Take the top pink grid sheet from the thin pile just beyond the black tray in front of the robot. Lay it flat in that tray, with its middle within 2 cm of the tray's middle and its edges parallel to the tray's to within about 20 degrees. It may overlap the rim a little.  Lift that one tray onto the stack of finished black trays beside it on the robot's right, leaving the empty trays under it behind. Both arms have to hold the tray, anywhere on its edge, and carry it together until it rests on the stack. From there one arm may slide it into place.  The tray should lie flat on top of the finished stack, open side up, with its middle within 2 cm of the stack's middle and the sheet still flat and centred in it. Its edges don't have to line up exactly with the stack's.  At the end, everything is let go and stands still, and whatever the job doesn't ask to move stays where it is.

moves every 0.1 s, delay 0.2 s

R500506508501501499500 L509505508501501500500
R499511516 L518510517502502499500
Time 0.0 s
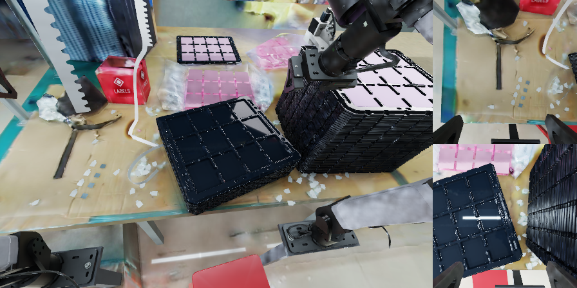C551 R556566349492590544599502514092 L394565329492590543599501515092

R499517525502502498491 L526514526504502499491
R499519532504503497491 L527512531506501499491
R500519534505503497494 L525510533507499500494
R501517536506503496493 L524509535508498500493
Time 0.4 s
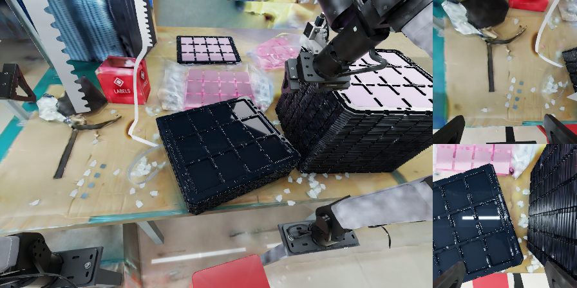C551 R555570352493590543599502513086 L401570333497591542600499510086

R503515537507503496493 L524511536508498499494
R503516537507503495500 L524512536508498499500
R504517537507503495493 L524512537508498499493
R504517538507503495493 L526511538508499499493
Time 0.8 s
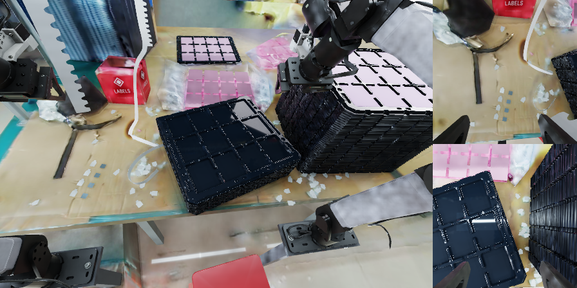C551 R554576361495589545599500511078 L411575341500589546600497507078

R505516537506504495500 L526511538508499499500
R504516537506504494493 L526511539508499499494
R504517537506504494494 L526511538509499499494
R505518536506504494500 L526511538509499499500
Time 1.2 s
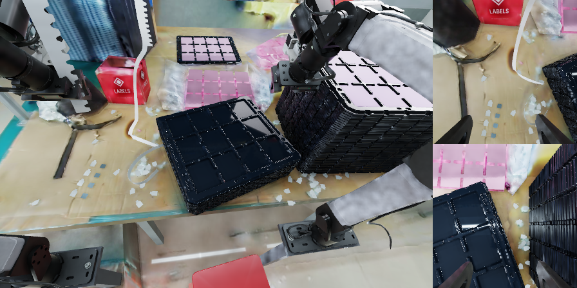C551 R554583370498588548600497508070 L420581350503587549600495504070

R505518536506504494493 L527511538509499499494
R506518536507504494493 L528511539509499499494
R506517535507503494500 L528510538508499499500
R506518535506503494494 L528511538508499499493
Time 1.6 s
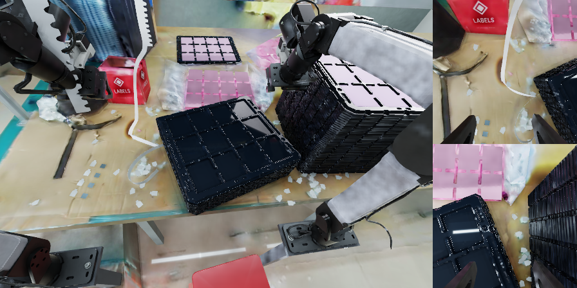C551 R553589379502586551600494506061 L429586359505585553600493501062

R506517537506504494494 L529510538509500499493
R506517537506504494500 L529507539510500499500
R505515537507504495493 L530505540510500498494
R505511539508504495493 L530504541511500498494
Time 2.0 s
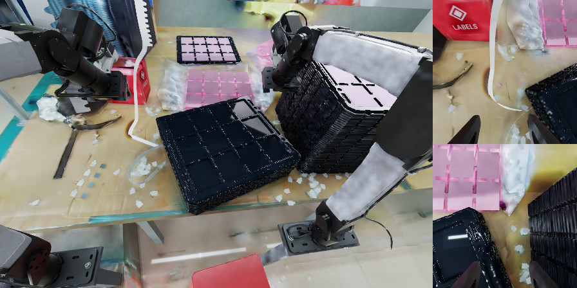C551 R553597388506585552600491503055 L439594368507584554600492499054

R505508540508504495500 L530500543511500497500
R504507542508504495494 L532497545512500497494
R504505543509504495494 L533495546513500497494
R504505542509504495500 L533496544513500497500
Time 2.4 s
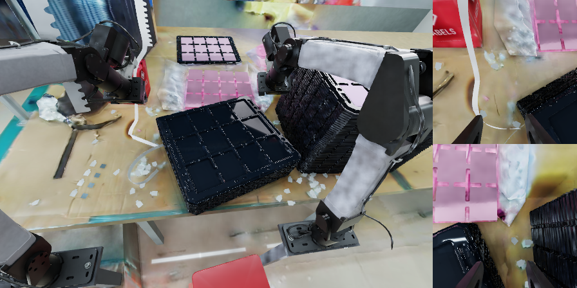C551 R552605396510584553599488501047 L448602376509583556600491496047

R505506541509504495494 L532499543512500497494
R505507542509504495494 L532500544511500497494
R505507541508504495500 L531500544511500497500
R505507542508504495494 L532501543511500497495
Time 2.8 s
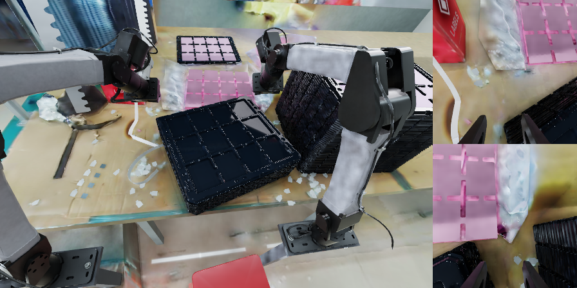C551 R552611406513582556599485498039 L457607385512579560599490493039

R505507542508504495495 L532502542510500497495
R505507541508504495500 L531502542510500497500
R504508542507504496500 L529505543510500498500
R504508542506503496500 L527508542509500498500
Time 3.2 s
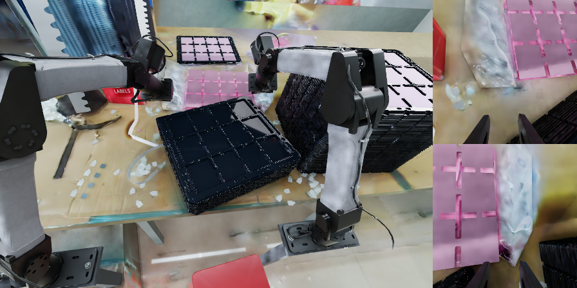C551 R551617416516580558599483496033 L466613395515577563599488491033

R504507540506503496500 L525508540508500498500
R506503529504503496500 L518503530507499499500
R506502525503503496500 L515501526506499499500
R506501522503502496500 L512499524506499499500
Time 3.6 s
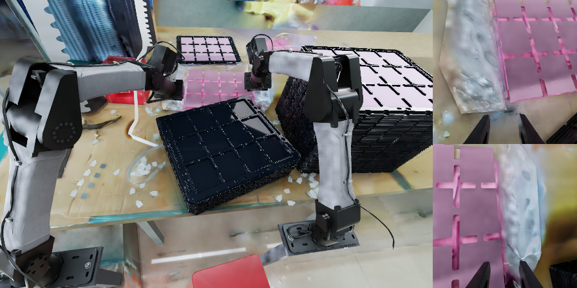C551 R550622426517578561598483494033 L473619406517574565599487489033

R507503520502502496500 L512501524506499499500
R508507515500502495500 L509504520504499500500
R508507513499502495500 L508505517503499500500
R509506510499502495500 L507502515503499500500
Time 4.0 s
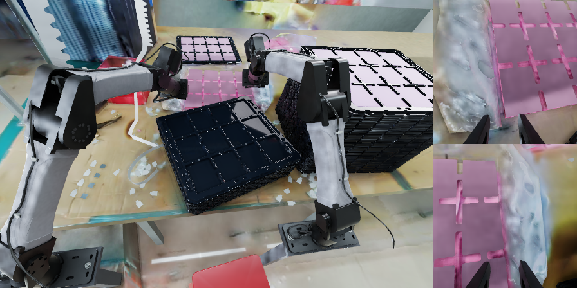C551 R548622433517575564598484493033 L476622411518573566598487488033

R509506509498502496500 L506501513503499500500
R509505508498502496500 L505502511
R509506509499502496500 L505504511
R509507506498502496500 L504505511
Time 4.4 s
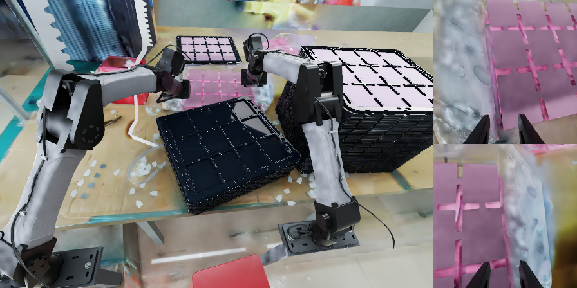C551 R548623436517575564598483493033 L478624414518571568598486488033

R509507504498502496500 L503503509
R509505503498502496500 L502501506
R509504501498502496500 L501500504
R509503502499502496500 L501499504
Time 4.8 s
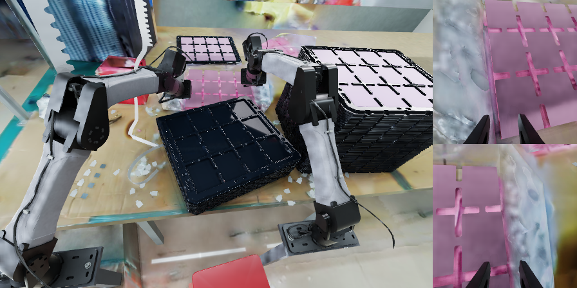C551 R548624438518575563598483493033 L479625416519571568598486488033

R509504502499502496500 L501499504
R509504502499502496500 L501499504
R509504502499502496500 L501499504
R509504502499502496500 L501500503
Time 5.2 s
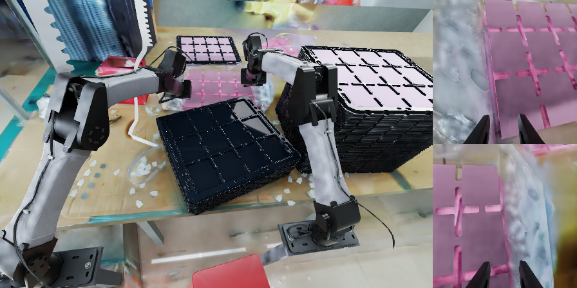C551 R548624438518575563598483493033 L479625416519571568598486488033

R509504502499502496500 L501501502
R509504502499502496500 L501501502
R508504501499501496500 L501501502
R507502500499501497500 L501501502
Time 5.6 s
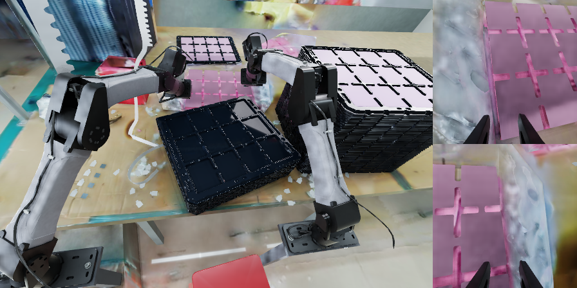C551 R548625438518575563598482492033 L479625417519571568598486488033

R504500500 L501501502
L501501502
L501501501
L501501501
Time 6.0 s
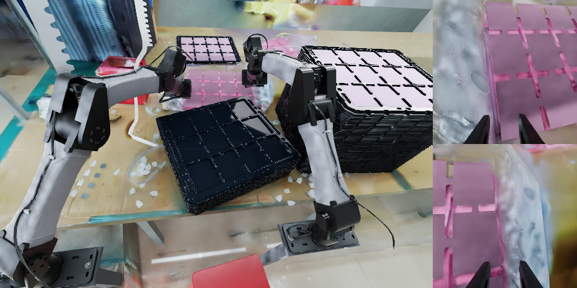C551 R550626438521576562598480492033 L479625417518570569598486488033

hold
L501501501
L501501501
L502501501
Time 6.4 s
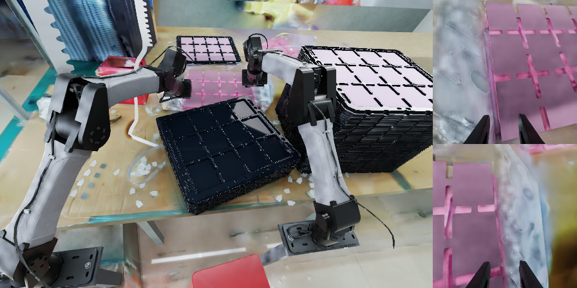C551 R550625438521575562597479492033 L478625417518571569598486489033

hold
hold
hold
hold
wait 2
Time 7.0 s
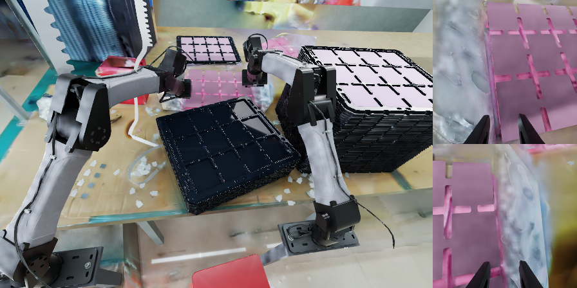C551 R550626438521575562597479492033 L479625417517570569598487489033

hold
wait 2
R499512498497501501500 L500511500497499500500
R498525497495502501500 L500522499494499501500
R498533496494502501500 L500531498493499501500
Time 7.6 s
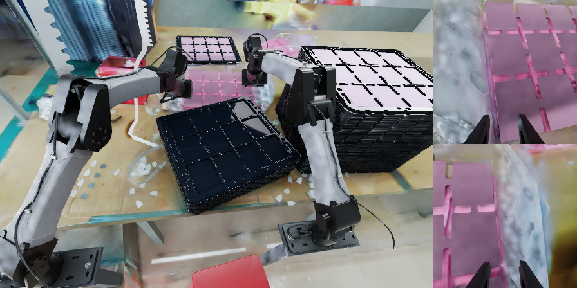C551 R550626438521575562597479492033 L479625417517570569598487489033

R499537495493502501500 L499535495493500501500
R499531495496502502500 L498532495495500501500
R498523498499502503500 L499526497
R498516499500502503500 L499526497
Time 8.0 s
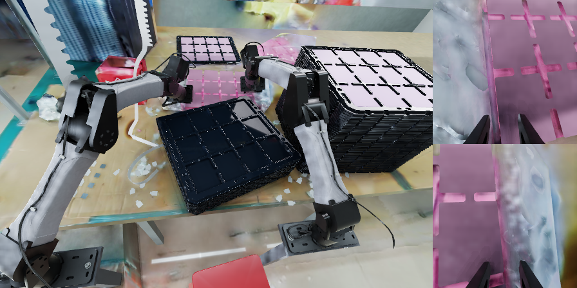C551 R550635438523579557597477493033 L479632418516574566599487490033

R498519498500502503500 L498527496
R498519497499502503466 L497526495496500500467
R499519497499502503466 L496526494496500501467
R499518495498502503487 L496523494496500501488
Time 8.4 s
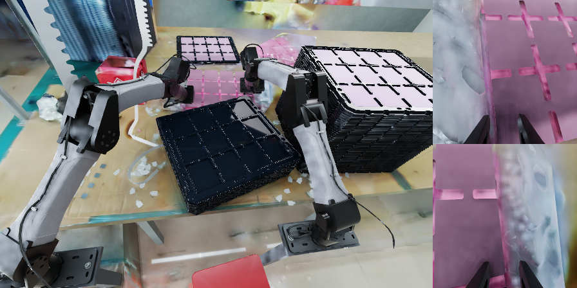C551 R550636438523578558597477492023 L480633418517573567599487490022

R499516496499502503490 L496517495497500500500
R499516495499502503490 L496515495
R499516495498502503490 L496515495
R499503495498502503490 L496503495
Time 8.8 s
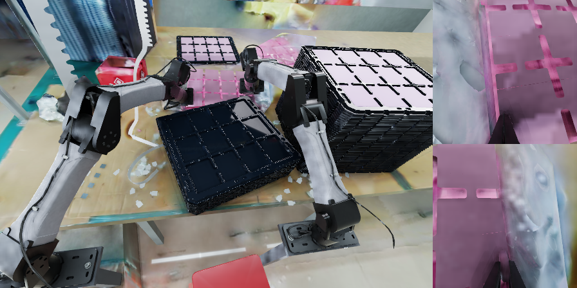C551 R550637439523578558597478492010 L480636418516574566599487490000

R499491495498502503490 L496490495
R499478495500501502490 L496477495499500500500
R498466496503501502490 L496464495502499500500
R498457497506500502490 L497452496505499499500
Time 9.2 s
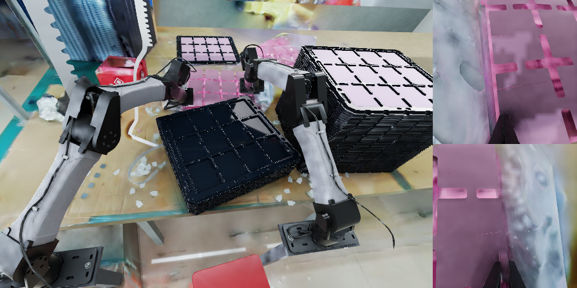C551 R550636438523578558597477492010 L480636418516574565599487490000

R498443498509500502490 L497439497507499499500
R498432498511499502490 L498430498510499498500
R497426500513499501490 L499427498511499498500
R498442500511499501490 L499443497509499498500
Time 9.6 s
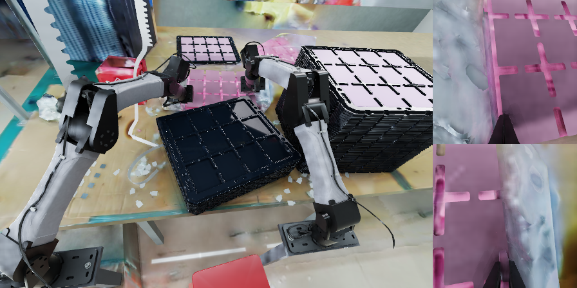C551 R551632438523578558597478492010 L479630417515573567599488491000

R498460499508499501490 L498461496506500499500
R498476498505499501490 L498476496503500499500
R497481499504499501490 L497482496
R497479499505499501490 L498480497
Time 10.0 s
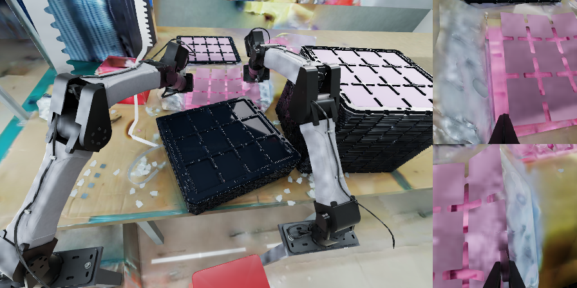C551 R551620438523574563597478491010 L480619418516568571599487491000

R497478500505499501490 L498481497
R497478500505500501490 L498480497
R496477500505500502490 L498480497
R497477500505500502490 L498480497
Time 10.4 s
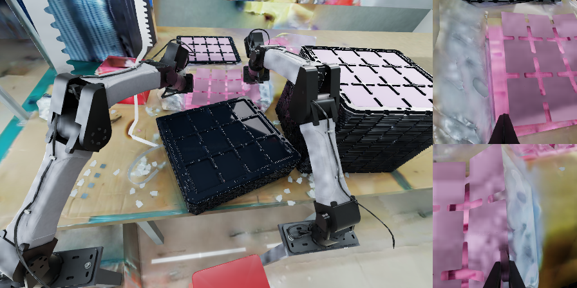C551 R551621438523574563597477491010 L480619418516568571599487491000

R497477500505500502490 L498480497
R497477500505500502490 L498480497
R496477500505500502490 L498481497
R496477500505500502490 L498480497
R496477500505500502490 L498481497
R497477500505500502491 L498480497
R497477500505500502490 L498480497
R497477500505500502491 L498480498503500499500
R497477500505500502491 L498479498503500499500
R497477500505500502491 L498479498503500499500
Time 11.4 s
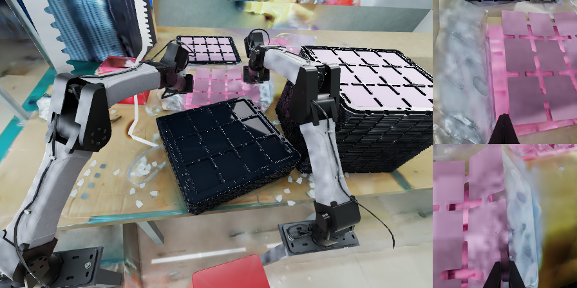C551 R551621438523574563597477491010 L480619417515569571599488491000

R497480501505500502491 L498479498503500499500
R497488501503500501491 L498479498503500499500
R497498501 L498479498503500499500
R497506500 L499481499503500499500
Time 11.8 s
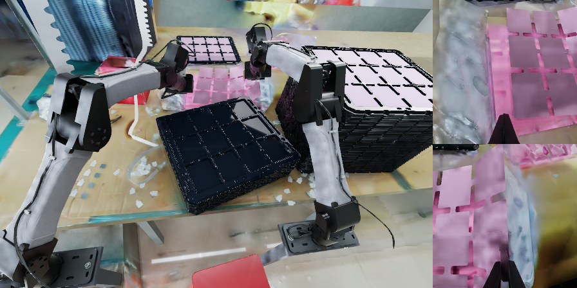C551 R551615438522572566597479490010 L480619417515569571599488491000

R497506500 L499487500
R497506500 L500497500
R497506500 L500504500
R497506500 L500506500
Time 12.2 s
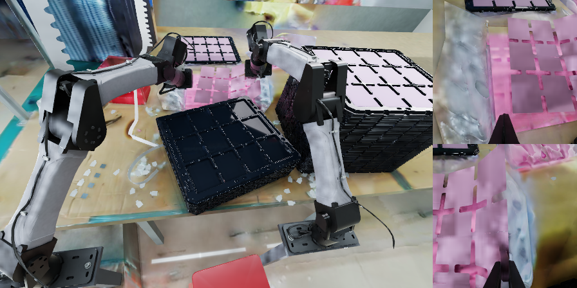C551 R551613438522571566597479490010 L479613417516566573599487490000

R497506500 L500506500
R497506500 L500506500
R497506500 L500506500
R498506500 L500506500
R498506500 L500506500
R499506500 L500505501
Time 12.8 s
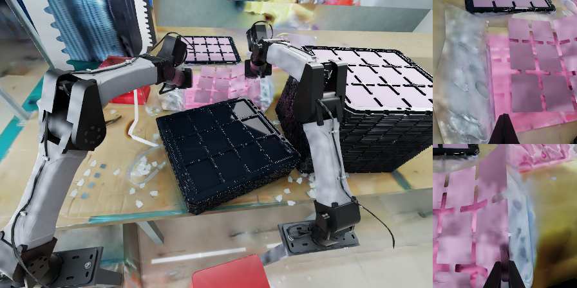C551 R551613438522571566597479490010 L479613417516566573599487490000

R500506501 L500505501
R500506501 L500505500
R500511501498498498491 L502510500499499502530
R500517501497496496491 L503515500499498504530
R500522501495494495491 L505519500499497506520
R500528500494492493491 L507524499498497507500
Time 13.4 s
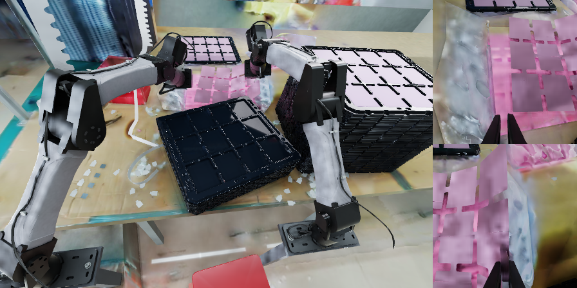C551 R551613438522571566597479491010 L479613417515566573599487491019

R500528500494494494491 L506524500498497506500
R500533500493494494491 L504529502497497506500
R500535500493494494491 L502535503496497506500
R500537500492494494491 L501538502495497507500
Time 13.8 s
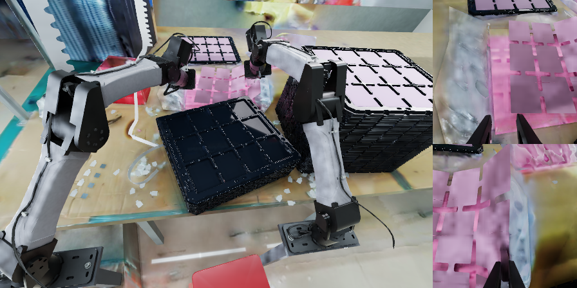C551 R551614438522571567597475495010 L481612416511565575599491493029

R500533500493495495491 L500537501495498506500
R500532500494495496491 L502534500495498505500
R500529500494495496491 L503533501496498505500
R500530500494494496491 L503533501496497505500
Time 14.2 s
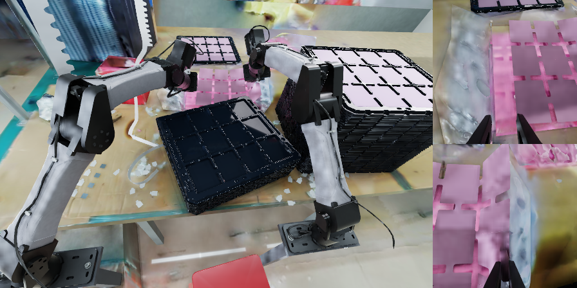C551 R551618437522573565596471500009 L482615416507566575600495495029

R500532500493494496491 L503535500496498506500
R500531500494495496491 L502534500496498505500
R500530499494496497491 L500531500496498504500
R500526499495497498491 L500528502496499503500
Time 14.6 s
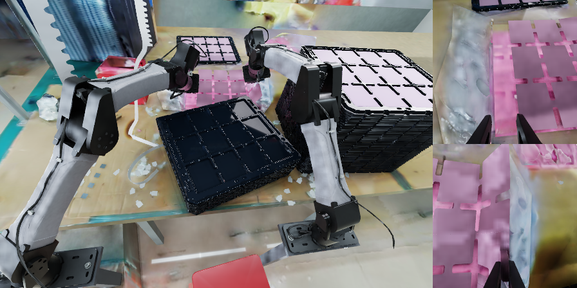C551 R551619437523573564595468503009 L483616416504566575600498496029

R500524500496498499491 L500526502496499502500
R500524500496498499491 L500526502496499502500
R500524500496498499491 L499528501496499502500
R500524500496498499491 L499529501496499502500
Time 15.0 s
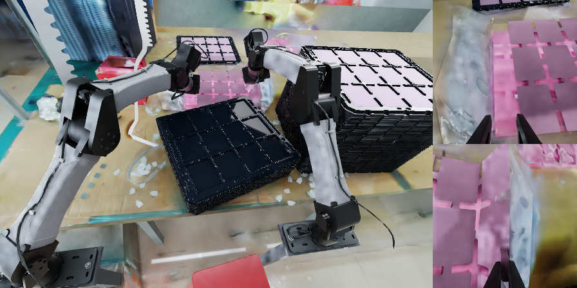C551 R551620437523574564594467505009 L483616416503566575600499497029

R500524500496498499491 L499530501496499502500
R500524500496498499491 L500530501496499502500
R500522499496498500491 L499529501496499502500
R500516498497499500491 L499529501496499502500
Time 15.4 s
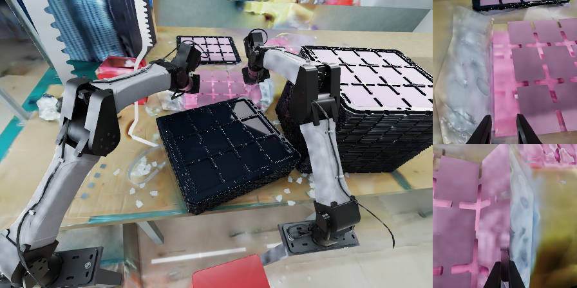C551 R551622437523574564594466505009 L483616416503566575600499497029

R500509498 L499530501496499502500
R500504499 L499529501496499502500
R500504499 L500529501496499502500
R500504499 L500529501496499502500
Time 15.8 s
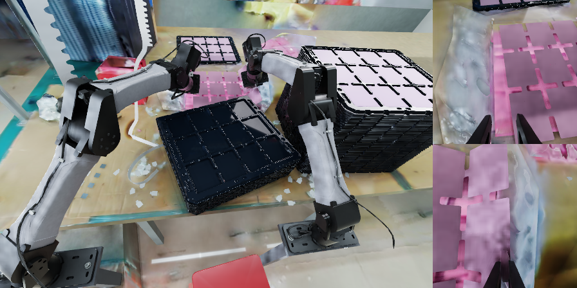C551 R551625437523575562594466507009 L483616416503566575600499497029

R500504499 L500529501496499502500
R500504499 L500529501496499502500
R500504499 L500530501496499502500
R500504499 L499528500496500502500
R500504499 L499520499497500501500
R500504499 L500510499
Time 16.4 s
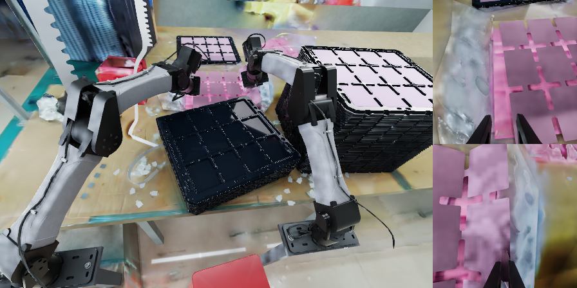C551 R551625437523575562594466507009 L483620416502567574600500497029

R501504499 L500509500
R501503499 L500509500
R501503499 L500509500
R501502500 L500509500
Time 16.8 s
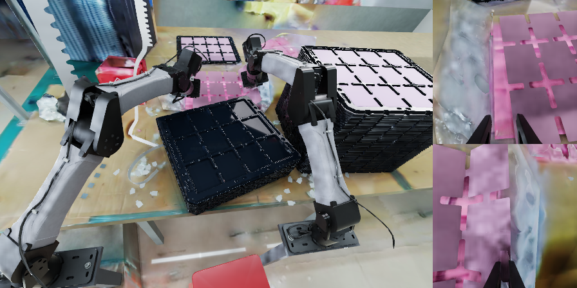C551 R551626437523575562594466507009 L483621416501568573600501497029

R501502500 L500509500
R501509500499501502491 L500509500
R501514500499502503491 L500508500
R501517500499503504491 L500509500
R501514499499503504491 L500508500
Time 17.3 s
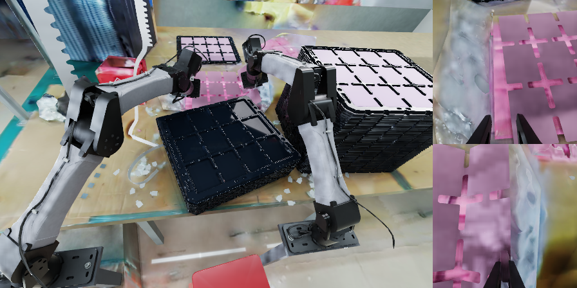C551 R550627437522575562594466507009 L483621416501568573600501497029

R501512499499504505491 L500508500
R501509500500504505491 L500509500
R501509500500505505491 L500509500
R501510500500505505491 L500509500
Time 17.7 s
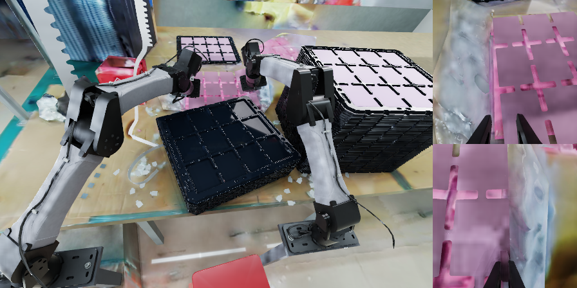C551 R550631437521577560594468508009 L483621416501568573600501498029

R502511500500505505491 L500509500
R502509501500504505491 L500509500
R502506501500504504491 L500508500
R503503500500504503491 L500505500
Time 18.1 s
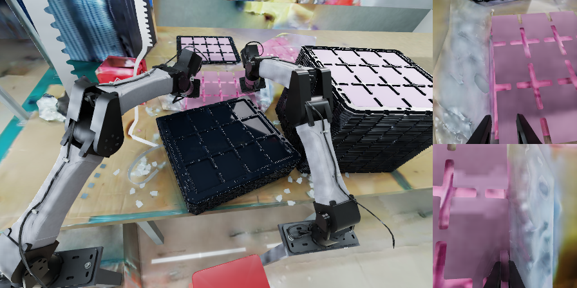C551 R549633437521578559595470506009 L483622416501568573600501498029

R504501501501503503491 L500502500
R504499501501503503491
R504498501501503502491
R504497501501503502491
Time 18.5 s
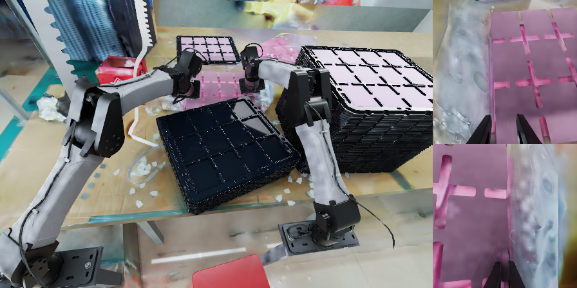C551 R549635437520578559596471506009 L483623416501569573600501498029

R504497501501503502491
R504497501501503502491
R504497501501503502491
R504497501501503502491
R504497501501503502491
R504497501501502502491
R503497501
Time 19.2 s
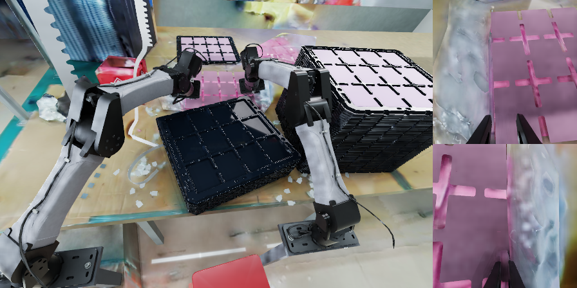C551 R549635437520578559596472505009 L483623416501569573600501498029

R502498500
R501497500
R501497500
R501495501
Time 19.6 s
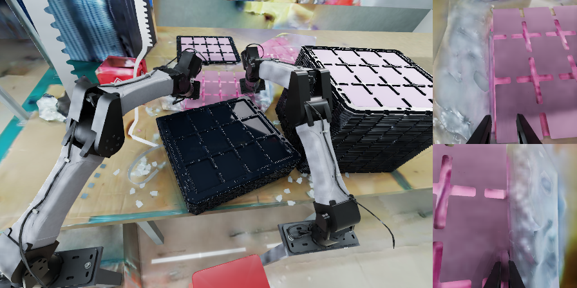C551 R550635437520578559596473504009 L483624416501569572600501498029

R501496501
R501496501
R501496501
R501495501
R501495501
R501495501
R501495501
R501495501
R501495501 L496514498496501501500
R500496500 L491528496493502503500
R499496500 L492537495492502503500
R499496500 L493542496492502503500
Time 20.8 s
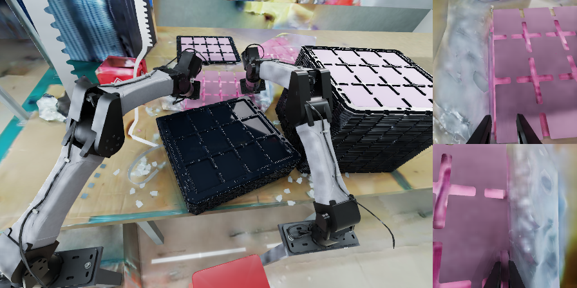C551 R550636437520579559596473504009 L483624416501569572600501497029

R499496500 L494538498494501502500
R499495500 L495532500497501501500
R499496500 L496521502
R499496500 L496517502
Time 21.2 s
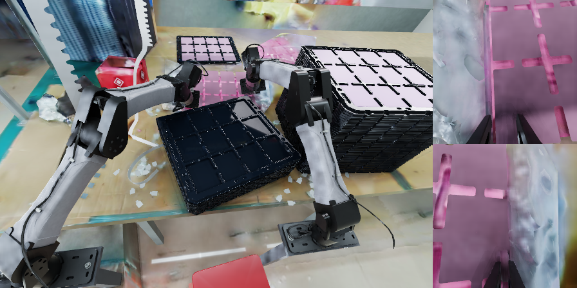C551 R550636437520579559596473503009 L482635414501574567600503496029

R499496500 L495517499497500502500
R499496500 L494517498497500502500
R499496499 L494517497496500502470
R499496499 L494517497496501502470
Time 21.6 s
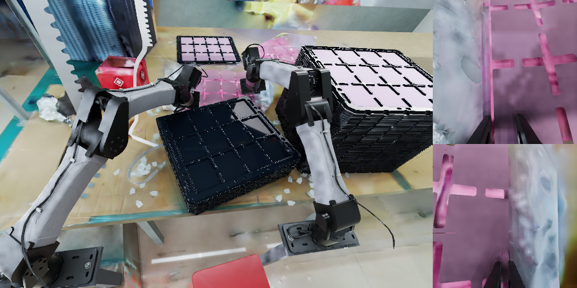C551 R550635437520578559596473503009 L483636415502572569600501496029

R499496499 L494518496496501503488
R499495500 L494518495495501503491
R498494500 L494518495495501503491
R499494501 L494517495495501503491
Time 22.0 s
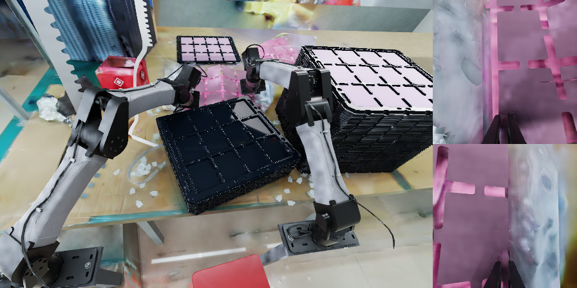C551 R550636437520579559596473503009 L483636416502572570600500496009

R499494500 L494505495495501503491
R499494500 L494492495495501503491
R499494500 L494484495497501503491
R499494500 L494479495498500503491
R499494500 L495480496499501503491
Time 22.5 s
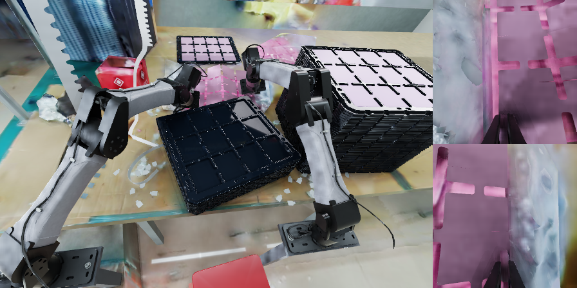C551 R550636437520579559596473503009 L482636416502572569600501496009

R499494501 L495480496
R499494501 L496480496
R499493501 L496480496
R499493501 L496480497
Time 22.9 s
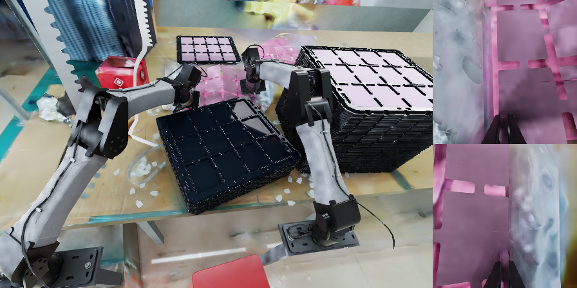C551 R550636437520579558596473503009 L482636416502572569600501496009

R499493501 L496480497
R499493501 L496480497
R499493501 L496480497
R499494501 L496480497
R499494501 L496480497
R499494501 L496480497
R499494501 L496480497
R499494501 L496480497
R499494501 L496480497
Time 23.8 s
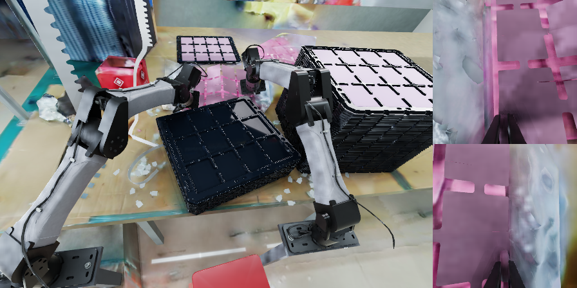C551 R550636437520579558596473503009 L482636415502573569600501496009

R499494501 L496480497
R499494501 L497481498
R499494501 L498483501
R500494501 L499487502
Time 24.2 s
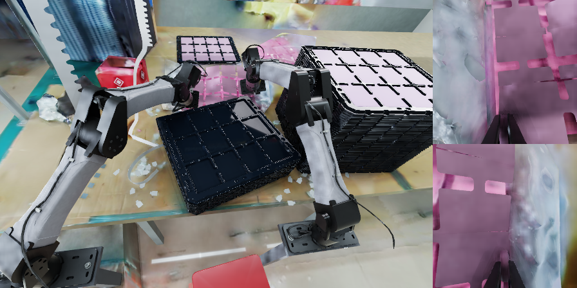C551 R550636437519579558596474504009 L482635414501574567600503496009

R500494501 L499492502
R500496501 L499494502
R500497501 L499493502
R501497501 L499493502
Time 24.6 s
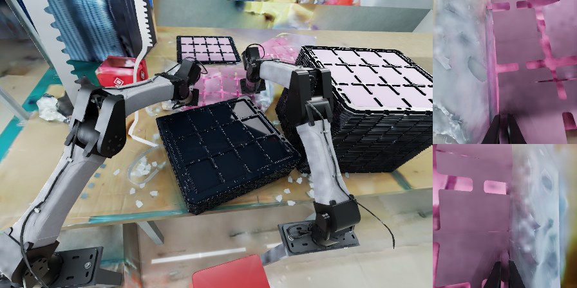C551 R550635437519579559597474504009 L482633414501574567600503495009

R501498501 L499494502
R501498501 L499494502
R501497501 L499494502
R501484501503500499491 L499482502503499498491
R500471501505499499491 L498471502505498497491
R500460501507499500491 L497461502507497496491
R501454502508499500491 L497460502507497496491
R501456502508498500491 L496465501507496496491
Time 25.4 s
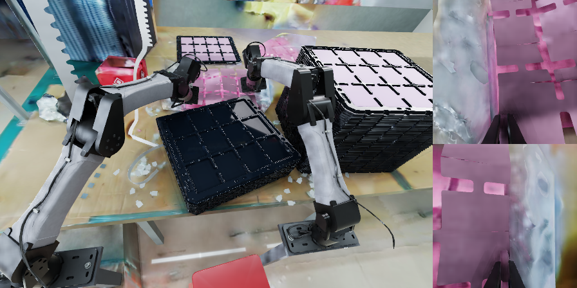C551 R550631436519578560597475503009 L482628414502572569600502495009

R501461502508498499491 L496473501506496496491
R500468500510497499491 L495477499509495497491
R499471499513498499491 L496476499514494497491
R498465499518498500491 L497466498520493497491
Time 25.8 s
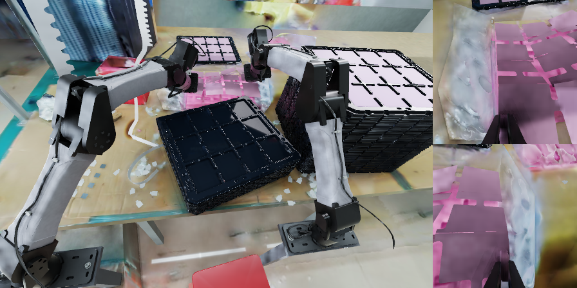C551 R550616437516572567597476502009 L482614414504568574600499495009

R497454502524498500491 L498454499526492496491
R496454498523497500491 L498453490525490496491
R495457493519496499491 L498455481523489497491
R495465492515496499491 L498462478519488497491
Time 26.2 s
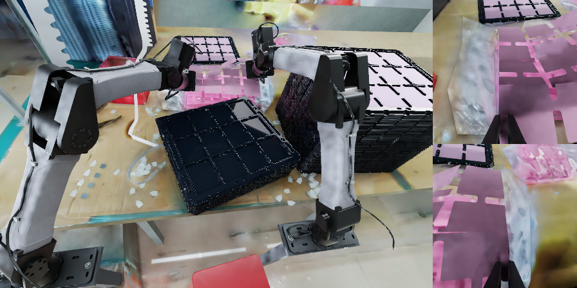C551 R549608433513563577598478502009 L480607410504559581600497497009

R494475488510495498491 L496471473514487497491
R493484483505494498491 L495480468509486497491
R491489482502493498491 L495488467506486497491
R489489480501492498491 L495489464504486497491
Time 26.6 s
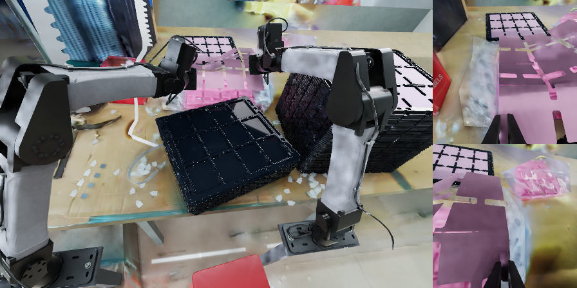C551 R549598428509553584598479502009 L481597401500548588600498501009

R487488479500491498491 L494491461502486497491
R485491479499490498491 L493494461501486498491
R484490477498490498491 L492494459500486499491
R484493475497490497491 L492495457499486499491
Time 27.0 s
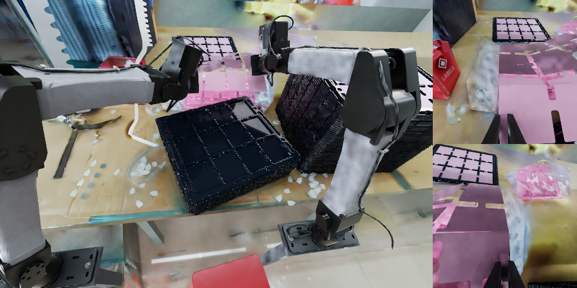C551 R548593421505552585597478507009 L482591390494546589600495509009

R485497474495490497491 L492498458498487500491
R485497473494490497491 L492497457498487500491
R485497472493489497491 L492496457498487500491
R485499473493490496491 L492497459498487501491
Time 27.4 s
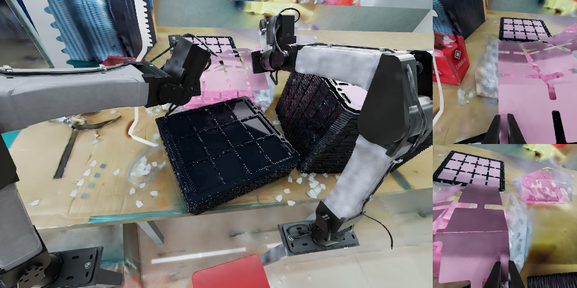C551 R545586414500550586597478513009 L482585378489547588599494516009

R485498471493490496491 L492495458498487501491
R485498471493490496491 L493490457499487501491
R487500472493490496491 L493485460500487500491
R488501471492490496491 L494484458500487500491
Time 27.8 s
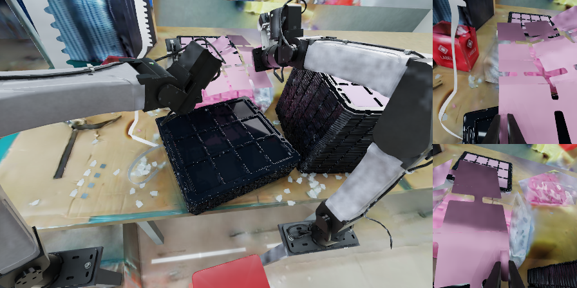C551 R542580406493552585595478521009 L482583365482551584597495523009

R489505468491490496491 L494487456499487500491
R489508469491491496491 L493492457499488501491
R492518467489492495491 L495504457497489501491
R495526465488492494491 L497516457495490502491
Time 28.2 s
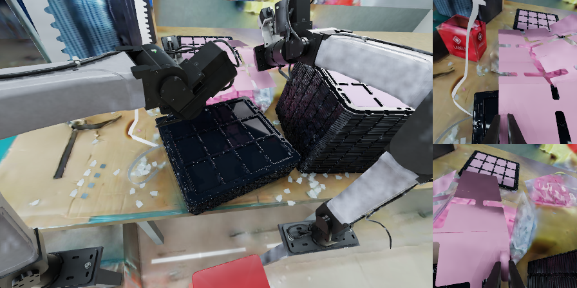C551 R540575397488555583593478528009 L483576353478554581595492531009

R498531467488493494491 L499520461495491502491
R502537468487494493491 L503530465494493502491
R505540471488496493491 L506541470492494502491
R506542473488497493491 L508547473491495502491
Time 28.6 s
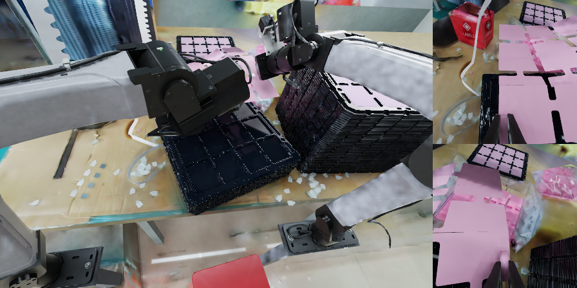C551 R540579387486561578591478534009 L484576340476558578593490536009

R507544472488497493491 L509555472489496504491
R508544471488497493491 L509560470489497504491
R508541472488497494491 L509558472489497504491
R508540471489497494491 L509557470490497503491
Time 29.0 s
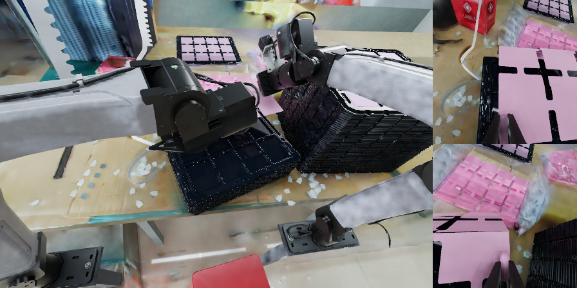C551 R543589379488569572590478537009 L487582332477565573591488539009

R509540471489497494491 L511556470490497503491
R509539471489498494491 L510554470491498503491
R509535473491498495491 L511552471492498503491
R508532474492498495491 L509548474494497503491
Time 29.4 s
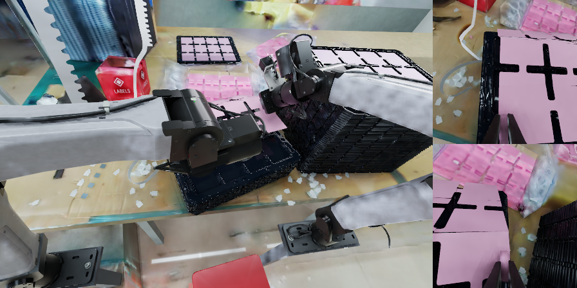C551 R547599370490575565589478540009 L490593323479572566591490540009

R508528477493498496491 L508544476495497503491
R505523482494498497491 L506541480496498504491
R503518486495498497491 L503536484497498504491
R502517488495498497491 L502533487497498505491
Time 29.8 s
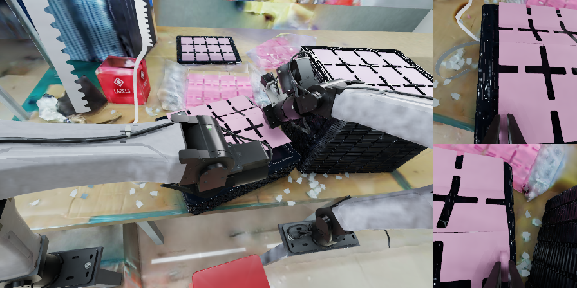C551 R550606363492579561588477541009 L494600316480576562591490540009

R502515490496498498491 L502532488498498505491
R502515490496498498491 L501532488498498506491
R501515490496498498491 L501531488498498506491
R501514491496498498491 L500531489498498506491
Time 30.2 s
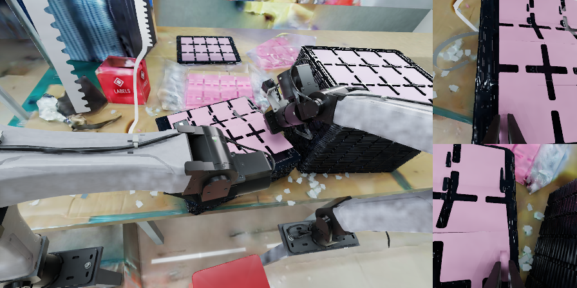C551 R551609359493580559588477542009 L495603313481578560591490541009

R501514491496498498491 L500530489498498506491
R500513493496498498491 L499529491499499506491
R499511495497498498491 L498527492499499506491
R498509496497498498491 L497526494500499506491
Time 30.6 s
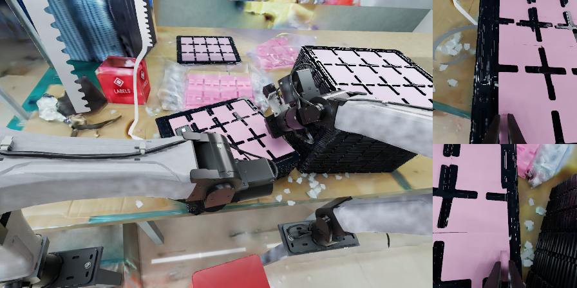C551 R552611357493581558588477542009 L496605311482579559590490542009

R498509497497498498491 L497525495500498506491
R498508497497498499491 L497524496500499507491
R498508497497498498491 L496523496500499507491
R498508497497498498491 L496523496500499507491
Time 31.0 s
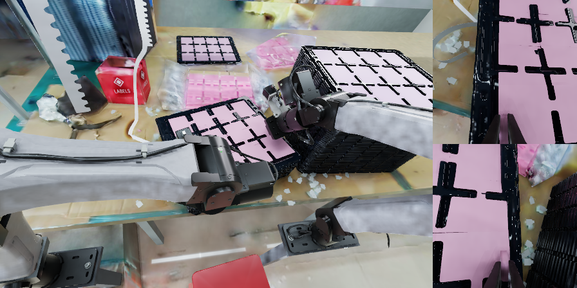C551 R552611357493581558588477542009 L497606311482579559590490542009

R498508497497498498491 L496523496500499507491
R498508497497498498491 L497523496500499507491
R498508497497498498491 L496523496500499507491
R498508497497498499491 L497523496500499507491
R498508497497498499491 L496523496500499507491
R499508498497499499491 L496523496500499507491
R499508498497499499491 L496523496500499507491
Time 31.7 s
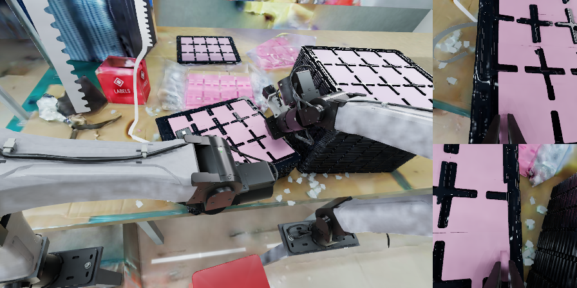C551 R552611357493581558588477542009 L497606311482579559590490542009

R499508498497499499491 L497523496500499507491
R499508498497499499491 L496523496500499507491
R499508498497499499491 L496521496500499506491
R499507498 L497515497500499505491
R499505498 L497514498500499504491
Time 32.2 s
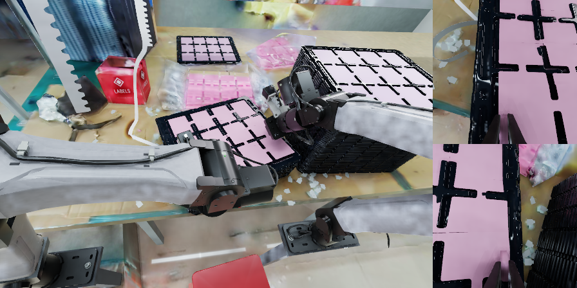C551 R552612357493582557588477543009 L497608310480579558590492542009

R499503498 L497514498500499504491
R500502498 L497514498500499504491
L497514498500499504491
L497514497500499504491
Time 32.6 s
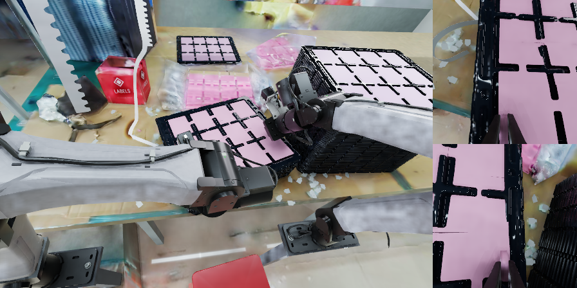C551 R552613356494583556587478543009 L496608310480579558590492542009

L497514498501499504491
L498512498501499504491
L498510499501500503491
L498509499501500503491
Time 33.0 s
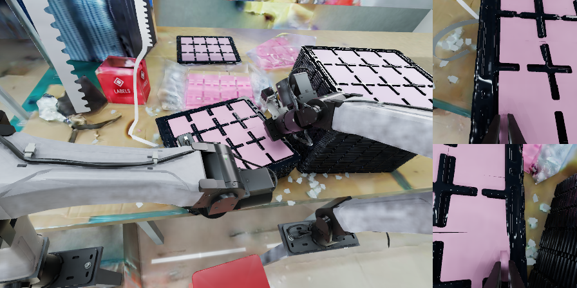C551 R552613356493583556587478543009 L496610310479579558590493542009

L498508499501500503491
L498507499501500503491
L498507499501500503491
L498507500501500503491
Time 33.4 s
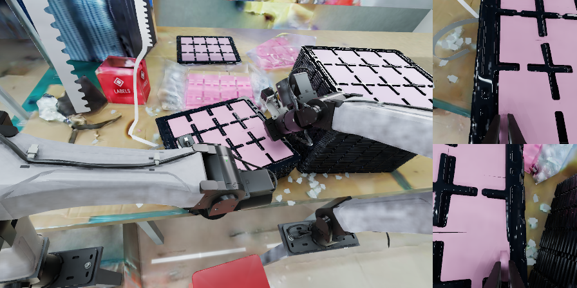C551 R552613356493583556587478544009 L496610310479579558590493542009

R501500500500500499519 L498507500501500503519
R500500500500500499519 L498507500501500503519
R500500500500500500516 L498506500501499503516
L498506500
L498505500
L498502500
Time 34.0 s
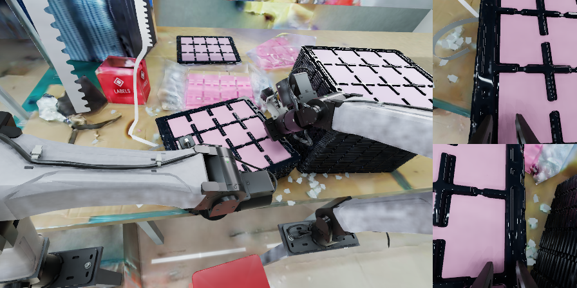C551 R552613356493583556587477544027 L496611309478579558590494543027

R500488501 L497497500503500498500
R499477503 L496493499505500494500
R495474518504500508500 L495486498509500487500
R490472535510500515500 L497474498512499480500
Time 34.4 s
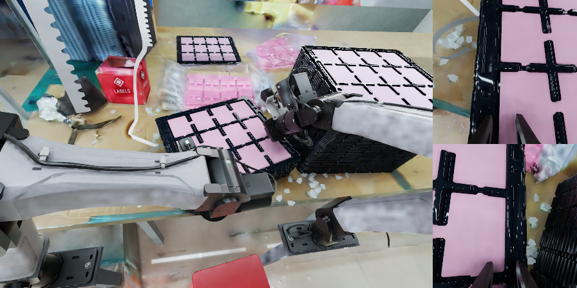C551 R552614355494584554587477545027 L496613309477579558590495543027

R489481547512500520505 L495469498513498476500
R486485556515499522505 L497468500514498475500
R485484548515498519500 L500474503513498480500
R483483550518497520500 L503476504513498479505
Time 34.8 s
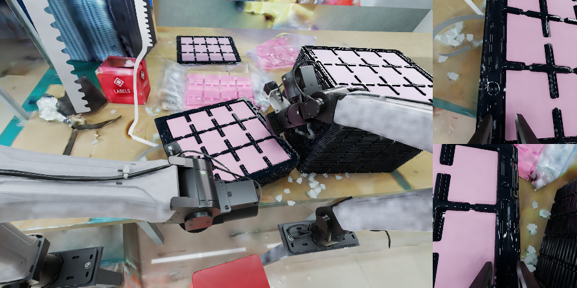C551 R552611362486582556589485543030 L492610306488577562588480542027

R484485551519497522500 L503478504514497477505
R488488543516498518500 L502480503512498481500
R491487530512499513500 L504478503513498478500
R491480520511499509500 L507479504514498475500
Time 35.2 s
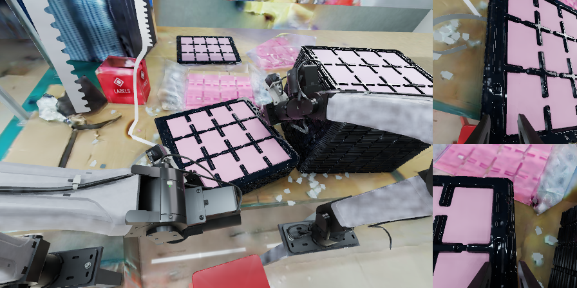C551 R549612374473572563590496543031 L490608305499573568584463541032

R494481515509500507500 L504484502515498473500
R497485512507501505500 L506483501516498471500
R499487510506502505500 L509483501517498469500
R500488510505502504500 L510483501517497468500
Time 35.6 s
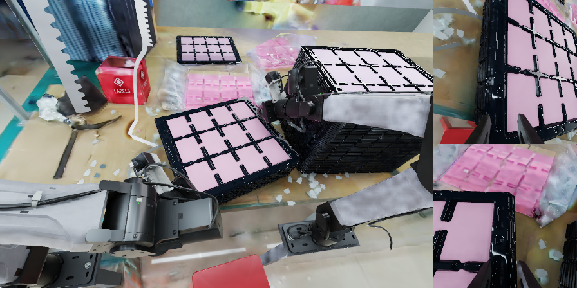C551 R547611377467567567589499545031 L488608304510566574576447537032

R500489509505502504500 L508483500517497467505
R500489509504502504500 L506482499516496467505
R500489509504502504500 L502481498516496466500
R500489509504502504500 L499480498515495464500
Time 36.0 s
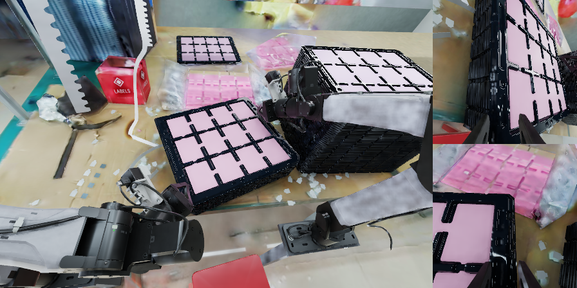C551 R547611377467567567589499545031 L487611302524554581564429529035

R500489509504502504500 L493480497514494463500
R500489509504502504500 L489479497512493463500
R500490509504502504500 L485478498511493462500
R500491507504502503500 L484477500509492464500
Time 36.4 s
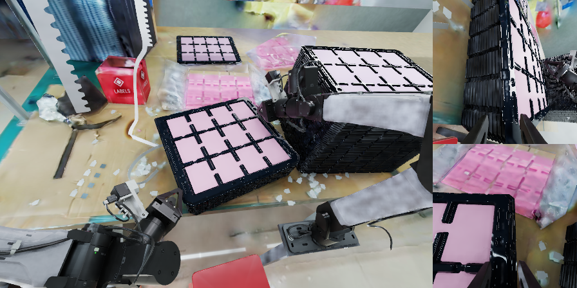C551 R547611378467566567589499545031 L483614299534538586547414519036

R499493505503501502500 L487477501507493468500
R499495504 L497480503505494473500
R500496503 L503486504503495479500
R500497502 L504493505503496485500
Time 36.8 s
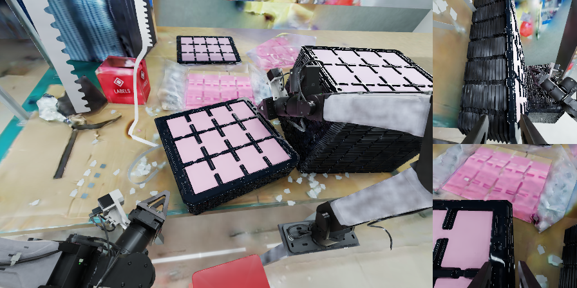C551 R547609379466564569590500544031 L477615299538523590524404514036

R500497502 L504494506503496488500
R500497502 L503494506503497490500
R500497502 L502494507502497490500
R500497502 L501494507502496491500
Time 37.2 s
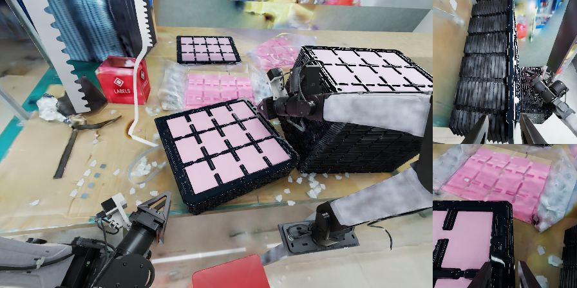C551 R547609379466563569590500544031 L479616299539518590515402513036

R500497502 L501495507502497492500
R500498502 L500493506502497493500
R500498502 L499491505502497494500
R500498502 L499490504501497495500
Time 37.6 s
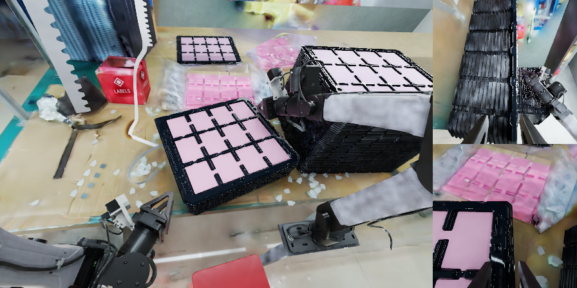C551 R547609379466563570590500544031 L479618299539516591511401513036

R500498502 L498492504501497496500
R500498502 L498492504501497497500
R500498501 L497492504501497497500
R500498501 L497492504501497497500
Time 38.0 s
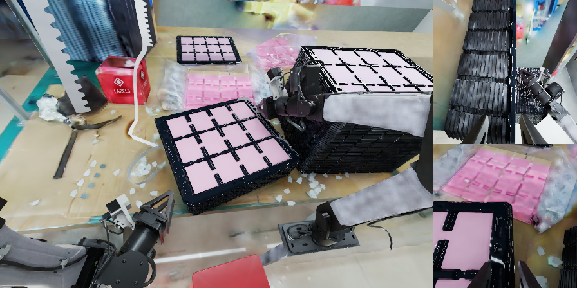C551 R547609379466563570590500544031 L480617300539515591508401513036

L497492504501497497500
L498492504501497497500
L498492504501497497500
L498492504501498497500
L498493504501498497500
L498493504501498497500
L499493503501498497500
L499493503501498497500
L499493503501498497500
L499493503501498497500
L499493503501498497500
L499493503501498497500
L499493502501498497500
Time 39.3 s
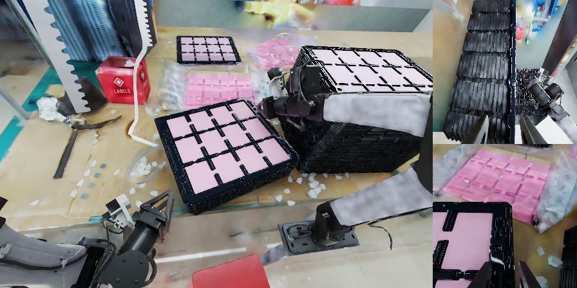C551 R547609379466563570590500544031 L479617300539515591508401513036

L499494501
L500496501
L500496500
L500497500
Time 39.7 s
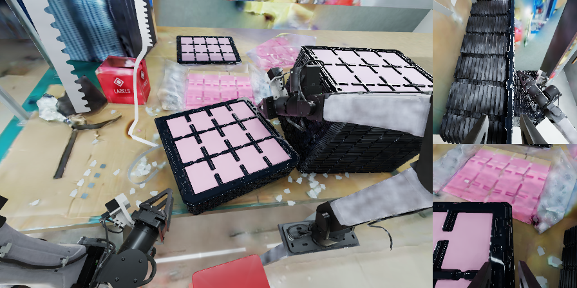C551 R547609379466563570590500544031 L479616300537514592506401512036

L500497500
L501498500
R503508500 L504498502
R506518498 L507497503
R505525497 L510498504
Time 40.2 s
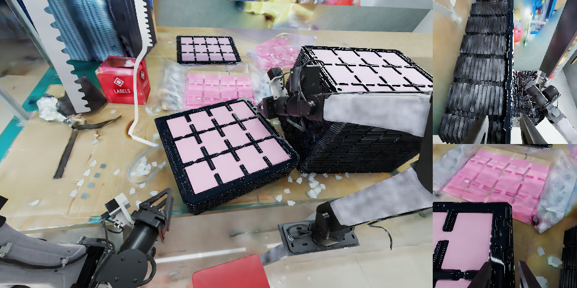C551 R547608380466563570590500543031 L479616301537513592506401512036

R503535493 L514499503
R500537492497499499500 L517499503
R500535493 L518500503
R500526494 L515501501500503500500
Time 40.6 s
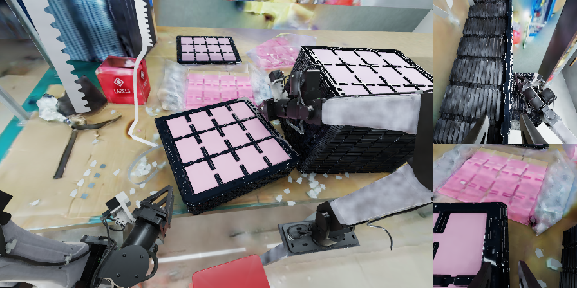C551 R549612381466561572591500542031 L480616302535512593505401511036

R500521492497499499500 L513502499499504500500
R501521489495500498468 L512501498499504500500
R501521488495500498468 L512501498499504500500
R502521488495500498487 L512501498499504500500
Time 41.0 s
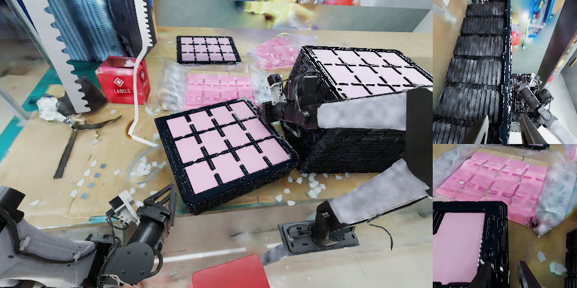C551 R548614382466559573591500542022 L481615303534512593505401511036

R502521488495500498500 L512501498499504500500
R502521488494500498500 L512501498499504499500
R502521488494500498500 L511501498499504499500
R500516487494500498500 L511501498498504499500
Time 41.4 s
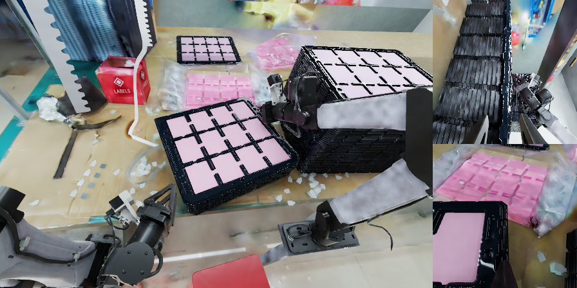C551 R548614382466558574591500542000 L481615303534512593505401510036

R498511487494500498500 L511502498498504500500
R494511485494500498500 L511502498498504500500
R492510484494500497500 L511502498498504500500
R488510482494499497500 L511502498498504500500
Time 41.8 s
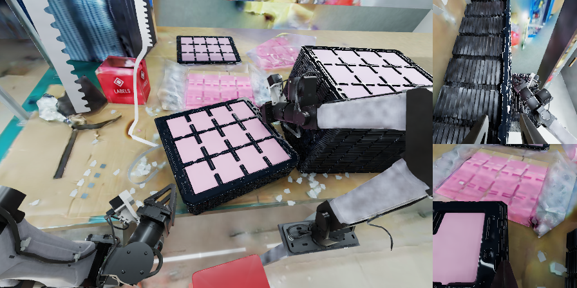C551 R548614382466558574591500542000 L481615303534511593505401510036

R490510483495499497500 L511502498498504500500
R492510483495500498500 L509502498499504500500
R493509484495500498500 L505502499
R492509483495500497500 L503502499
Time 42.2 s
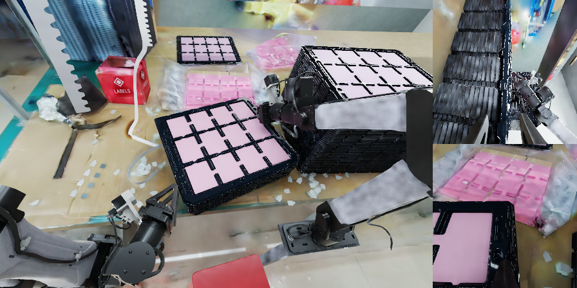C551 R545614381465559573590500543000 L483615303536512593505401511036

R492508483495500497500 L502502499
R495508485496501497500 L501502499
R498507487496501497500
R501506488497502497500
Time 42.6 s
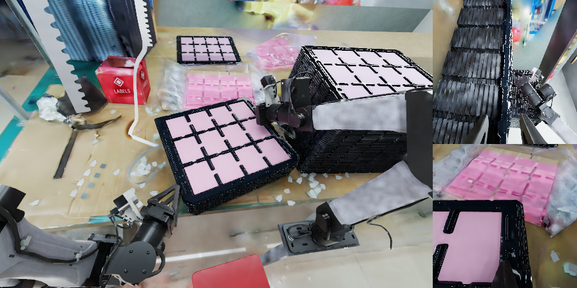C551 R542615379464560572590502544000 L483615303537512592505401511036

R502506489497501497500
R502506489497501497500
R502506489497501497500 L501501499500500500463
R502506489497501497500 L501500500500500500463
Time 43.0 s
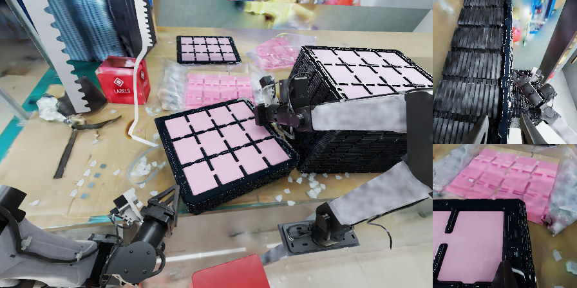C551 R542615379464560572590502543000 L483616303537513592505401511036

R502505489498501497500 L501499500500500499485
R502505489498501497500 L500499500500500500492
R502506489498500497500 L500499500500500500492
R501506489497500497500 L501499500500500499492
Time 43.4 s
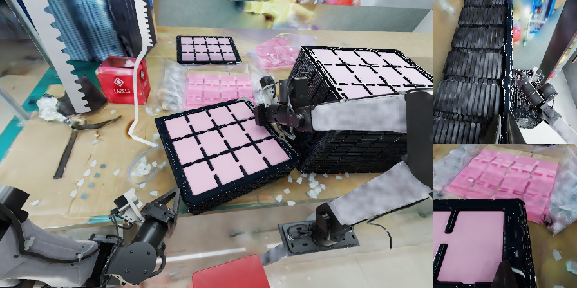C551 R542615379464560572590502543000 L484616303537513592506401511009

R501506489497500497500 L500500500
R501506489497500497500 L500499500
R501506489497500497500 L500499500
R501506489497500497500
R501506490498500497500 L500500500
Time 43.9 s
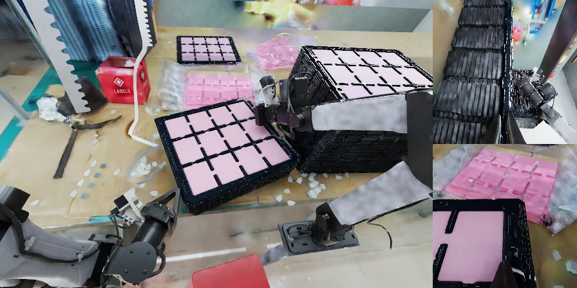C551 R542615379465560572590502543000 L484616303537513592506401511009

R502507492498501497500 L500499500
R503508494498501498500
R503508495
R503508495
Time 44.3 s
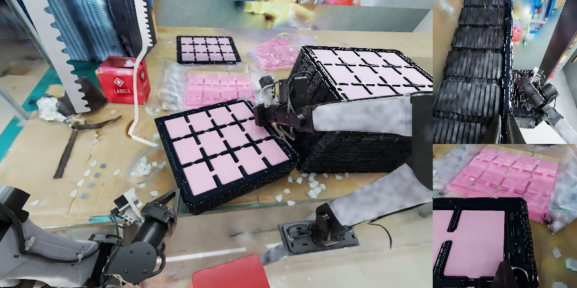C551 R541614377465561571590501543000 L484616303537513592506401511009

R503507495
R502507495
R502507496
R502507496
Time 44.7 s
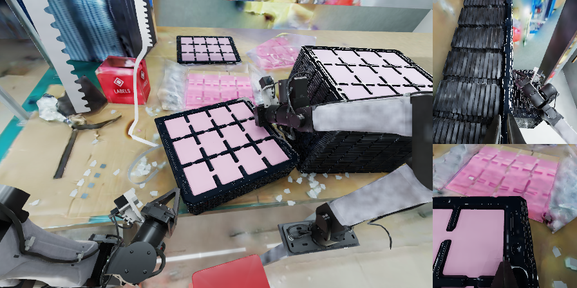C551 R542615377466561571590501543000 L484616303537513592506401511009

R502507496
R502507496
R502507496
R502507495
R502507496
R502506496
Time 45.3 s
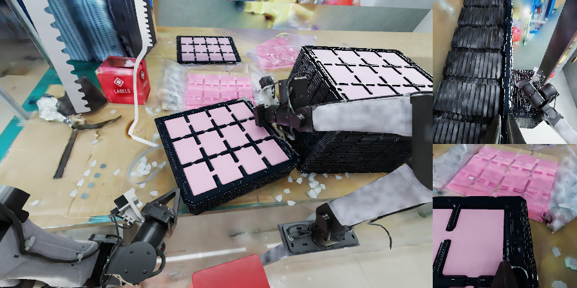C551 R542615377466561571590501543000 L484616303537513592506401511009

R501504497
R501504497
R501504497
R501504497
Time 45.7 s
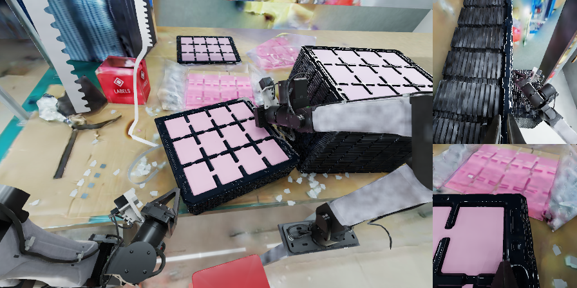C551 R542615377466562571590501543000 L484616303537513592506401511009

R501504497
R501503498
R500502499
R500502499
R500502499
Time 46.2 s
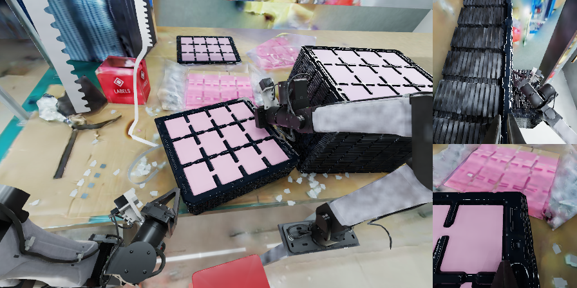C551 R542616377466562571591501543000 L484616303537512592506401511009

R503493496500500500514
R505485493500500500512
R514483482500500500533
R523486474499499500524
R521495476498499499513
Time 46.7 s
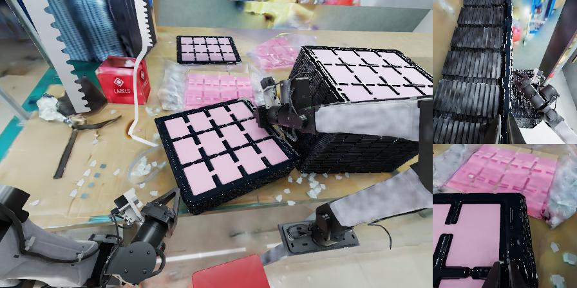C551 R543613375466562571591500543017 L484616303537512592505401511009

R519507480497499498500
R512515483496497498500
R508523487497496499500
R505522494498496499500
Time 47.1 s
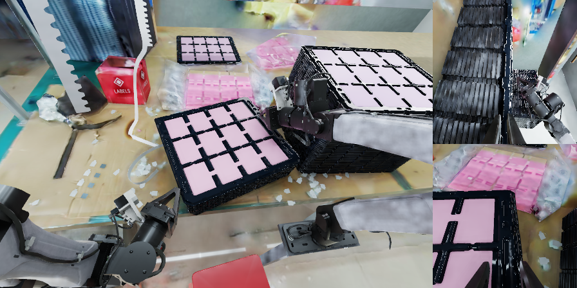C551 R549609368468561573592500540035 L484616303537512592505401511009

R500521500501496500500
R498522503501497500500
R499522502500497500500
R500522500497497499500
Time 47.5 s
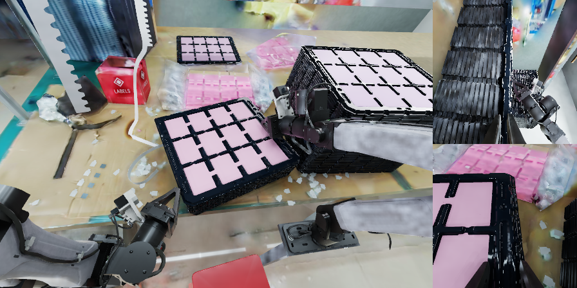C551 R550614366468561572591500540035 L484616303537512592505401511009

R500500500500500500500
R500500500
hold
hold
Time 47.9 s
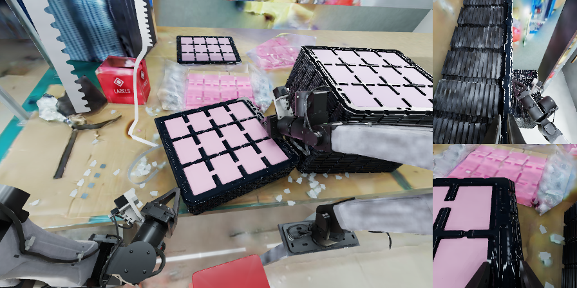C551 R550614367468559574591499541035 L484616303537512592505401511009

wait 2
R501503499497498499500
R501505497494497499500
R501507497494497499500
R501509497494497499500
R500511497495497499500
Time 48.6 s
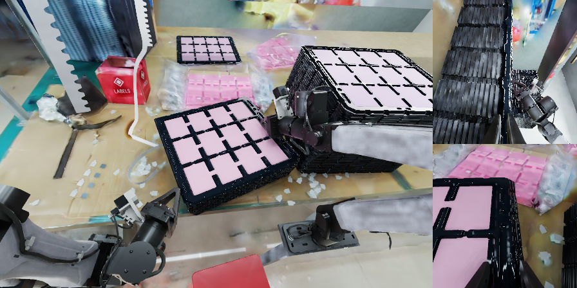C551 R550614367468559574591499541035 L484616303537512592505401511009

R500513497495497499500
R500514497495497499500
R501516497495497499500
R501518497495497499500
R500519497495497499500
R500519497495497499500
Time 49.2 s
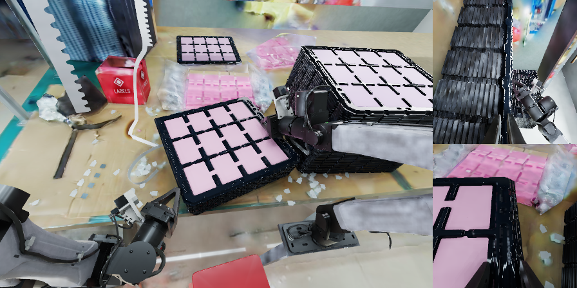C551 R550614367467559574591500541035 L484616303537512592505401511009

R500519497495497499500
R501519497495497498500
R500500500500500500500
hold
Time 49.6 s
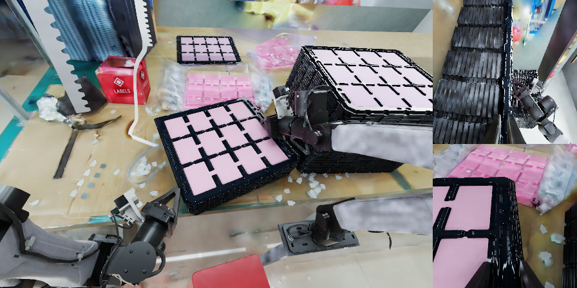C551 R550614367467559574591500541035 L484616303537512592505401511009

hold
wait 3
R501505499498499500493
R502508497496498499493
R501510496495497499495
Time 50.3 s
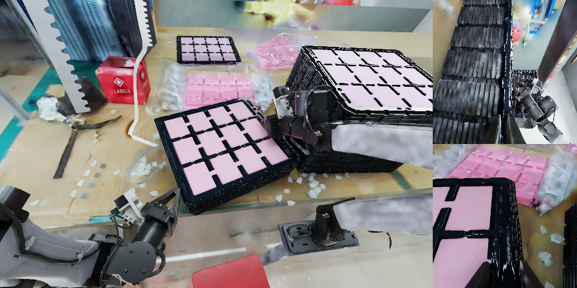C551 R550614367467559574591500541034 L484616303537512592505401511009

R499513496495496499500
R499516495495496499500
R499517496495497498500
R499518496495497498500
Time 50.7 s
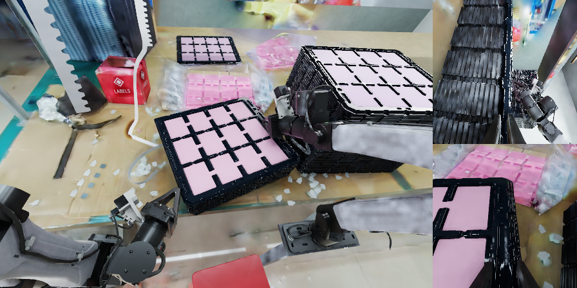C551 R551614367467559574592500540029 L484616303537512592505401511009

R499519496495497498500
R499519496495497498500
R499519496495497498500
R499519495495497498471
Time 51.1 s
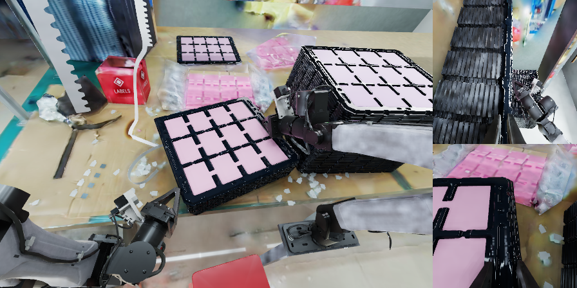C551 R551614367467559574591500540029 L484616303537512592505401511009

R499519495495497498471
R496519493494496499483
R497519493494496499483
R496519493494496499484
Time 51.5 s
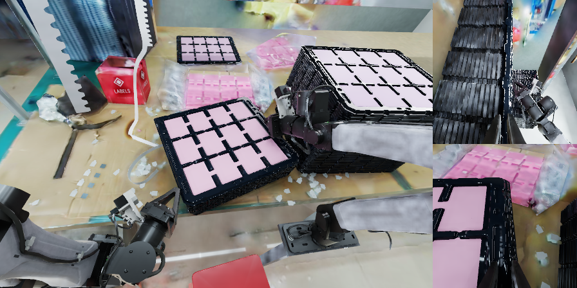C551 R552614368468559574592499539017 L483616303537512592505401511009

R496519493494496499490
R496519493494496499490
R500519495495498498494
R503519495495500497500
R503519495494500497500
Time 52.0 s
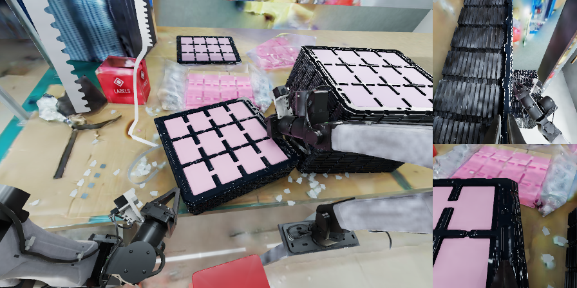C551 R549614367465558573590501543000 L483616303537512592505401511009

R503518494494499497500
R503518494494499497500
R503518494494499497500
R504507494494500497500
R504495494494500497500
R506494495494500497540
R509492498495499498540
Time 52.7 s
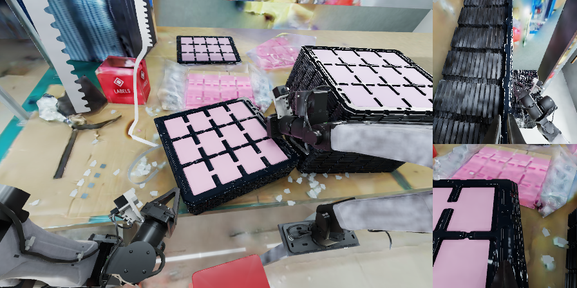C551 R549614367464558573590501543000 L483616303537512592505401511009

R510495501498500498530
R510496504499500498506
R502495506502498499500
R501498506503497499500
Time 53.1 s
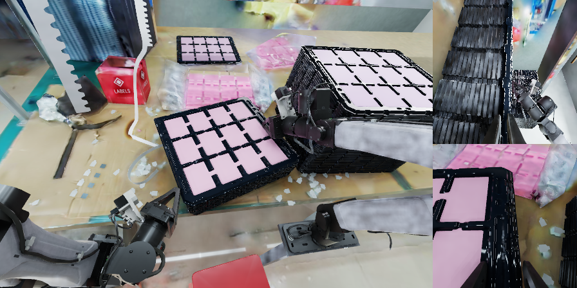C551 R552615365467564569591502541042 L483616303537512592505401512009

R500501506503498499500
R500504506502498499500
R500504505
R500507504
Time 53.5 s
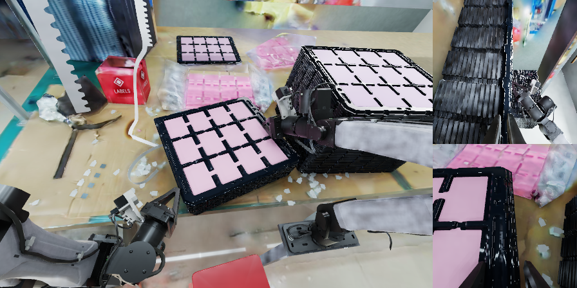C551 R553615366467564569591502542043 L483616303537512592505401512009

R501510502
R501512502
R501514500
R501514499
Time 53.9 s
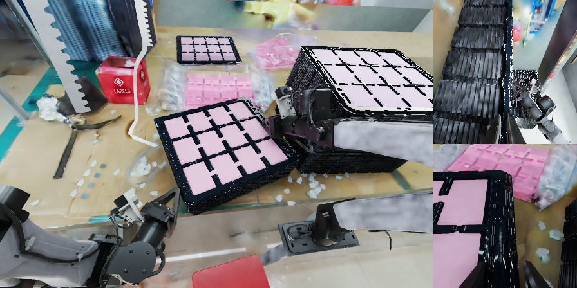C551 R552615367466562571591502542043 L483616303537512592505401511009

R502514498498499498500
R502514497497499498500
R502514497497499498500
R503514496497499497500
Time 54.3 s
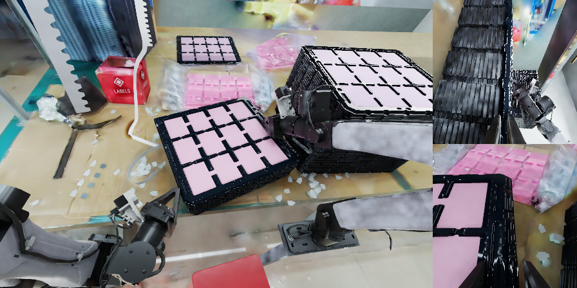C551 R552615368465560572591501542043 L483616303537512592505401511009

R503514496497499497500
R503514496496499497500
R503514496496499497500
R503514496496499497500
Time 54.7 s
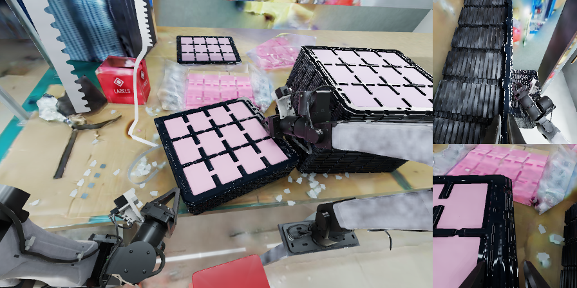C551 R552616368465559573591501542043 L483616303537512592505401511009

R503514496496499497500
R503514496496499497500
R503514496496499497500
R502514496496499497500
R502514495496499497500
R502514495496499498500
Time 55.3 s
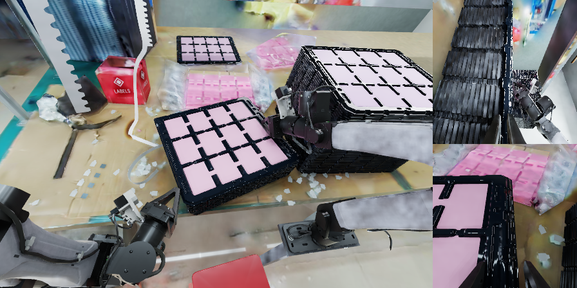C551 R552616368465559573590501543043 L483616303537513592505401511009

R502514495496499497500
R502514495496499497500
R501514494496499497486 L501499500500500499516
R499514493496499498486 L501499500500500499516
R498514493496500497462 L501499500500500499513
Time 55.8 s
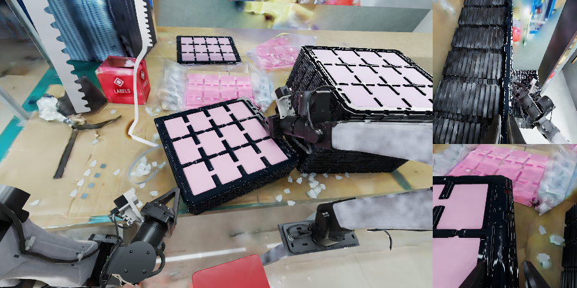C551 R552616368464559572590502543041 L483616303537513592505401511010

R499514493496501496469
R499514492495501496483
R498514492495501497483
R498514492495501497483
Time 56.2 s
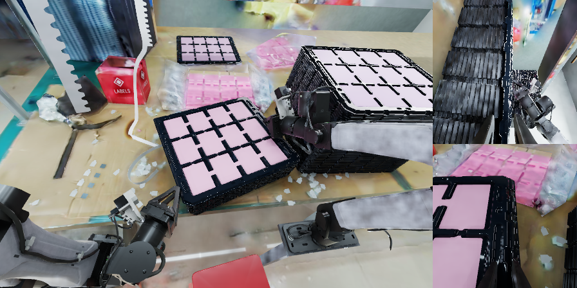C551 R551615368463558572590502544018 L484616303537512592505401511023

R498514492495501497490
R498511492495501497490
R499508492495500497490
R499505492495500497490
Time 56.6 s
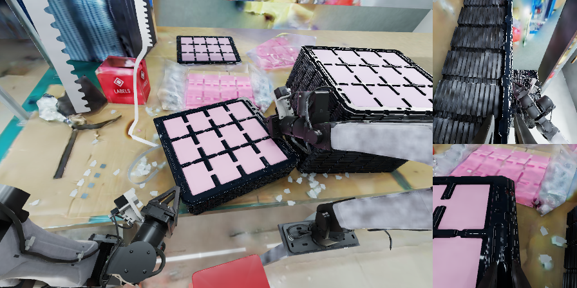C551 R551616368464559573590501543018 L484616303537512592505401511023

R499505492495500497490
R499504492496500498490
R498504493496500498490
R498504493496500498490
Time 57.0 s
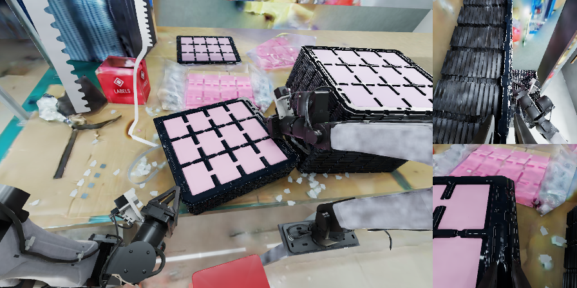C551 R551616368465559573590501543018 L484615303537512592504401511023

R499504493496500498490
R499504493496500498490
R498504493496500498490
R498504493496500498490
R498504493496500498490
R498504493496500498490
R499504493496500498490
R499504493496500498490
R499504494496499498490
R499504495496499498490
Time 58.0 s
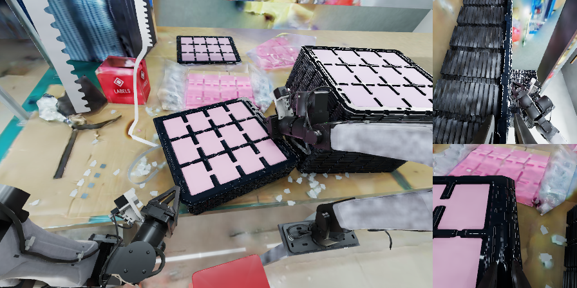C551 R551616368465559573591501542018 L484615303537512592504401511023

R500504496497499498490
R500504496497499498490
R500504495497499498490
R500504496497499498490
R499504496497499498490
R500504496497499498490
R500504496497499498490
R500504496497499498490
R500504496497499498490
R500504496497499498490
R500504496497499499490
R500504496497499499490
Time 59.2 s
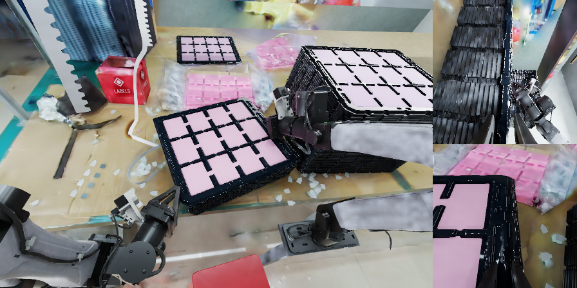C551 R551615367466560573591501542018 L484615303537512592504401511023

R500504496
R500504496
R500504496
R500504496
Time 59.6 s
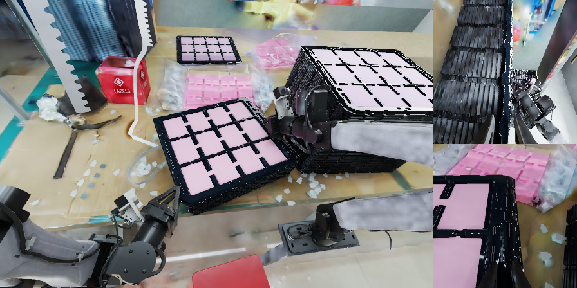C551 R551615367466560572591501542018 L484615303537512592504401511023

R497502497500499500490
R494500497502499501490
R493500497
R492500497
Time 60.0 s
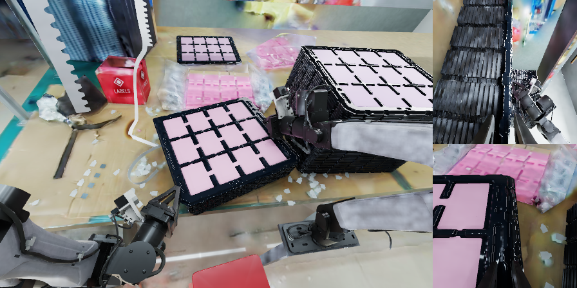C551 R551615367466560572591501542018 L484615303537512592504401511023

R491500496
R490500496502499501490
R490499496503499501490
R493499497503499501490
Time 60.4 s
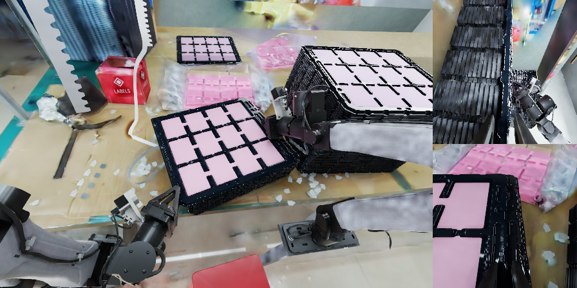C551 R549615366467561572591501542018 L484615303537512592504401511023

R496500498503498501490
R497500499502498501490
R497500499502498501490
R497500499502498501490 L500500500500500500476
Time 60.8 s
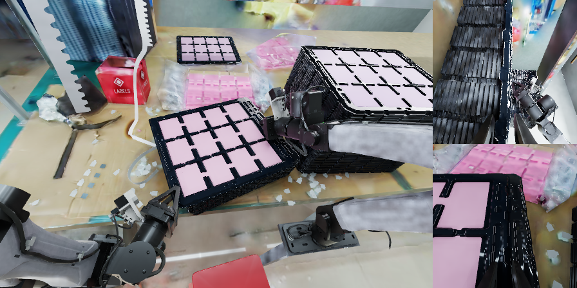C551 R547616365467561572591501541018 L484615303537512592504401511023

R497500500503498501490 L500500500500500500476
R497500500503498501490 L500500500500500500490
R497500500503498501490 L500501500499500499490
R497501499502498501490 L500501500499500499490
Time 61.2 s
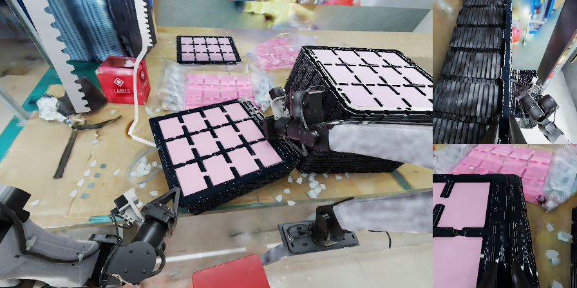C551 R547615365467561572591501541018 L484615303537512592505401511010

R497501499502498501490
R497501499502498501490
R497501499502498501490
R497501499502498501490
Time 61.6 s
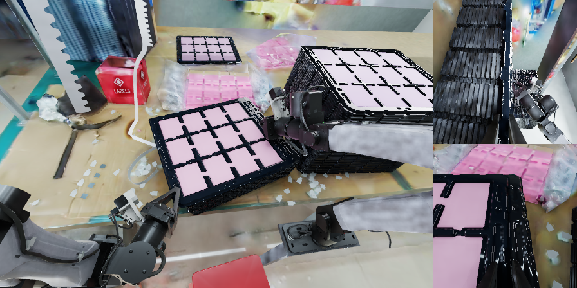C551 R547615365467561572591501541018 L484615303537512592505401511010

R498501499502498501490
R498501500
R498501500
R498501500
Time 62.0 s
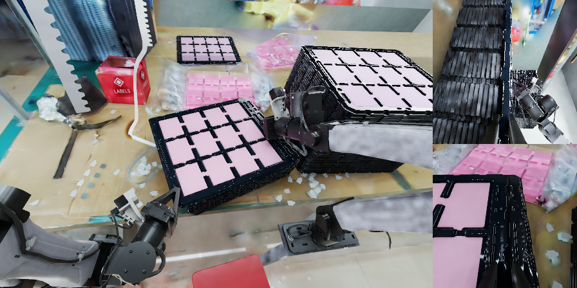C551 R547615365467561572591501541018 L484615303537512592505401511010

R499492500 L500492500501501499490
R499483500 L500483500502501498490
R499467500 L500467500504501498490
R499451502503498501490 L500454501505501498491
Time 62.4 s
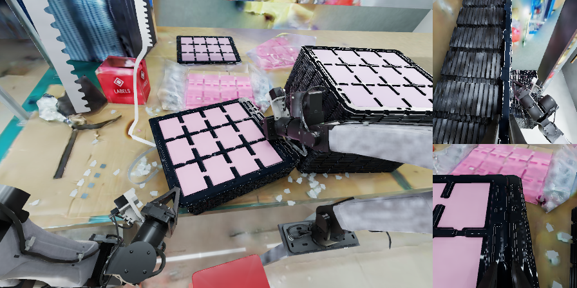C551 R547615365467561572591501541018 L484615303537512592505401511010

R502434506504498502490 L503440505506502500491
R505422510506499502490 L506432509507502502491
R510416513506500502490 L509427514508503503491
R514417512505500502490 L512425516508504503491
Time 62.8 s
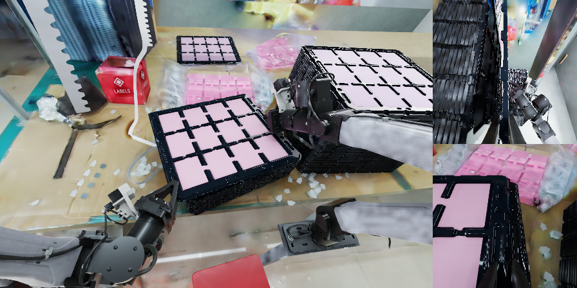C551 R548605364468563571592501540018 L484603303539508592500400509009

R516419511504501502490 L513425517507504503491
R517420509503501503490 L514424516506505504491
R524427510503502503490 L520428518505506504491
R530435511502502504490 L525434520504506504491
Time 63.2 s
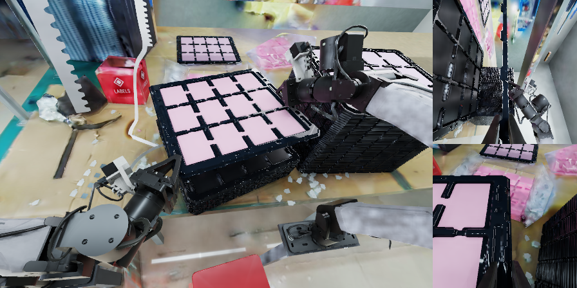C551 R553581368471561574593498538018 L487582308541504591498400506009

R537453509502502504490 L532452519504506504491
R539466508502502503490 L536467517504506504491
R541475507503502503490 L538478515504506503491
R525480507503500503490 L526484511505504503491
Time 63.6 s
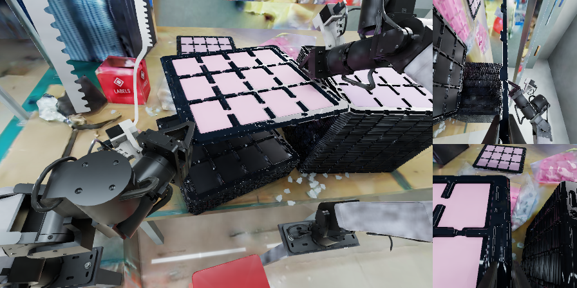C551 R564564370474561575594499533018 L495565313545505589499400506009

R526481507504500503490 L526486511505504503491
R531481508505501503490 L530487512506504503491
R540480508506501503490 L538486515506505503491
R528480507506500503490 L528487511506504503491
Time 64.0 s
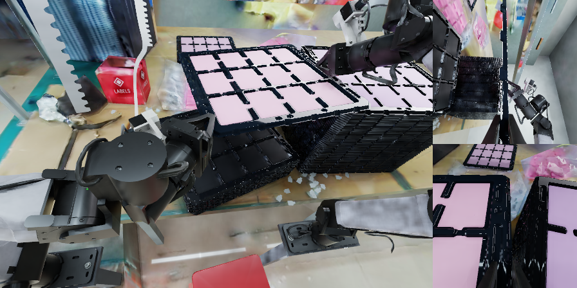C551 R575563371477563574596500530018 L504563317548506587499400507009

R527479508507500503490 L528488511507504503491
R531478509507501503490 L530488512507504503491
R540479509507501503490 L539488516507505503491
R528478509508500503490 L529488513507504503491
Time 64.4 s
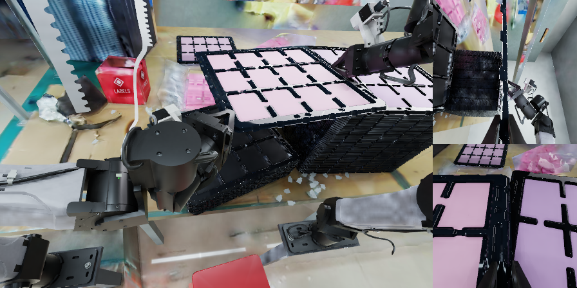C551 R586564371480564574596500526018 L513563319551507586499400508009

R528478508508500503490 L529489512507504503491
R532477508508501503490 L531488513507504503491
R540477509508501503490 L539488516508505503491
R529478509508500503490 L529489513507504503491
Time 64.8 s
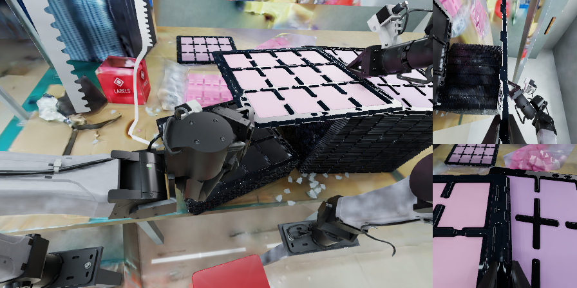C551 R597564372482564574597500523018 L523563323554507584500400509009

R528478508508500502490 L529490513507505503491
R532478508508501502490 L532490513507505503491
R542478509509502502490 L540490517508505503491
R530479508509501502490 L531491513508504502491
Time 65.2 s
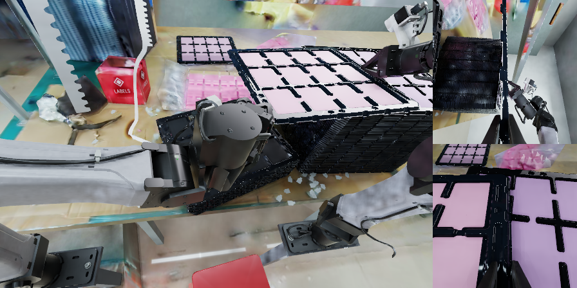C551 R608564373484565575598501520018 L532562326557507582500400509009

R530478508509501502490 L530491513508504502491
R534476508509501502490 L532489514507505502491
R542476509509502502490 L541489517507505502491
R531479507508501502490 L531491513507505502491
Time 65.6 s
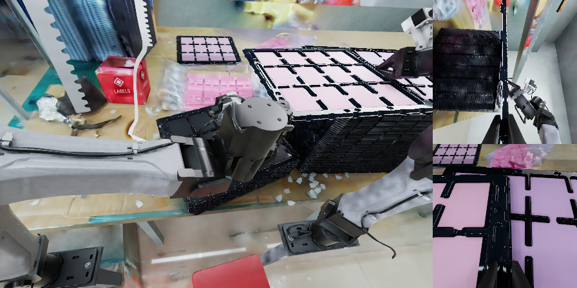C551 R620564374487564575599501517018 L542563329559507580500400508009

R531479507508501502490 L531493513507505502491
R535478506508502501490 L533492514507505502491
R544479508509502501490 L542493517507506502491
R532482505508501502490 L531495513507505502491
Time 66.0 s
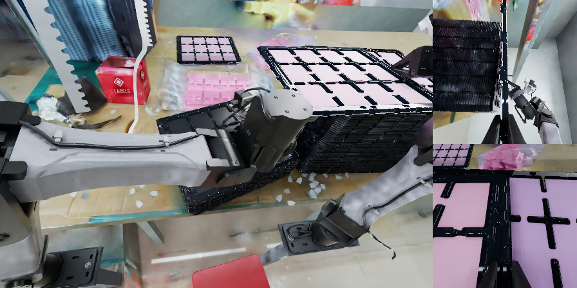C551 R631563375489564576599501514018 L552562333562507578500400508009

R530483506508501501490 L531497513507505502491
R534483506508502501490 L532497514507505502491
R540484507509502501490 L538498516507506502491
R533486505508502501490 L531501513507506502491
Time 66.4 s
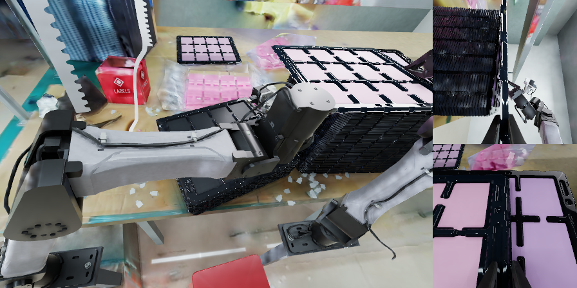C551 R642563376492564577599501510018 L562562336564507576501400508009

R518492504508500501490 L519507508507505502491
R509496504508499501490 L510511505507503502491
R506500504508499501490 L508515504507503502491
R505502504508499501490 L509518504507503501491
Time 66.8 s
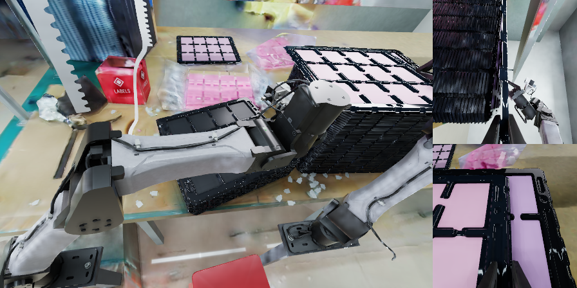C551 R651565376494564577600501507018 L570564339566507575501400509009

R506501503507500500490 L508518504506503500491
R507502503506500499490 L508518504506503500491
R507503503505500499490 L507519504505503500491
R506505502504500499490 L507520504505503500491
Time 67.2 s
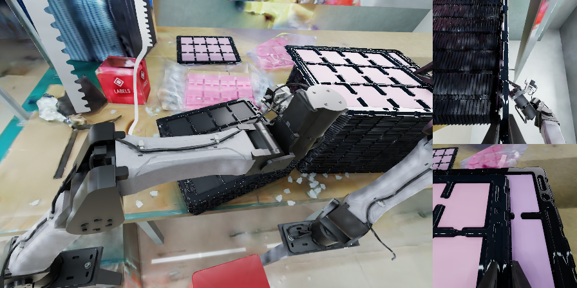C551 R651567376493561579600502508018 L570566339566507575503400506009

R507507502503500499490 L507521504504503500491
R506510502 L507521504504503500491
R507509502 L507520504503503500491
R507508502 L507519504503503500491
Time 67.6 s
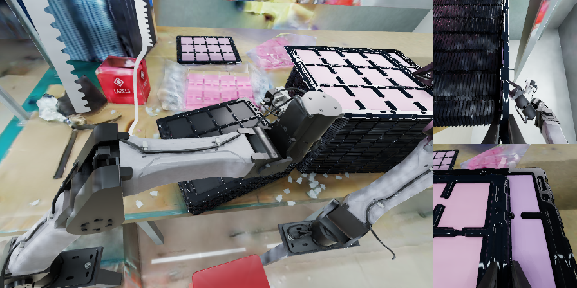C551 R651568376493559580600502508018 L570568339566505575503400505009

R507508502 L507517503503503499491
R506508502 L507516503502503499491
R506507501 L507516503502503500491
R506507501 L507515503502503500491
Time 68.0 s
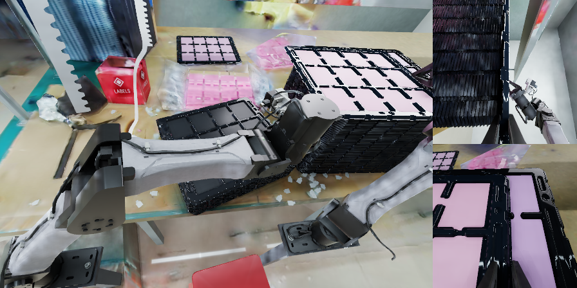C551 R651569376493558581600501508018 L570569339566505575503400504009

R506508501 L507515503502503500491
R506507501 L507515503502503500491
R506507501 L507515503502503500491
R506507501 L506514503502503500491
R505507501 L505513502502503500491
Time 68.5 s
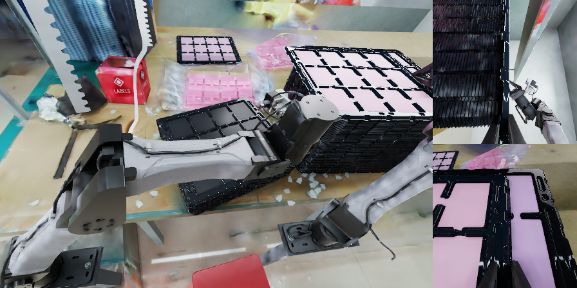C551 R652569376493558581600501508018 L570570339566505575503400504009

R505507501 L505512502502503500491
R505507501 L505512502502503500491
R505507501 L505512502502503500491
R505507501 L505512502502503500491
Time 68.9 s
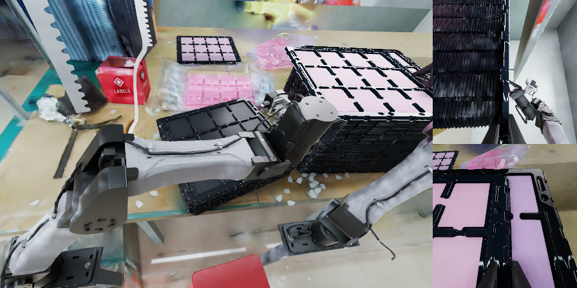C551 R652569377493558581600501508018 L570570339566504575502400504009

R505507501 L505512502502503500521
R505507501 L505512502502503500521
R505506501 L505511502502503501517
R505506500 L504508502503502501500
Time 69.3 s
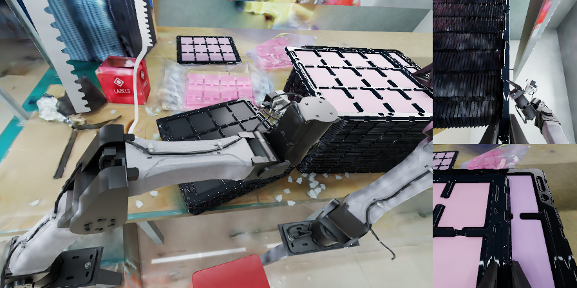C551 R652569377493558581600501508018 L571571339567505574501400505020

R504506500 L504506502504502502500
R505506500 L503506502505502502500
R507501502 L495506492505502502500
R510497503 L486505483505501502500
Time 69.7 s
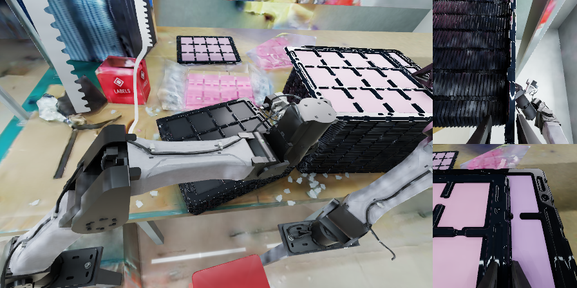C551 R652569377493558581600501508018 L571572340567505574501400506029

R516497505499501500490 L477501472505501502507
R521497506 L470500466504500505506
R524498506500503500490 L471500462504500504500
R530498507501505499490 L472496461504499503500
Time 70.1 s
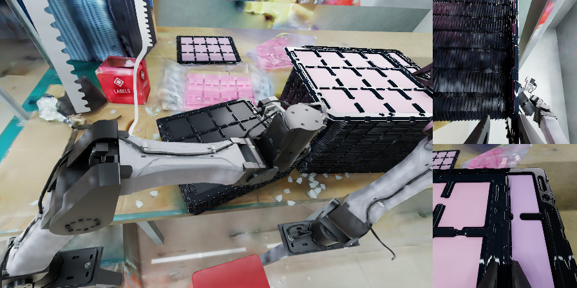C551 R652569377491559580600502509018 L566574337569504573499400506034

R532497507501506499490 L473478465506499497500
R533497507501506499490 L472460472508498493500
R533498505501506499490 L474453477508498490500
R528498502501506499490 L480455485508497491500
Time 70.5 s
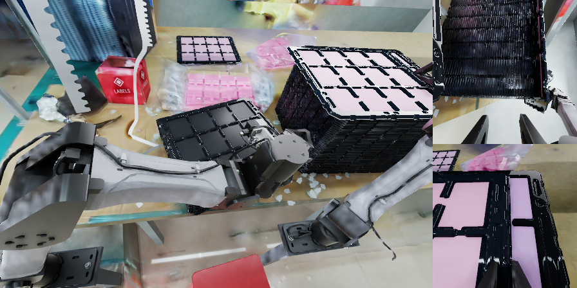C551 R656569380490559580599503510018 L559585325569514571511401509036

R529498501501507499490 L487463491507497492500
R530497501501507499490 L491469495507498494500
R532497501501507499490 L492473496507498495500
R531497500501507499490 L493473496507498495500
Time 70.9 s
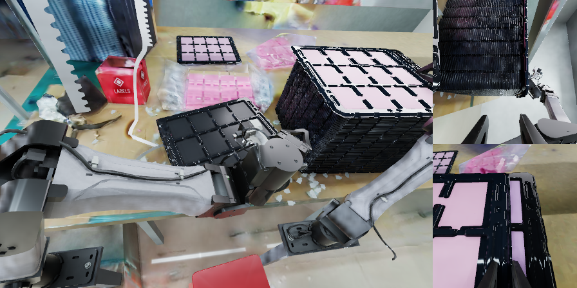C551 R659569382490559580599503510018 L555580321569511572507401508036

R527498498500507499490 L493472496507498495500
R526498498500507499490 L493472496507499495500
R526497498500507498490 L493473496506499495500
R528498498500508499490 L493474496506499496500
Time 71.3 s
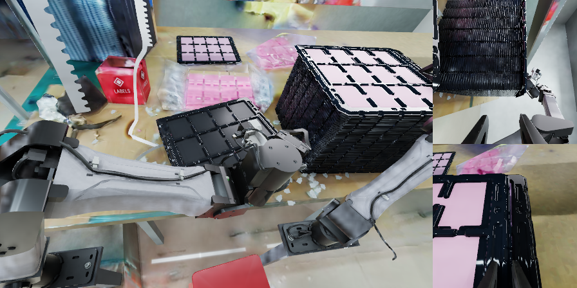C551 R663569383491559580600503510018 L555580321569510572507401508036

R526498498501508499490 L493473496506499496500
R523497497501507499490 L494473496506499496500
R522497496501507499490 L494473496506499496500
R522497496501507499490 L494473496506499496500
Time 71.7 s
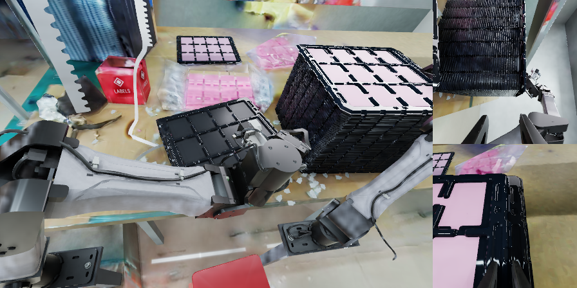C551 R664569384491559580600503509018 L554580321569510572506400508036

R521497496500507499490 L494473496506499496500
R521497495500507498490 L493473496506499496500
R521498495500507498490 L494475496506499496500
R520498495501507498490 L495480496506499497500
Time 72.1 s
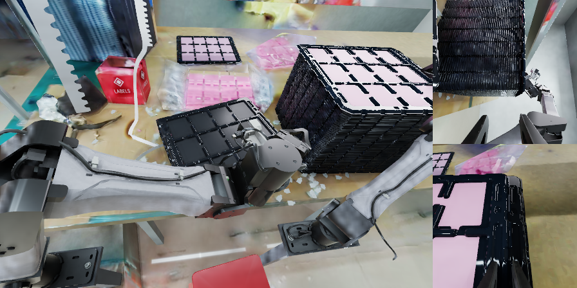C551 R665569384491559580600503509018 L554579321569509572506400507036

R520498495501507499490 L497488497505499499500
R520498495501507499490 L498493498504499500500
R520498495501507499490 L498493498504500501500
R520498495501507499490 L498493498503500501500
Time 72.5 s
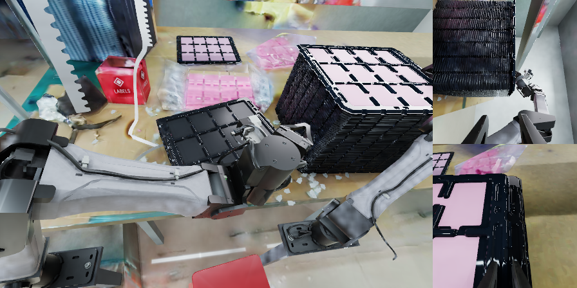C551 R665569384491559580600503509018 L553575321568505573502400505036

R520498495501507499490 L498493498503500501500
R520498495500507498490 L498493497503500500500
R520498495500507498490 L498493498503500500500
R518498496501507499490 L498493498503500500500
R517498497501506499490 L498494498503500501500
R517498497501506499490 L498493498503500500500
R517498497501506499490 L498493498503500500500
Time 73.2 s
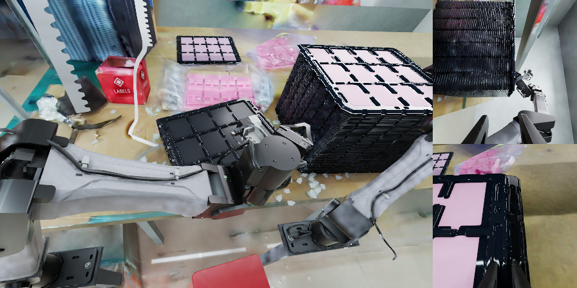C551 R665569384491559580600503509018 L553575321568505573502400505036

R517498497501506499490 L498494497503500501500
R517498497501506499490 L498494498503500501500
R516498498501506498490 L498493498503500500500
R511497500501504498490 L498493498503500500500
R507498502 L498494498503500501500
R504498503 L498493498503500501500
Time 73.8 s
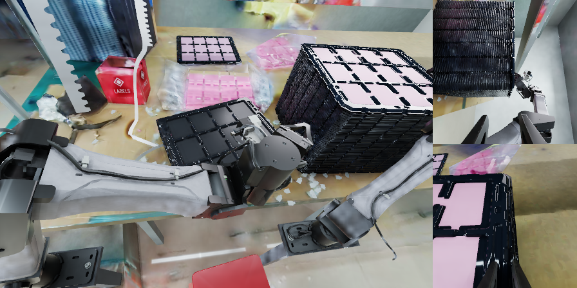C551 R668569383495559581600503504018 L553575321568505573502400505036

R503498503 L498493497503500500500
R503498503 L498493497503500500500
R503498503 L498493498503500501500
R503498503501500498514 L498494498503500501500
R503498503501500498510 L498494498503500501500
R503498503501500498508 L498494498503500501500
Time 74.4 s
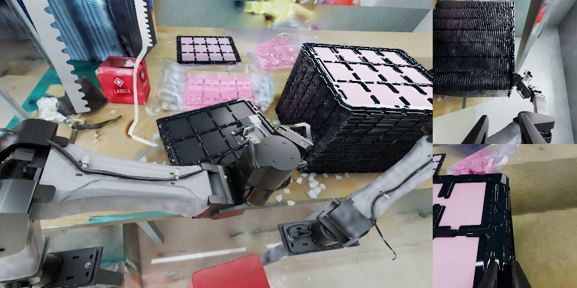C551 R669569382496559581600503503018 L553575321568505573502400505036

R499498503 L498493498503500500500
R499498503 L498494498503500501500
R499498503 L498494498503500500500
R497488509507496499500 L498493498
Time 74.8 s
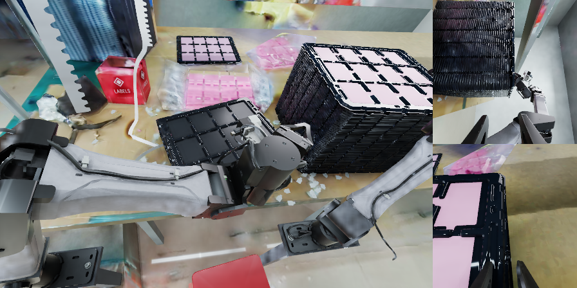C551 R670569382498559580600503501028 L553575321568505573503400505036

R497478515513494499500 L498493498
R495467516518492499504 L499493498
R492455516523489499500 L499493498
R489453498521490498507 L499493498
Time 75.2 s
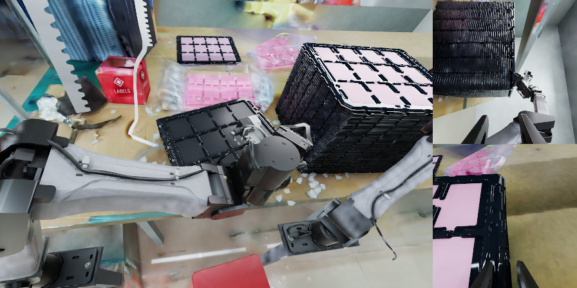C551 R671569383497558582600504501028 L553575321568505573503400504036

R486457482516491498505 L498493498
R483462474512493497500 L498493498
R478457472511493495505 L499494498
R473453475510491493505 L499494498
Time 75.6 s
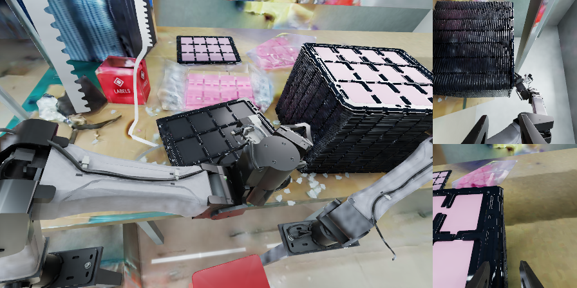C551 R673566381494549587600507503034 L553574321568505573503400504036

R472454480510491492500 L499495498
R473462483508491494500 L499495499
R473466485508491495500 L499495499
R473469487507491496500 L499495499
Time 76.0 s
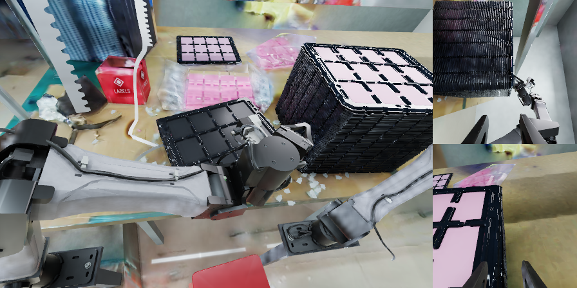C551 R673562374495547588600506502039 L553574321569504573503400503036

R473470488507492496500 L499495499
R473470489507492496500 L499495499
R473469489507492496500 L499495499
R474469489507492496500 L499496499
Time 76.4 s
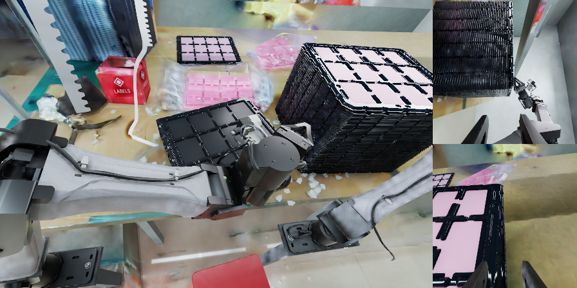C551 R673561370495546588600505503039 L553574321568504573503400503036

R474471492507492496500 L499498500
R474470495507492496500
R474469498507492496500 L500502500
R474469499507493496500 L500503500
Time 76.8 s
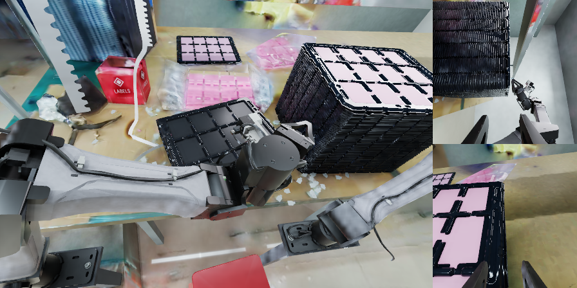C551 R673561367494547588600506503039 L553572320568503573502400502036

R476468499508493495500 L500503500
R476468499508493495500 L500503500
R476468499508493494500 L500502500
R476468499508493495500 L500502500
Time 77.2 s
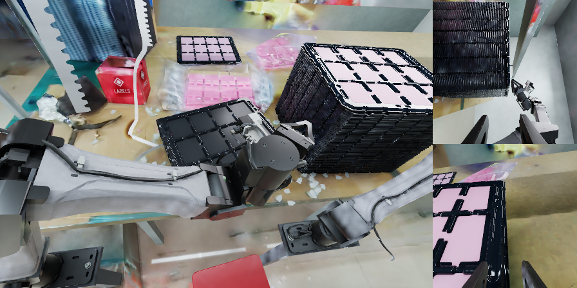C551 R672561367494547588600507504039 L553572320568503573502400502036

R477468500508493495500 L500502500
R477470500508493495500 L500502500
R477470500508493495500
R477470500508493495500
R477470500508493495500
R477470500508493495500
R480472500507494495500
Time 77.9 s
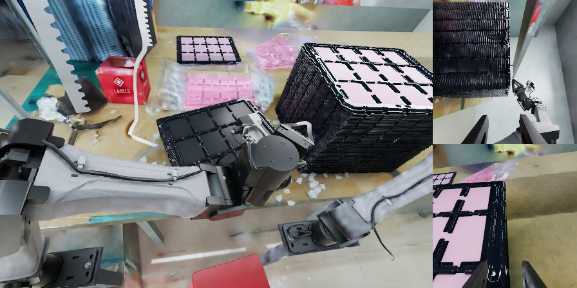C551 R672560367494547588600506504039 L553573320568503573502400502036

R485479501506495496500
R492490501503497498500
R497499502
R499502502
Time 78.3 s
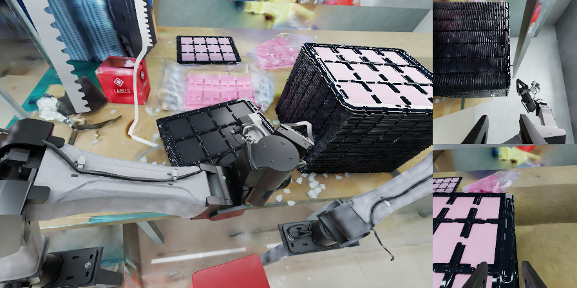C551 R667553366492542591600501508039 L553573320568503573502400502036

R499502502
R499502502
R499502502
R499502502
R499501502
R500501502
hold
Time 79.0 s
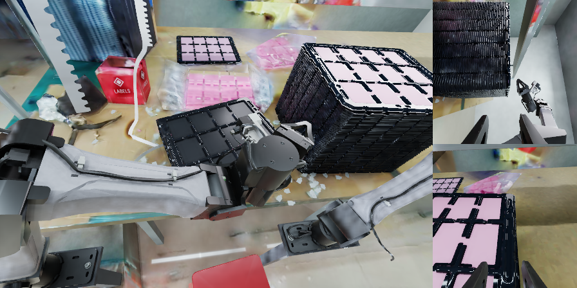C551 R667553366492541591600501509039 L553573320568503573502400502036

hold
hold
hold
hold
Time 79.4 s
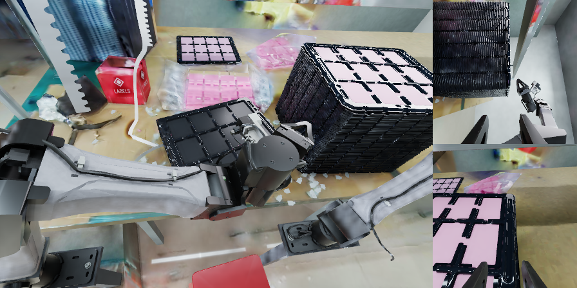C551 R667553366492541591600501509039 L553573320568503573502400502036

hold
hold
hold
hold
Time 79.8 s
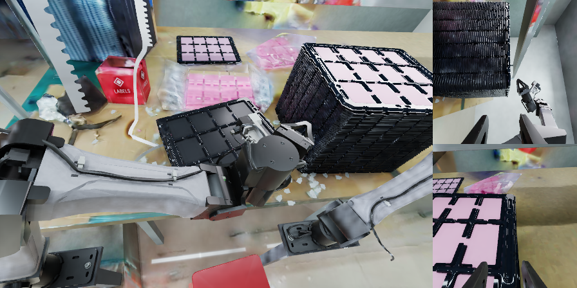C551 R667553366491541591600501509039 L553573320568503573502400502036

hold
hold
hold
hold
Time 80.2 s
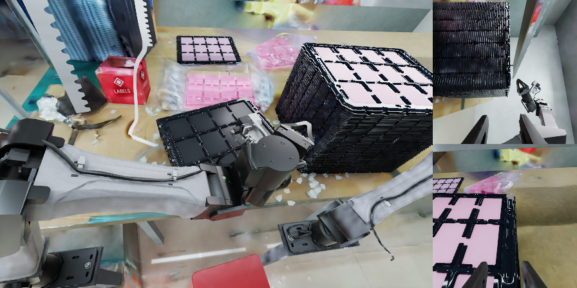C551 R667553366491541591600501509039 L553573320568503573502400502036

done
